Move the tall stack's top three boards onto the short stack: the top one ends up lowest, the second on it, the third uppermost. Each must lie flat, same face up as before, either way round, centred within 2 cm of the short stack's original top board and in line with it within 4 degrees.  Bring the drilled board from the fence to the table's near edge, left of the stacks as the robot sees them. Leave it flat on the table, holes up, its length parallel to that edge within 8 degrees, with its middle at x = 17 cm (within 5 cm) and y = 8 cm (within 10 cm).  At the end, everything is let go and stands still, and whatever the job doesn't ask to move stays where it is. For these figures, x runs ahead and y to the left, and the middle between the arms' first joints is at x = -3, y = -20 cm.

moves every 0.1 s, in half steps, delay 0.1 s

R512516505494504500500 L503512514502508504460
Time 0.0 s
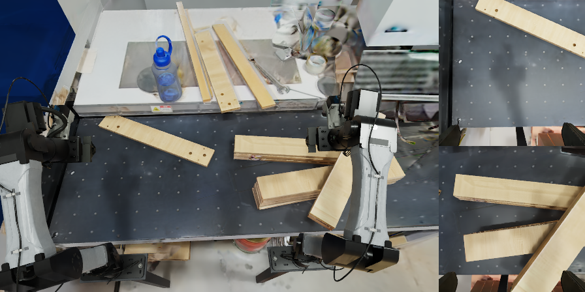C559 R578666350498588547600500505092 L400665340497588548600500506092

R522530509490510499500 L508524529502514508460
R533542514486514501500 L513538549505524514460
R539542518486516499500 L517546561505534518460
R531526516492512500500 L512536543501528516464
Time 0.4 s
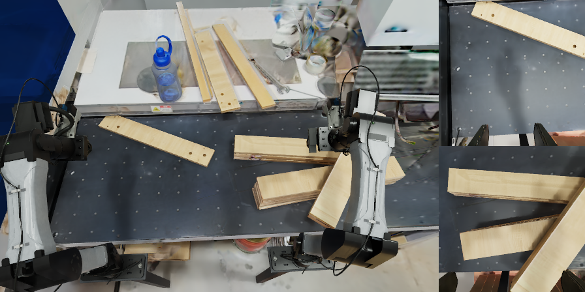C559 R581671351498591541600501501092 L401669346498586550600502499032

R529522518494514498500 L512540543501530516483
R533522518494514498500 L513540553507534520500
R533524518492514498500 L513540553505532518500
R539526522492516496500 L515548553501534520500
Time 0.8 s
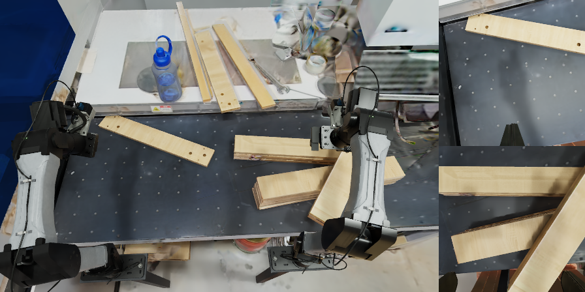C559 R585675353501593536600501495092 L403676354500585552598510485002

R545522528494518496500 L515548559503536522500
R543516528496518494500 L517542553505534520500
R544514530496520494500 L517548553503536520500
R548508535498520494500 L517548557505538522500
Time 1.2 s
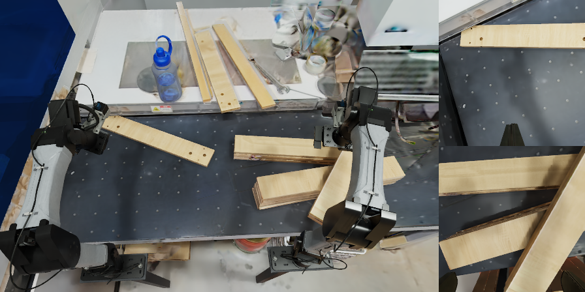C559 R590681356504596529599500488092 L405683362501584554594517471002

R546502533500520494500 L517544553503536520500
R548506535500520492500 L517550553503536520500
R550510535498520492500 L519548559505538522500
R548510533498518494500 L519544553505536520500
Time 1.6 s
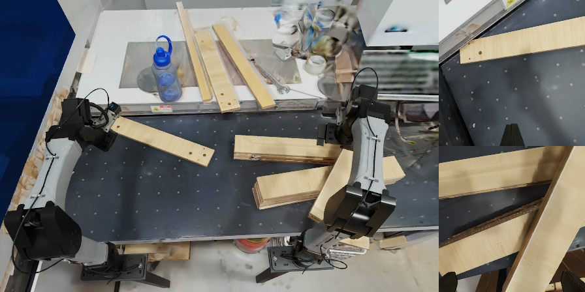C559 R595686359507597522598498480092 L407691371502583555587526458002

R550514533496520494500 L521550553503538520500
R550514535496520492500 L521548559505540520500
R546512533498518492500 L521544553505538518500
R548516531496518494500 L525544555505540518500
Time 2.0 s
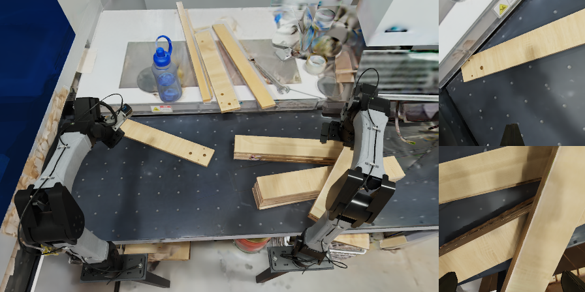C559 R602693362510599514595494470092 L409701382503582556574536443002

R552516533496520494500 L529540564509542519500
R548514533496518492500 L529534560507538516500
R546518529492520494500 L530532566509540517500
R548520529492520494500 L530520578515542517500
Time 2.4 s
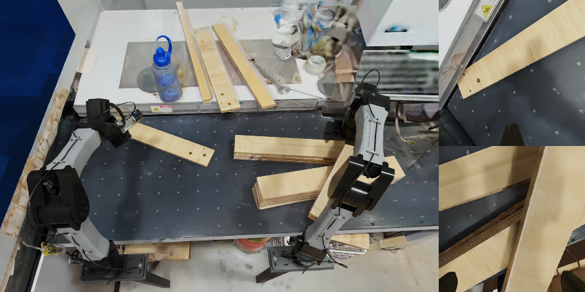C559 R608698366512599507593491463092 L411712388505584554560541431002

R547516527494520492500 L528510576515540515500
R549520525492520492500 L530520574513542515500
R551520527492520492500 L532522578513544517500
R549518527494518494500 L530518574513540515500
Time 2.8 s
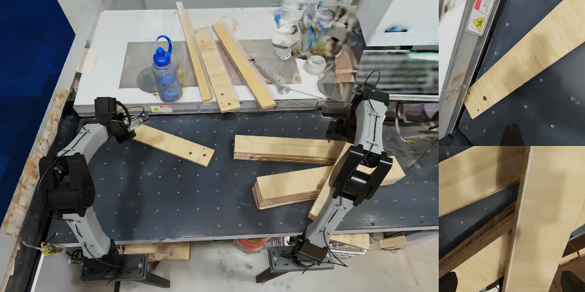C559 R614704369513599498589487456092 L413719398508583555544547424002

R549522525492520494500 L532522574513542515500
R547522523492520494500 L534522580515544515500
R545520524496518492500 L532518574515542513500
R538514510496514492500 L534524572513542515500
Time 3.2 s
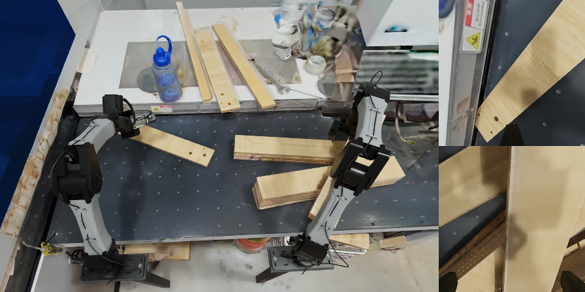C559 R620710372513599491585484449092 L415727407511583555527551418002

R530506500498510492500 L534524576515544515500
R526500497500508492500 L532520574515540513500
R522500493500506494500 L533518564513538513500
R517502489498506494500 L529512558511534511500
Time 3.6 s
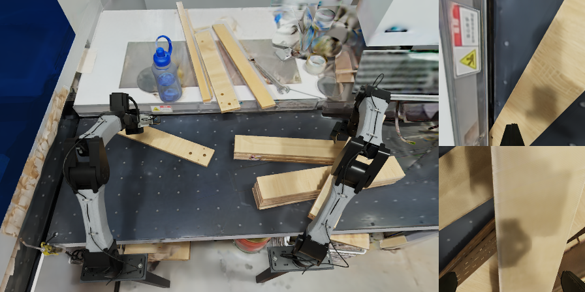C559 R623712372514598487582481446092 L418735416514582555508555417002

R515504489498504496500 L529506552512530509500
R513500491500504496500 L528504542510526507500
R512494495502504494500 L524502531508522504500
R512490495504502494500 L525500527506520502500
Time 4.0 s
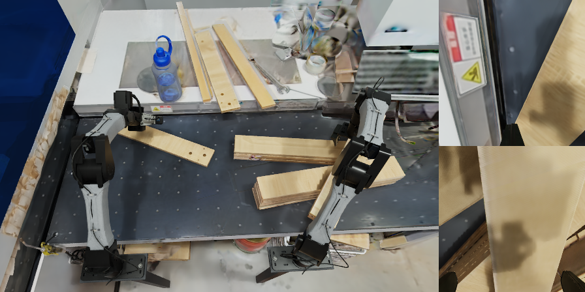C559 R624714370514598484581480445092 L419738423515581556496557418002

R510486495504502494500 L525498525506518500500
R511482491506502494500 L525500527506518500500
R511476491508500492500 L525502525506516500500
R509472490508500492500 L525502525506516500500
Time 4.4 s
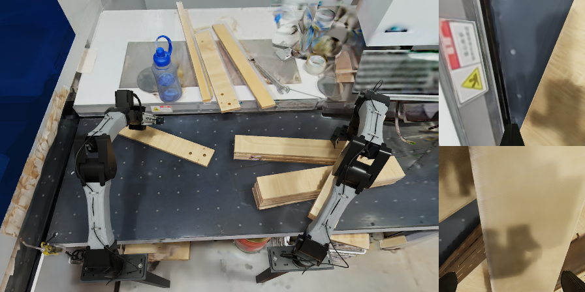C559 R624717368513598483581480445092 L420740425516581556491557419002

R508466494508500492500 L523500523506516500500
R510466499508500492500 L521496519506514498500
R512470501508500492500 L521492515506510498500
R510472501508500492500 L519490513504508496500
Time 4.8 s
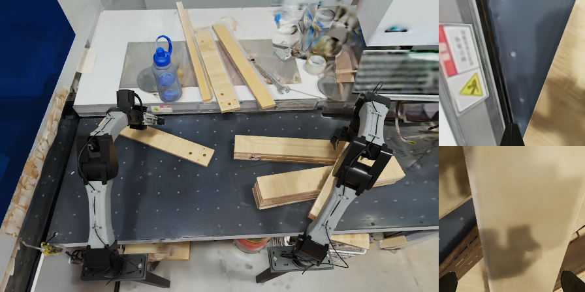C559 R624716367513598483581480445092 L420741427517581555487558419002

R510472501508500492500 L519490513504508496500
R510470501508500492500 L519490513504508496500
R510472501506500494500 L519492511504508496500
R506484500 L516494507504506496500
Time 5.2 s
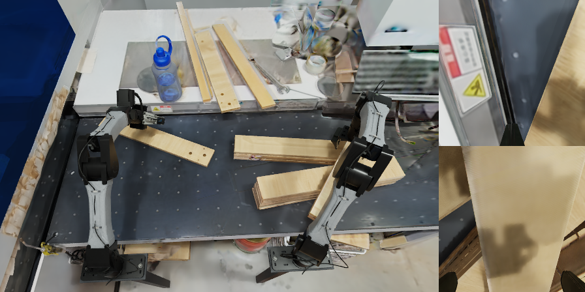C559 R624714367515598485580479444092 L421741427518581556486558420002

R504494502 L512496505
R502498504 L506498504
R502498504 L502498504
R502498504 L500498504
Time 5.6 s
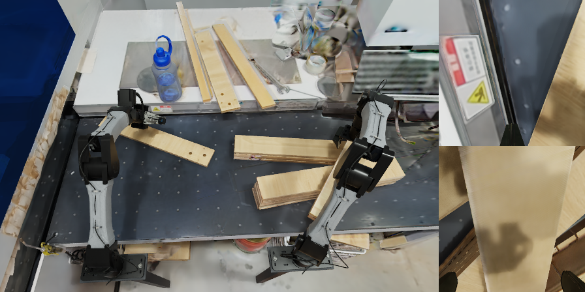C559 R625713367516598486580479444092 L423740428520580556485559421002

R502498504 L498496504
L498496504
hold
hold
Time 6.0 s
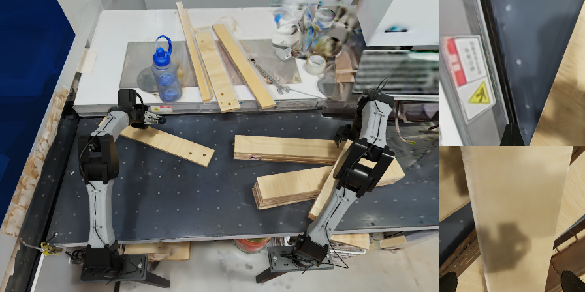C559 R625712368516598487580479444092 L423740428521580556485559421002

R500506500
R500506500
R498506500
R498506500
R498506500
R500506500
R498506500
R498506500
R500506500
R500506500
R502522496
R506536492500498500500
R509546486
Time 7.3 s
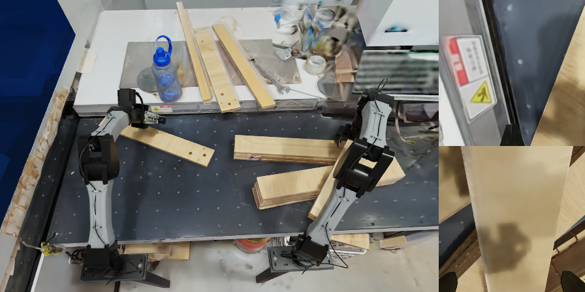C559 R626713368517598488580479444092 L423740428521580557485560421002

R507542476
R513522479
R515510477
R517502479502498502500
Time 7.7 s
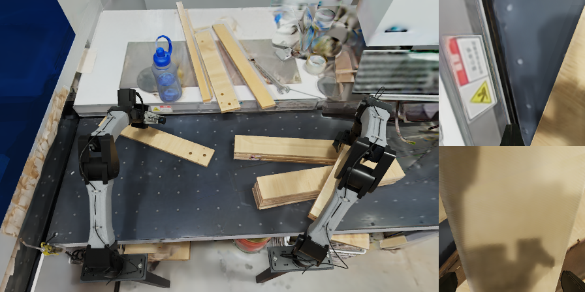C559 R628720366516598486580479444092 L423740428521580557485560421002

R517500479504498504500
R513498483509498511500
R511498483513498515500
R507496484515498519500
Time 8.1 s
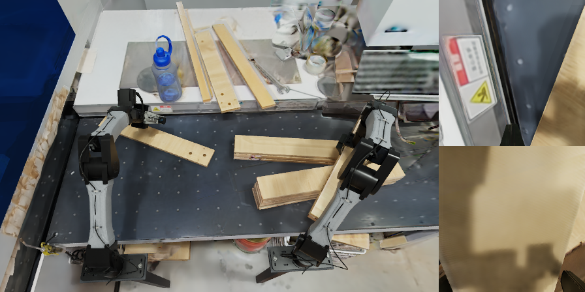C559 R630722365512599488581484444092 L423740428521580557485560421002

R503494486515498519500
R499494490515498517500
R494494494515498515500
R492490496511498511460
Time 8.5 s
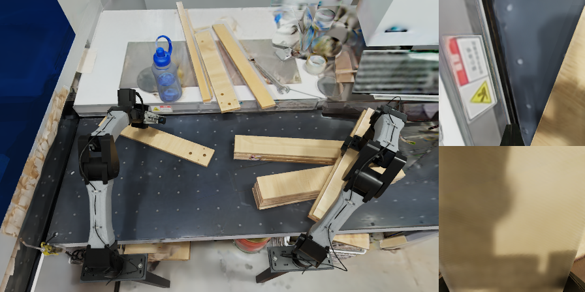C559 R632724363502600494582495443092 L423740428521580557485560421002

R492488496508498506460
R494484496506498502460
R496482498506498502460
R500464502506498502460
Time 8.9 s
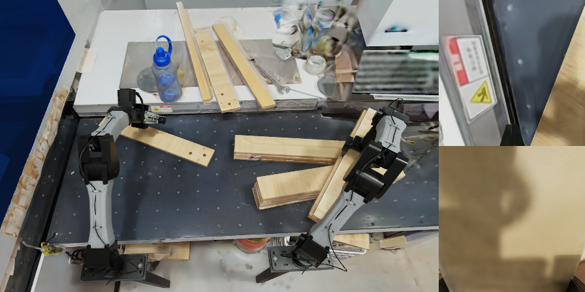C559 R632724363500600496582498443090 L423740428521580557485560421002

R504446508506498502490
R505428514508498498490
R511422525510500497490
R511442523510500495490
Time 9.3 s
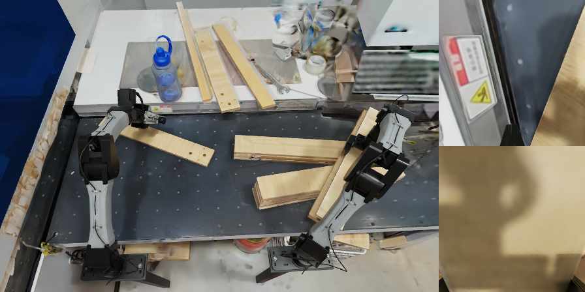C559 R632718362498600494582499443090 L423740428521580557485560421002

R507464518508500496490
R503480514508500498490
R501482512506500498490
R501480512508500498490
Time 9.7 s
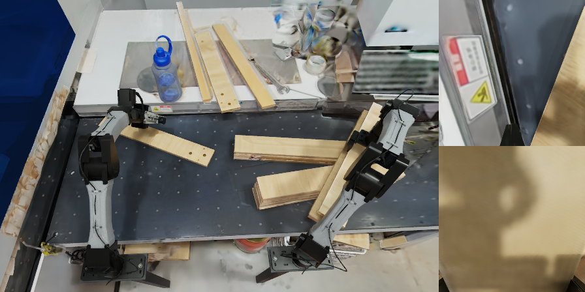C559 R633715364498600496582499443090 L423740428521580557485560421002

R501480512508500496490
R501482510506500496490
R500484506
R500484506
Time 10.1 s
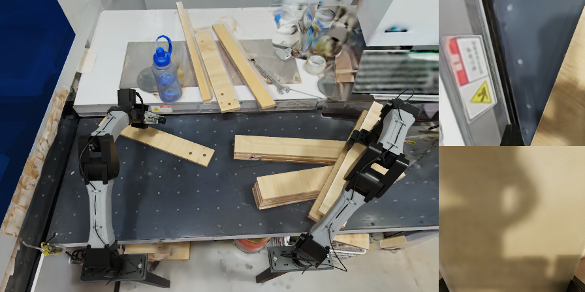C559 R633714364499600497582499443090 L423740428521580557485560421002

R500488504
R500490502
R500492502
R500492500
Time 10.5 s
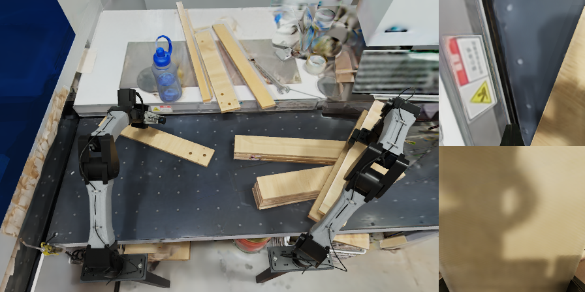C559 R633714365499600498582499443090 L423740428521580557485560421002

R500492500
R475496513502506500490
R449498525502512500490
R424502536500518500490
R408506541500520500490
R412508533500522500490
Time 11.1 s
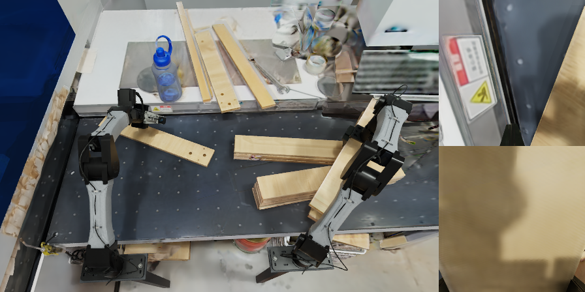C559 R627714369500600498580499440090 L423740428521580557485560421002

R416510527500526502490
R418510526498528502490
R416510527498528500490
R414512529498528500490
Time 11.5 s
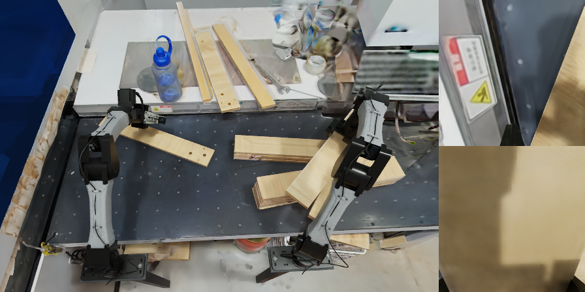C559 R614714376499600499574500432090 L423740428521580557485560421002

R414516531498528500490
R416518531498528500490
R418522534498528500490
R420524538498528500490
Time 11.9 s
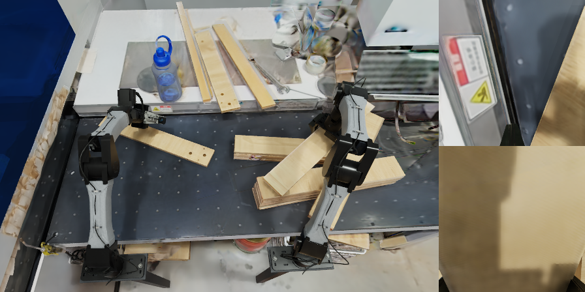C559 R600714382500600499566500425090 L423740428521580557485560421002

R422526542498528500490
R421534544494528502490
R420544540492528502490
R418546538492528502490
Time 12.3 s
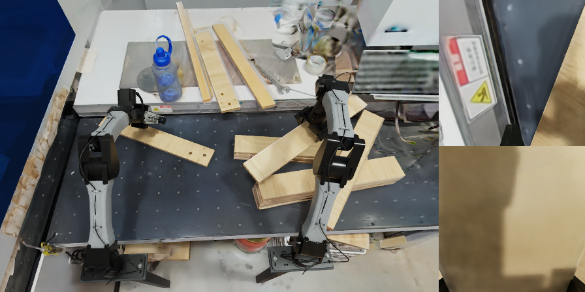C559 R587714389500600503557502418090 L423740428521580557485560421002

R430566528492526502490
R443584523492522500490
R457594518490520499490
R474614503488514499490 L500516504498504504500
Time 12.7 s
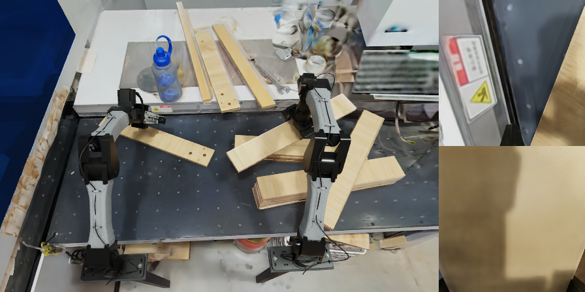C559 R576719396499600504548504412090 L423740428521580557485560421002

R487630487484508499490 L498532508498508506500
R495636478482504499490 L496546508496512508500
R512632471480514499490 L494564506493516512500
R528628469482524499490 L495568510495520514500
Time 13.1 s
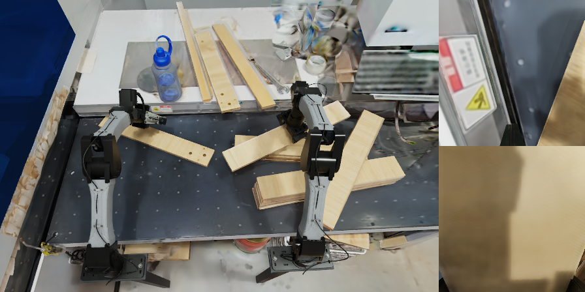C559 R574732398499600505544505410090 L423744431521580556481560422002

R542598468484534499490 L496574494491516510500
R554572467484542499490 L499580478488510505500
R552552469486538499490 L500568472488504501500
R554548473488542499490 L497558478492502502500
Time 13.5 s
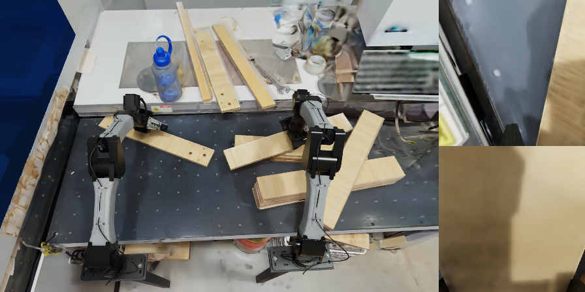C559 R579740397499600503530503405090 L423755431521583552473556422002

R556548471488544499490 L497558478494502500500
R556548471488544499490 L493548476494500500500
R556550471486544499490 L489538473492500500500
R544552470486538501490 L479514473496498500500
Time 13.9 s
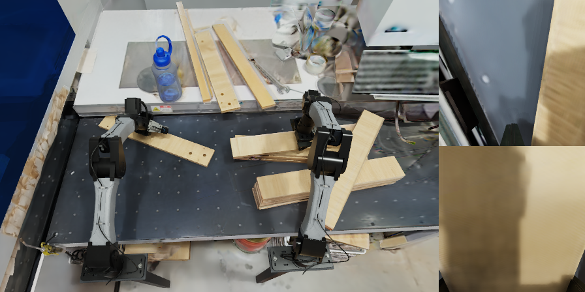C559 R587740396500600504510504401090 L423760430521582553472557422002

R533556474486530501490 L471490476500498500500
R519552475488520499490 L468486462494496502500
R511548479488512499490 L467484450488496501500
R505546480488506499490 L465486440484494503500
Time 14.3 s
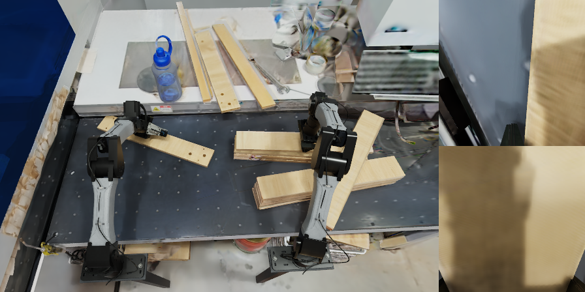C559 R592742395500600503495503400090 L421761428520583553472556422002

R503546478488504499490 L464488430478494505500
R505546478488502499490 L461488416473494509500
R505546478488502499490 L457490406471494510500
R503542478488502499514 L453490399469494512500
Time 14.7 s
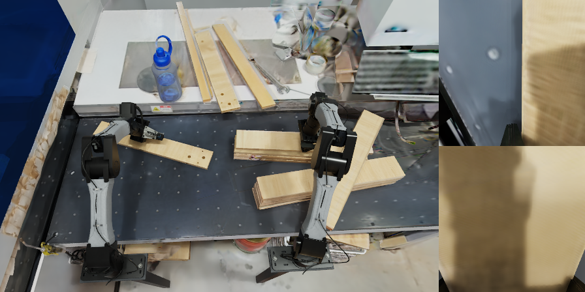C559 R592743395500600502494502400090 L417761419518588544473548416001

R505528480490502499500 L452492397469494512500
R507514488494500496500 L460490420475496511500
R508484502502500496500 L464488426479496509500
R507456512510500497500 L466486428479496509500
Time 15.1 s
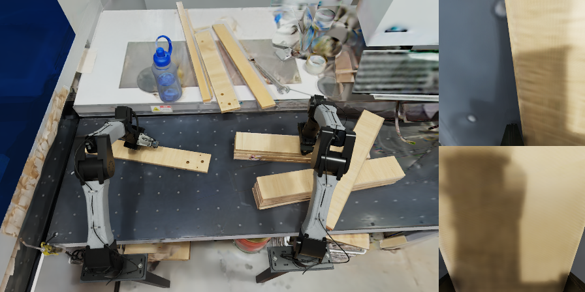C559 R593746394500600499493499400091 L412762406513594531473533410001

R507436522514500497500 L466482424477496509500
R505412518514500497500 L464484422477496509500
R503390516516500497500 L462484418477496511500
R503372514516500497500 L466482426479496509500
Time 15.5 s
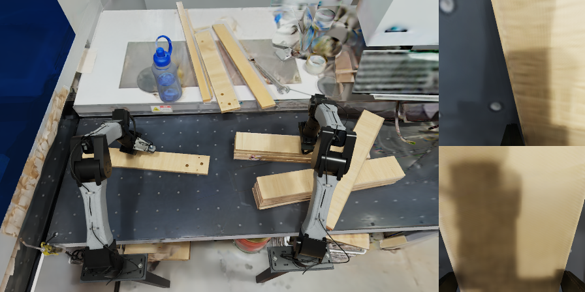C559 R593743394501600499493499400091 L409762397509597521473522406001

R501364512516500497500 L471482436483496509500
R501374512516500499500 L477482449488498507500
R508380502512494499500 L491478475492500506500
R514380495506488498500 L502476498496502504500
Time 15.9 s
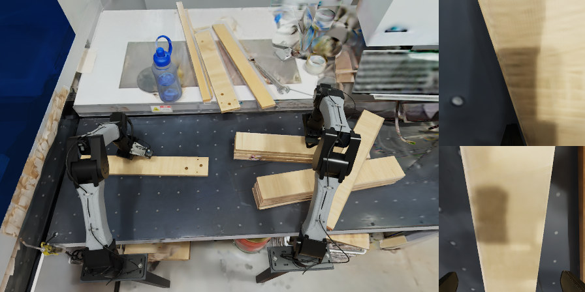C559 R593728393501600500493500400091 L406762390506599513474514405001

R514396497506486498500 L505474510
R524432501506476496500 L509448523506502502500
R531472490498466496500 L509432517506502500500
R531490486494464496500 L511430513
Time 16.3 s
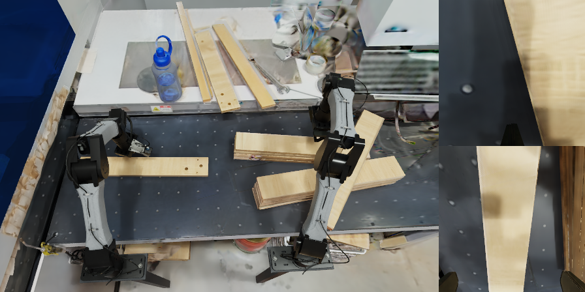C559 R596714391502600501499501400091 L405758391504599512474513404001

R537496484492458496500 L511438511502498500540
R541498482490452495500 L510444507498494502540
R545500474488446495500 L508454500492490502540
R548502469486442495500 L506464494488486503540
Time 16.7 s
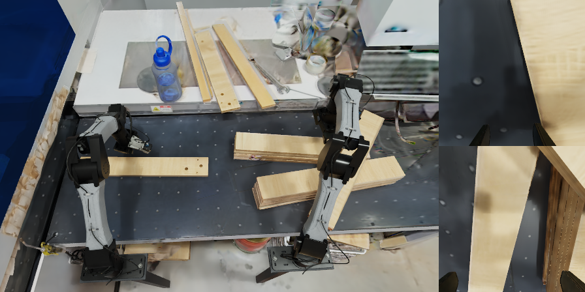C559 R602713387504600497517496401091 L406753392504599509474510404046

R548492467488440493500 L513480491482482503540
R546480466490440493500 L519500483478480503521
R546478466490440493500 L531510480476478505506
R548474469492440494500 L537510478478476505500
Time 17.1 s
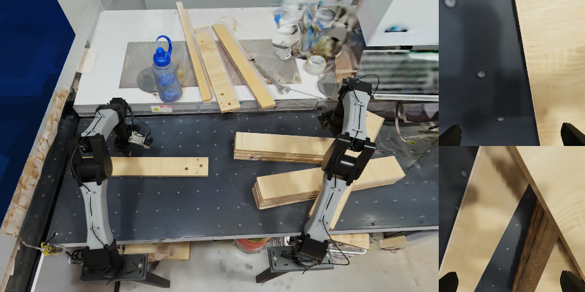C559 R610714384508599493538490408091 L406748392503600502480503402091

R548474467492440494500 L541506482480474505500
R546472466492438494500 L539504482480474505500
R548470471494438492500 L537504482480474505500
R547470475494440492500 L537506480480474505500
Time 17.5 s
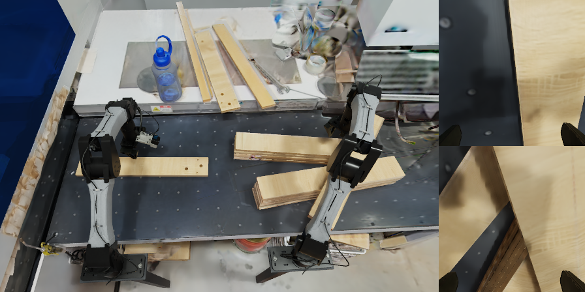C559 R619715378512599488563483424091 L413749389501599489492489401091

R534478468494452494500 L529506476484480505500
R520488465496466498500 L520508473490484503500
R508490466496476500500 L512506471492490504500
R506488472500482500500 L508504466490492501500
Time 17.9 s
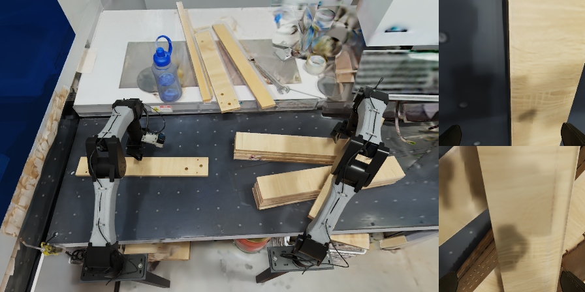C559 R625715373516598487576479438091 L417750387500599483500483401091

R503484482502488500500 L509492476496494502500
R501484486502492500500 L509486480
R499484488504494500500 L509482480
R497488488504494500500 L509472482
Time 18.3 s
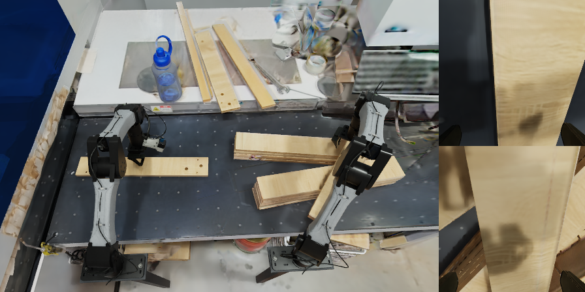C559 R626718369516598485579478443091 L417755382500597477504477403091

R497488488 L507464486
R499486488504496500500 L507464486
R498484492 L507466488
R498480496 L507468490
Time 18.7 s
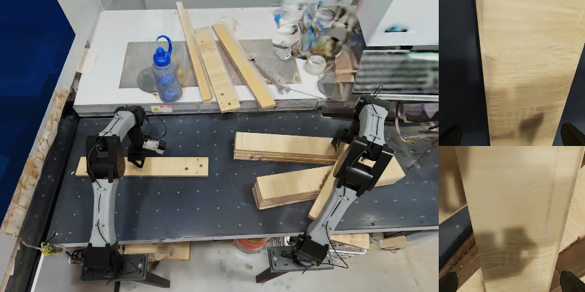C559 R626719367515598484580478444091 L417755380500597477504477403091

R498478500506496498500 L508470492
R496476500506496498500 L508470494
R496474500506496498500 L508468496
R496474502506496498500 L506470498
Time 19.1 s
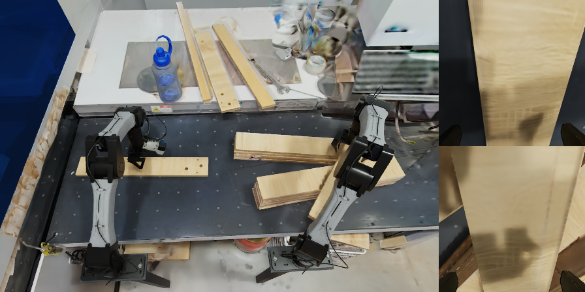C559 R626720367515597484580478444091 L418754379500597477504477403091

R498478502 L502480500
R498488502 L500496498
L500504496
R496504502 L500506496
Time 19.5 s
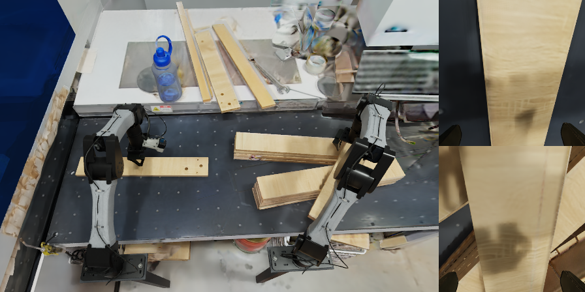C559 R626716367517598487580479444091 L418750380500598480504480402091

R496504502 L498506496
R498504500 L500506498
R498504500 L500504498
R498502502
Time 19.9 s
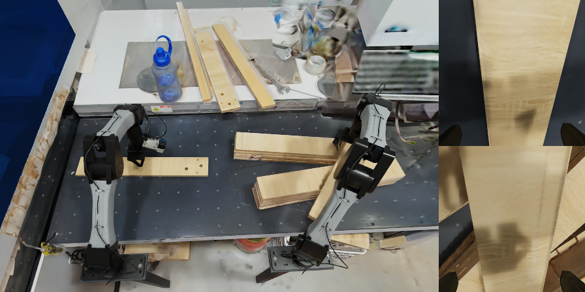C559 R626717367517598487580479444091 L418751380500598479504479402091

R498502502
hold
R500520498 L500524492500504500500
R502536496 L499544486500506500500
R505542490 L499546476496506500500
R509534486 L499532480498506500500
R517520485 L501516480
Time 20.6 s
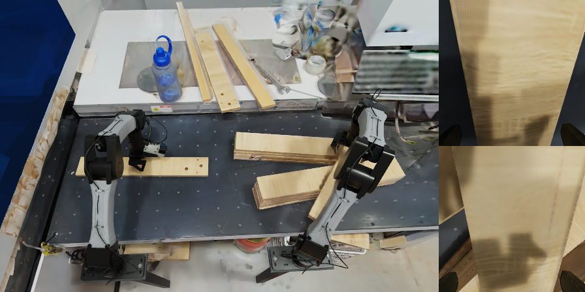C559 R626723367517598487581479445091 L418758377500598478504479402091

R521510481 L501506476
R523502483502500504500 L501494474
R523500483504500506500 L501494474
R519500487509500511500 L500494472504504500500
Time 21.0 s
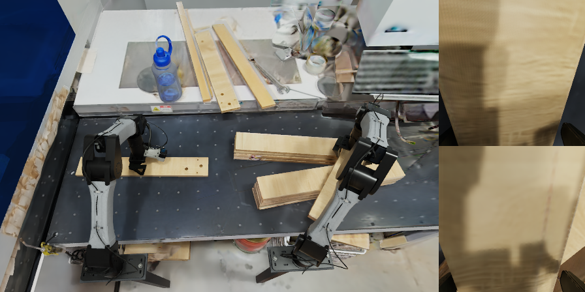C559 R629725364515598486581480444091 L418760374499598480503480402091

R515500489511500515500 L500496472506504500500
R515502489513500517500 L501498476510504501500
R515502489513500519500 L501498480514504501500
R508500492513500517500 L501500484516504501500
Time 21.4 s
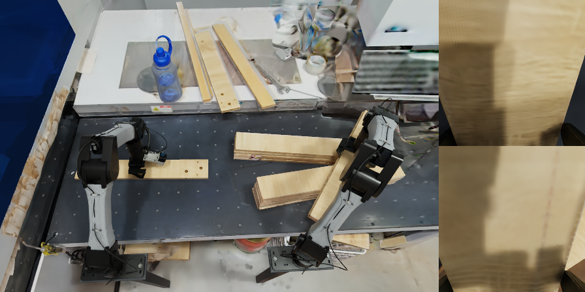C559 R630727363506600493582491443091 L418761371499599486503486401091

R504500494511500515500 L501500484516504501500
R502498496508498508460 L501500488512504501500
R502496496504498504460 L501500490510504501500
R506494498502500502460 L500498492506504500460
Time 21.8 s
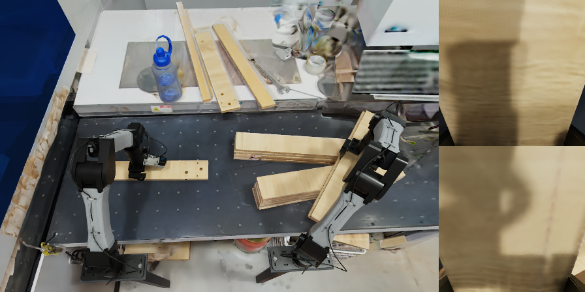C559 R631727363500600497582499443089 L418762370499600495503495400091

R506492498502500502460 L500496494502502500460
R510474505502500500460 L498494498500502500460
R513456511 L496492500500504500460
R517436515 L490472507500504500460
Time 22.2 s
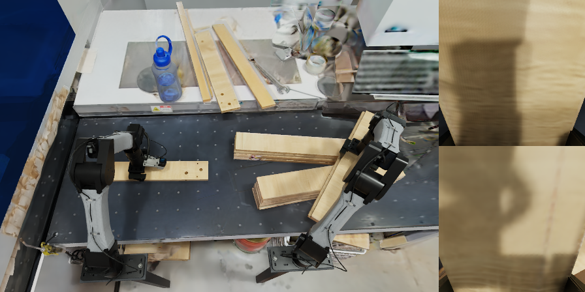C559 R631727363500600497582499443089 L418762369499600497503497400089

R523428523508500496490 L483456515
R523448523508500496490 L483448519
R517472517506500498490 L486444533510502501490
R513490513 L486442543516502499490
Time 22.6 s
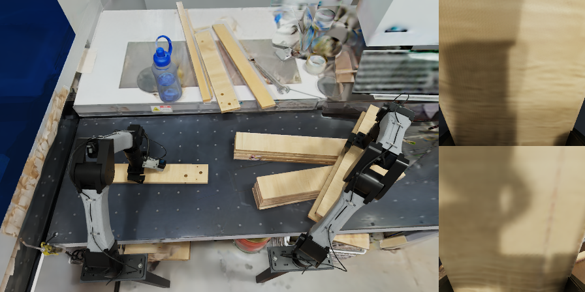C559 R632718363499600497582499443089 L418761366499600492501492400089

R510496509 L486440539514500499490
R512492509 L486436539514500501490
R512488509 L488432541516500499490
R510490509 L489434545518500499490
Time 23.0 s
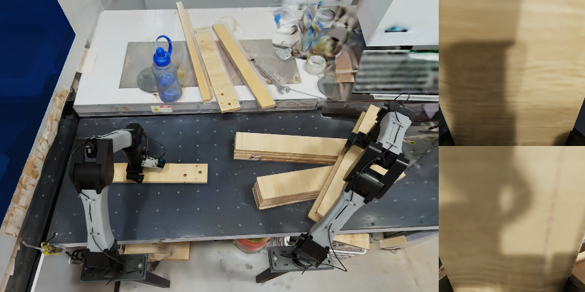C559 R632718364499600497582499443089 L418760366499600490501490400089

R506494506 L490440541516500499490
R502498504 L490448539516500499490
L490452538516500499490
L488452537514500501490
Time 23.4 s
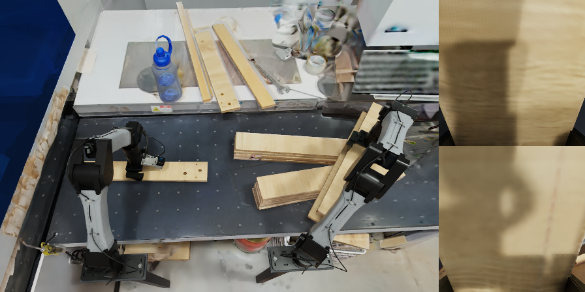C559 R633717365499600498582500443089 L418758367499600492501492400089

L488452535514500501490
L490456534514500501490
L495470524510502501490
L497488510
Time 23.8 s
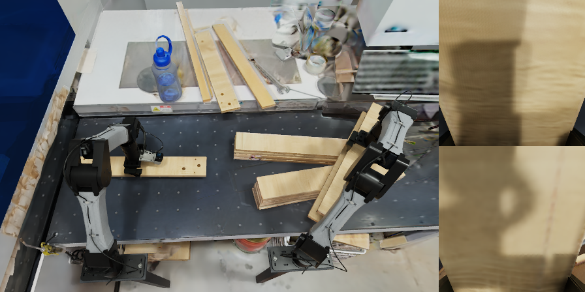C559 R633717365499600498582500443089 L416752371499600498501498400089

hold
L500506494
L500506496
L500506498
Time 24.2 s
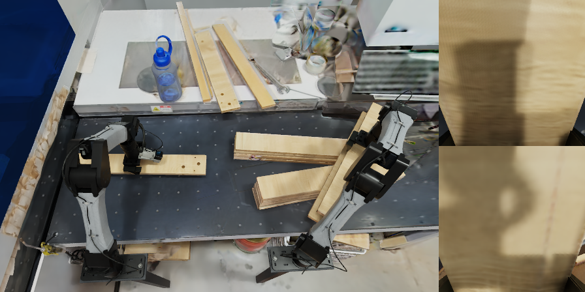C559 R633717365499600498582500443089 L416751372499600499500499400089

R473502513500506500490 L501508474
R447504525500512500490 L505510450498498500490
R424506534500520500490 L506512422
R404510539500522500490 L509508414498496500490
R404510535500524500490 L510506418
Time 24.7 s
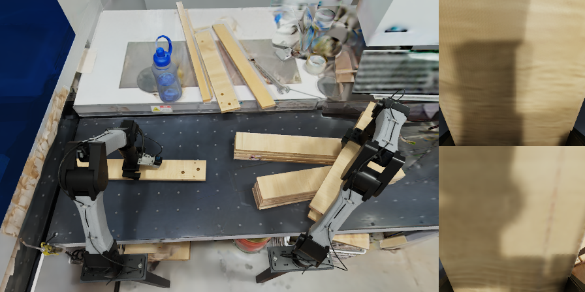C559 R627718369499600498580499440089 L416752365499600498500498400089

R408502529500526500490 L511508416
R414496529502528498490 L511510412498494500490
R414494531502530498490 L513514409496494500490
R435494518502524498490 L512514431
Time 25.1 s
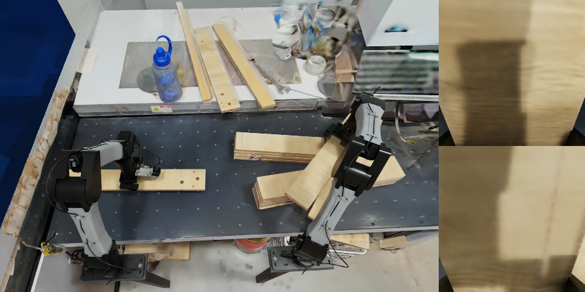C559 R614720375499600497574499433089 L416752353499600499502499400089

R435496518502524498490 L514514433
R431498522502524498490 L514514427
R418502530500526498490 L515514409496496500490
R435500524500520498490 L514516427
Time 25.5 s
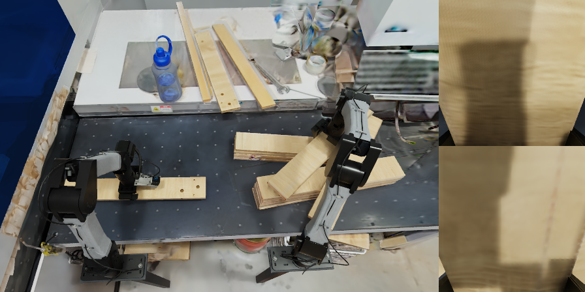C559 R603720380498600498567499426089 L417752343499600500504500400089

R434504528500520498490 L512518429
R434506532500524498490 L512520425
R424510536500526498490 L513522407496496500490
R436510527498520498490 L512522425494496500490
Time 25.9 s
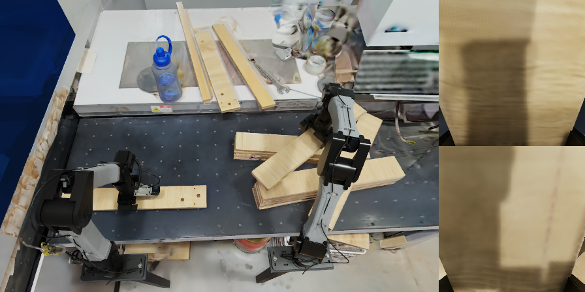C559 R593720385499600499560500420089 L418752333499600500505501400089

R437510525498520498490 L510528436494496500490
R434510528498524498490 L509536444496496500490
R424512536500526496490 L510542434494496500490
R438510527500520496490 L507536440490498499490
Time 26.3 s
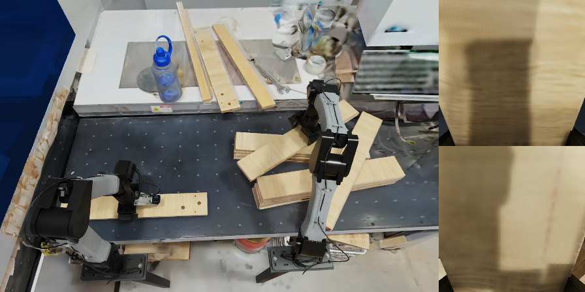C559 R582722390499600499553500415089 L419755326499600502506502400089

R451534517500516496490 L507536452490498499490
R465556512498516496490 L506536468494498500490
R469576510498516496490 L506542466492498500490
R474598495492512498490 L504540456488498499490
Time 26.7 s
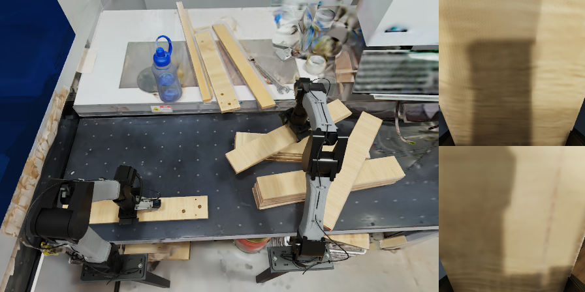C559 R575725396499600502547503412089 L419757324499600504506504400089

R479610481488506497490 L505536450484500501490
R487588477488504497490 L504530456486500501490
R493554478490502497490 L504526462486500501490
R493526482492502498490 L504526462486498499490
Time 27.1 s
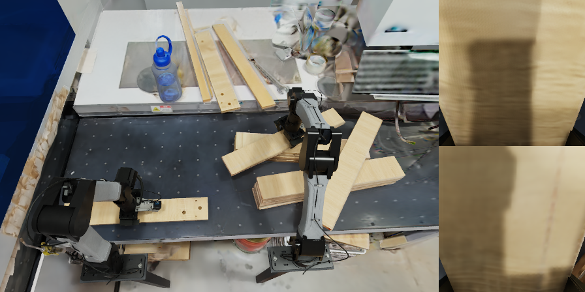C559 R573737396499600501544501410089 L419759323499600504506504400089

R493514488 L502526462488498501490
R493514490 L502520466490500499490
R507514488496512496490 L501512478492500500514
R521516487496522496490 L502504492
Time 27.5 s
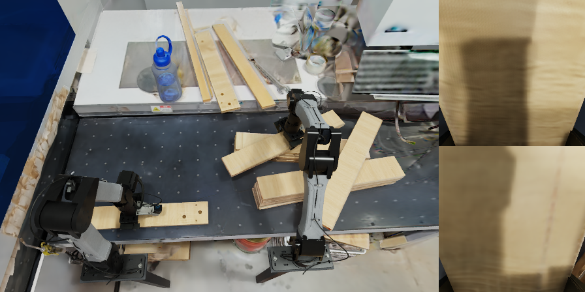C559 R573739395499600499544500410089 L420761319499600499507500400089

R539516486496534498490 L503486516504500498500
R553514485496544498490 L506470532510500499500
R571514486496552498490 L506448538512500499500
R575514486496556498490 L504430536512500499500
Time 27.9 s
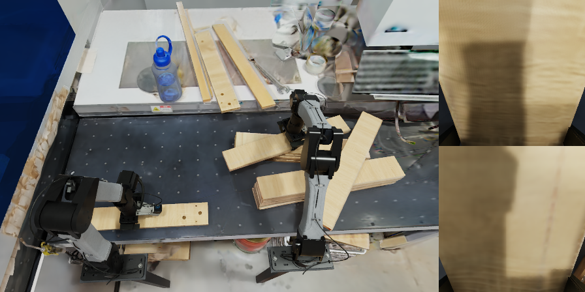C559 R575740395499600499534500406089 L420761319499600499507499400091

R563514485496552498490 L500414532512500499500
R551514487496546498490 L497408522508500498500
R533514490496532498490 L495430516
R527516491496524498490 L491430524506500498500
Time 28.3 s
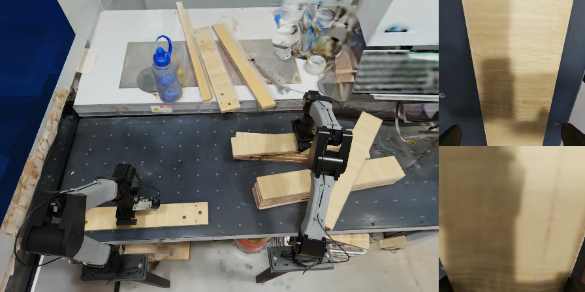C559 R587740394499600499506499400089 L420748321499600500507500400091

R524518493496520498490 L485424521500500500500
R522516495498518498490 L482422527
R520512495498514496490 L482418535506502498500
R516508497500510496490 L478416529
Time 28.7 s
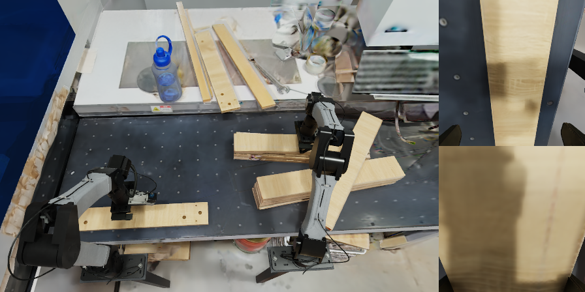C559 R589741393498600498498498400089 L419739322499600497508498400091

R512508497498506496490 L485438525
R510508495498506496490 L491462522506504498500
R510508495498504496490 L493482512
R510508493498504496490 L494488508
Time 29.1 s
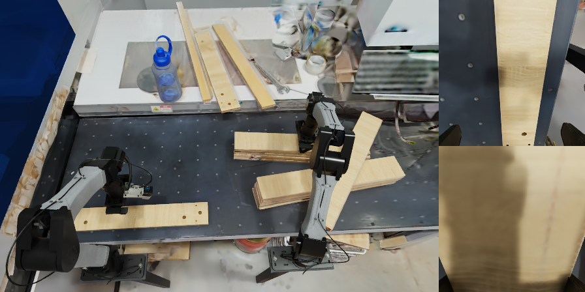C559 R589741394498600499496499400089 L417730325499600498507498400091

R510508493498504496514 L494488508
R510508493 L496490508
R512480503502502494500 L498492506
R507452512508500496500 L500496504
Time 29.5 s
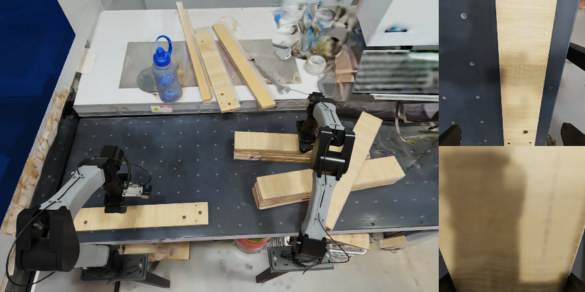C559 R591742394500600499494499400091 L416729325499600498507498400091

R501424514510500499500
R499396516514498499500
R499400518516498499500
R503394512512494499500
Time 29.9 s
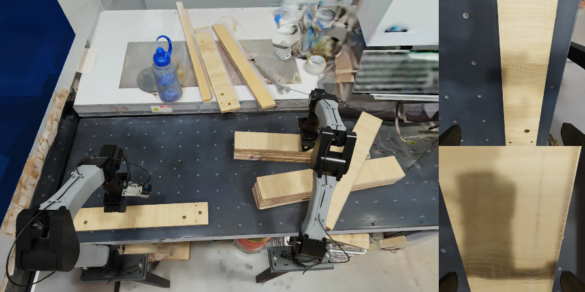C559 R591735394501600500493500400091 L416728326499600499506499400091

R506396500504492500500
R506418500504492500500
R522446497500476500500
R533468480490462499500
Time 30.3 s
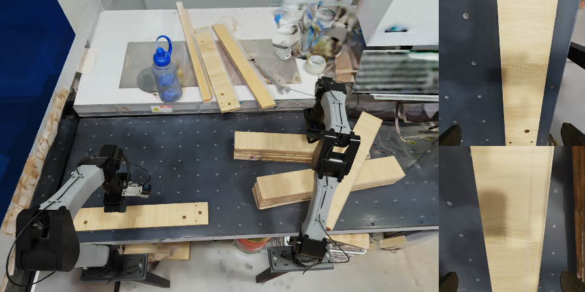C559 R593721394502600501494501400091 L416728326499600499506499400091

R548472471490450497500
R550488463490444495500
R548498461486440495500
R546496456486438495500
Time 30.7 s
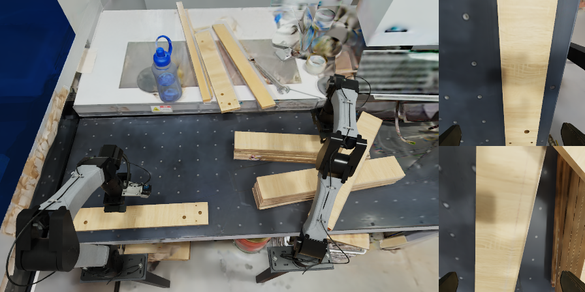C559 R601716389504600497513497401091 L416728326499600499506499400091

R548488461488436495500
R548486461488436495500
R548484463490436495500
R548484461490436495500
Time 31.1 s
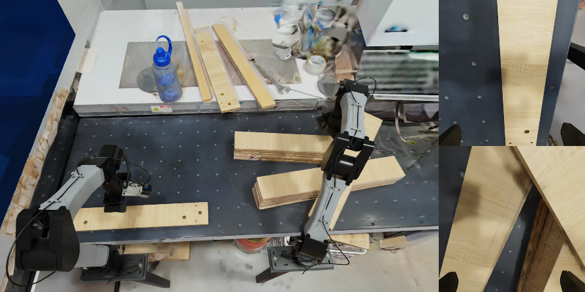C559 R609717384508599493535490407091 L416728326499600499506499400091

R548484463490436495500
R550484465490436495500
R548486467488436495500
R548486469488438497500
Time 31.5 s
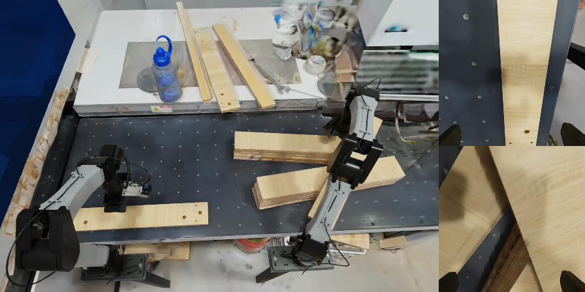C559 R618717378513599489558484420091 L416728326499600499506499400091

R529486478492452498500
R515494475496464500500
R504498472496474502500
R500500468496480504500
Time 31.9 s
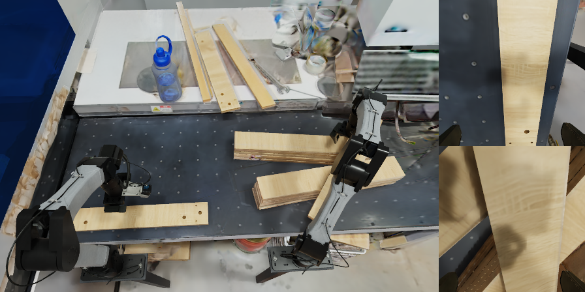C559 R626718374517598488574479437091 L416728326499600499506499400091

R502500472498484504500
R499498480500488502500
R497496484500490502500
R495498486500492504500
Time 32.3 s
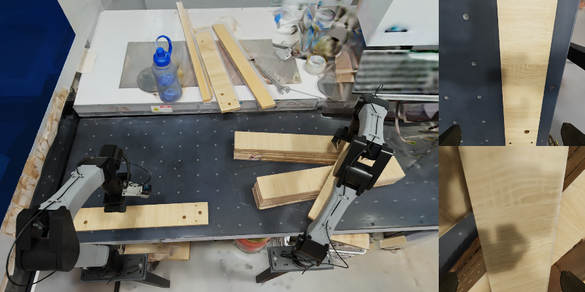C559 R627720370517598486578478441091 L416728326499600499506499400091

R495500486500492504500
R495502486500494504500
R493498488500494504500
R492492492502494504500
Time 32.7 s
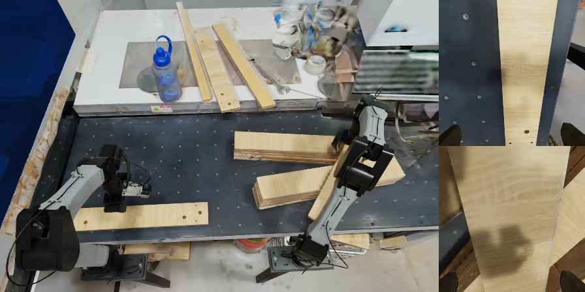C559 R627722367517597485578477442091 L416728326499600499506499400091

R492490496504494502500
R492488498504494502500
R492488498504494502500
R492490498502494502500
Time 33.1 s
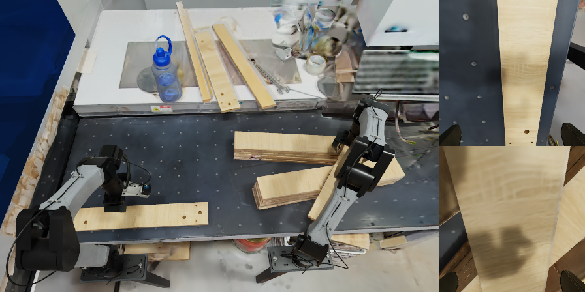C559 R627722367517597485578477442091 L416728326499600499506499400091

R492490498502496502500
R492490500
R492494500
R492500500
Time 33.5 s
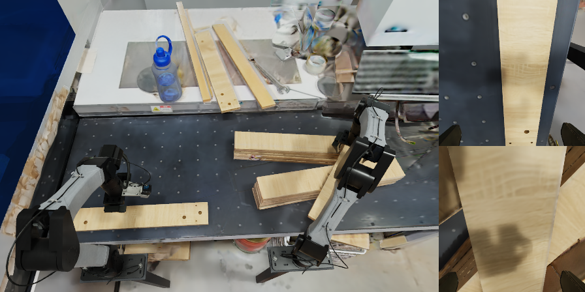C559 R627721367517597486579478443091 L416728326499600499506499400091

R492502500
R494502502
R496502502
hold
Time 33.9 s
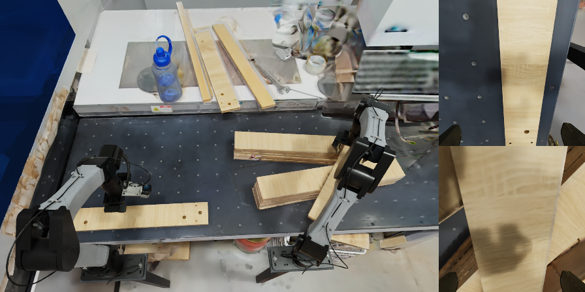C559 R627721366517598486579478443091 L416728326499600499506499400091

hold
hold
R502518502500498502500
R504534502
R506544498
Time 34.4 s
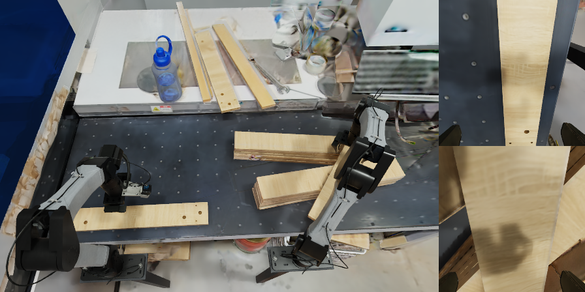C559 R627721367516598487580479443091 L416728326499600499506499400091

R508546492
R517534487
R523524483
R527518483500500502500
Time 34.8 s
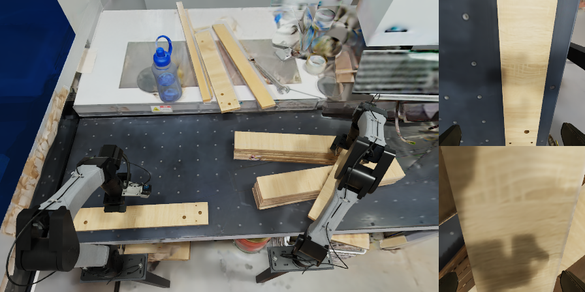C559 R627726366516598487580480444091 L416728326499600499506499400091

R525514485502498504500
R521514489507498510500
R519512491511498515500
R519510489513500517500
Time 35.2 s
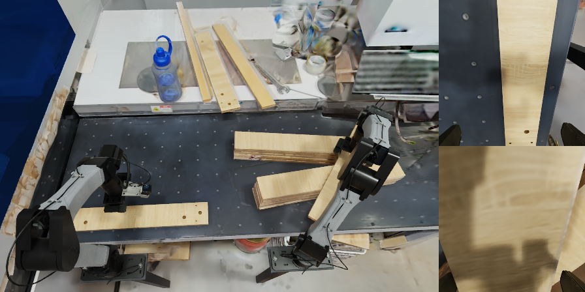C559 R630728364513599489581483444091 L416728326499600499506499400091

R517508491513500517500
R512506493511500515500
R508506496511498513500
R506504498508498508460
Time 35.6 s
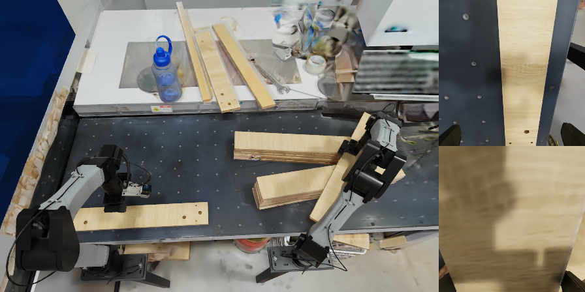C559 R631730363501600496582496443091 L416728326499600499506499400091

R506502498504500504460
R508498500502500500460
R510496503502502500460
R514478507502502500460
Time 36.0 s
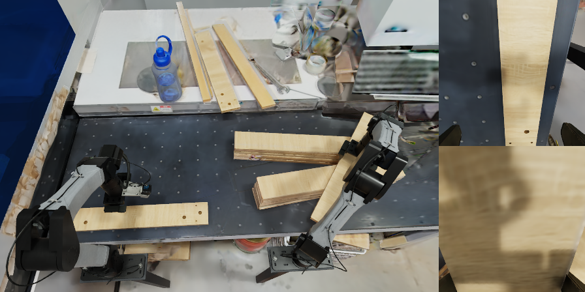C559 R631730363499600497583499444090 L416728326499600499506499400091

R517460513
R521442519
R526434529510500495490
R525454527510500495490
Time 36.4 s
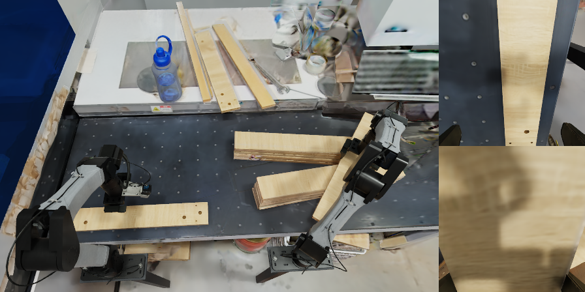C559 R630726362497600494582499443090 L416728326499600499506499400091

R519476519506500496490
R517492513
R515494513
R517494515
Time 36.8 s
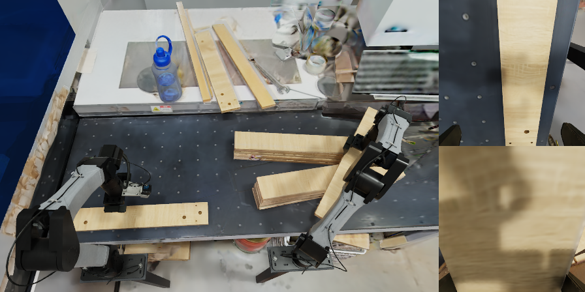C559 R631721363499600497583499444090 L416728326499600499506499400091

R517494515
R515494511
R510496507
R504498504
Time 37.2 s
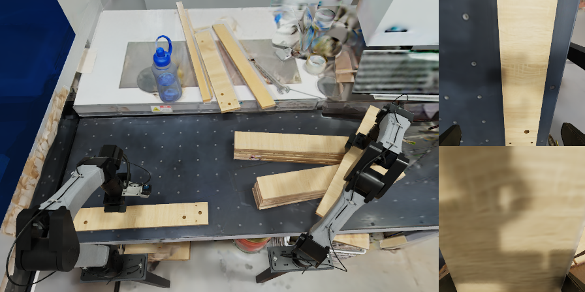C559 R633721365499600498582499443090 L416728326499600499506499400091

hold
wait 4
R483502511500510500490
R467504522500520500490
R446506533500536500490
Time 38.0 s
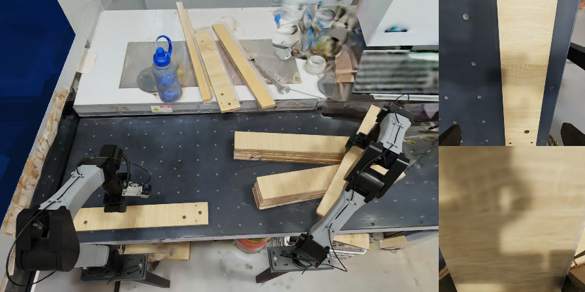C559 R634720365500600498581499442090 L416728326499600499506499400091

R425508546500544502490
R415512551500550502490
R415514551500556502490
R444514535500544500490
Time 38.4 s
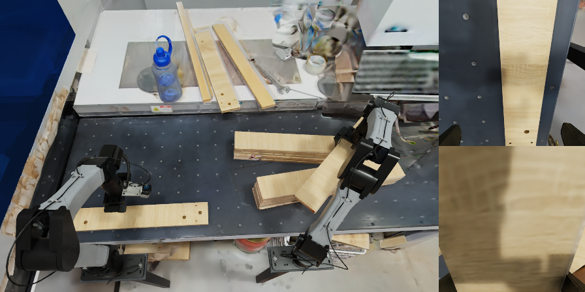C559 R623721372499600498570499429090 L416728326499600499506499400091

R446512535500546498490
R444510541500550498490
R454508534500540496490
R446508539500542496490
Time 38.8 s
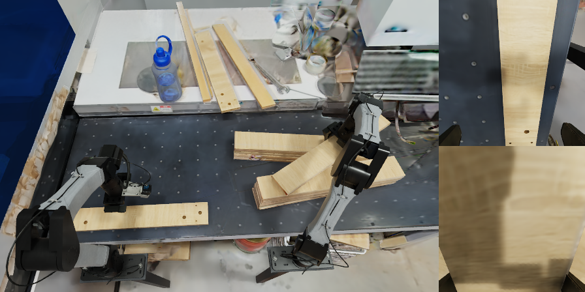C559 R614723378498600498554500416090 L416728326499600499506499400091

R442506541500548498490
R454504534500540496490
R446506533498542498490
R438508537498546498490
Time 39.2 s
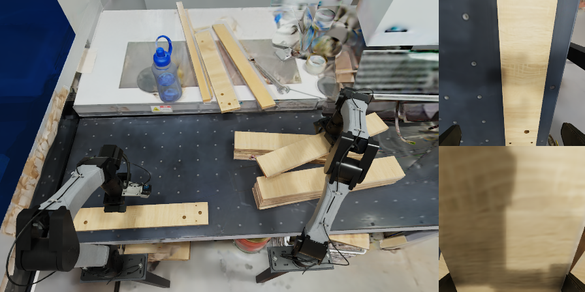C559 R606724384499600499537500407090 L416728326499600499506499400091

R452506531500538498490
R442512533500542498490
R438518535498546498490
R450516529498540496490
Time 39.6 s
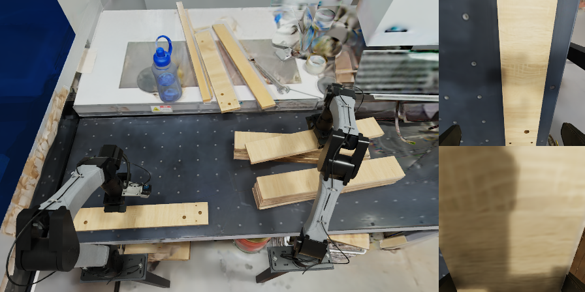C559 R598725390499600499520500402090 L416728326499600499506499400091

R461542518498534498490
R477562509498532498490
R490556499496524498490
R491558481490522497490
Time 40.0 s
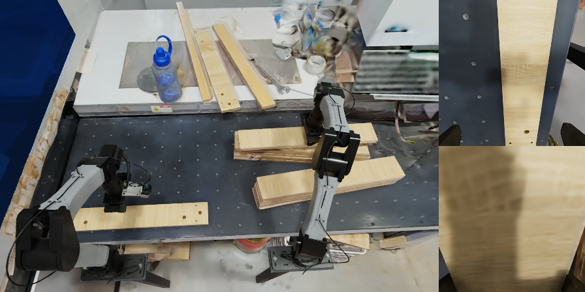C559 R593730395499600502505502400090 L416728326499600499506499400091

R489554479490522497490
R491540483492516498490
R491528483492512498490
R491522485492506498490
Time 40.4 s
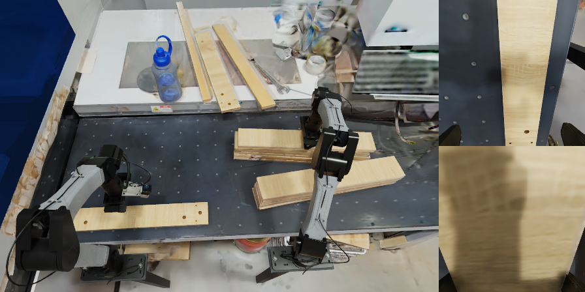C559 R592735395499600501495501400090 L416728326499600499506499400091

R491520485494504498490
R491520485494502498490
R491518485494502498490
R493510486494500498514
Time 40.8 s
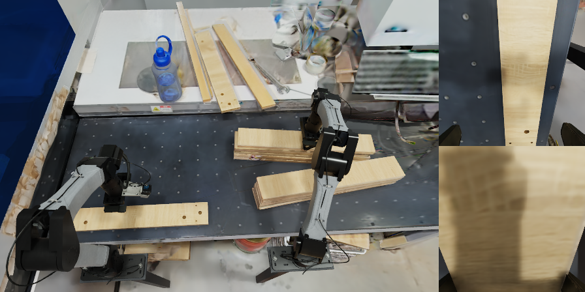C559 R592737394498600500493500400090 L416728326499600499506499400091

R496504492496500496500
R504480506502498494500
R507458516510500495500
R507426520514500497500
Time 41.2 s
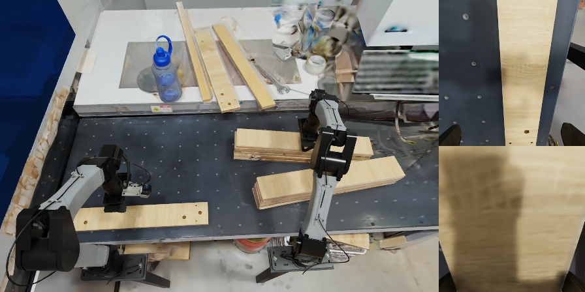C559 R591737393500600498494498400091 L416728326499600499506499400091

R507396520516500497500
R503384512518500497500
R502388502518500497500
R499396486520500497500
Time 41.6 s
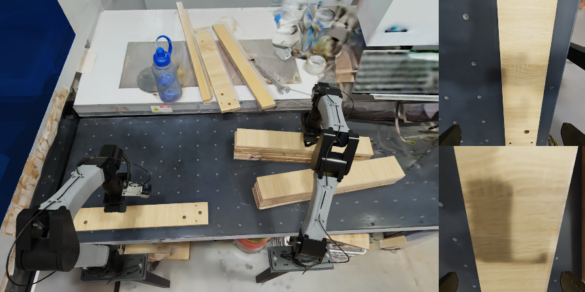C559 R591727394501600502493502400091 L416728326499600499506499400091

R497398476524500497500
R494410464524500497500
R494424462522500497500
R495456474512500499500
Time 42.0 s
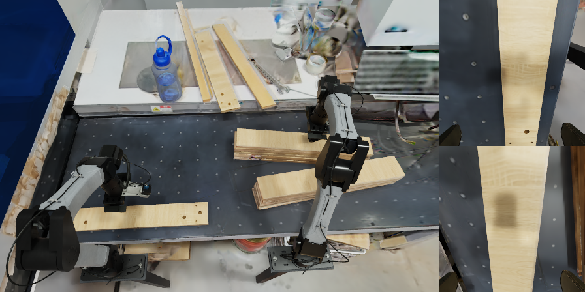C559 R591711390503599514494514401091 L416728326499600499506499400091

R497482484
R498500494
R498504496
hold
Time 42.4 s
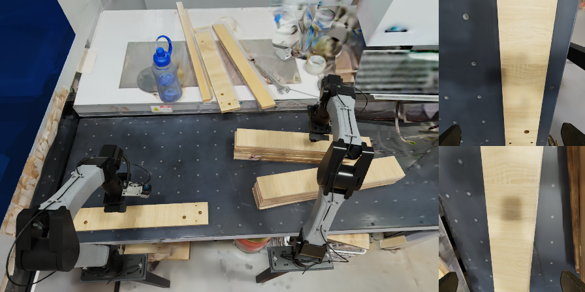C559 R590707388504598518494518402091 L416728326499600499506499400091

hold
hold
hold
hold
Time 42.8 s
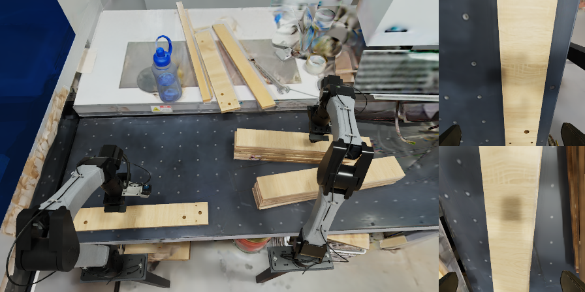C559 R590708388504598517494517402091 L416728326499600499506499400091

hold
hold
hold
hold
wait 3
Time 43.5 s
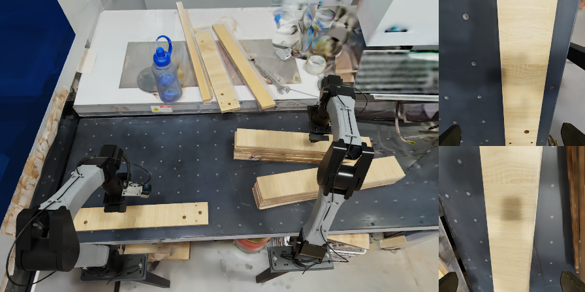C559 R590708388504598518494518402091 L416728326499600499506499400091

done
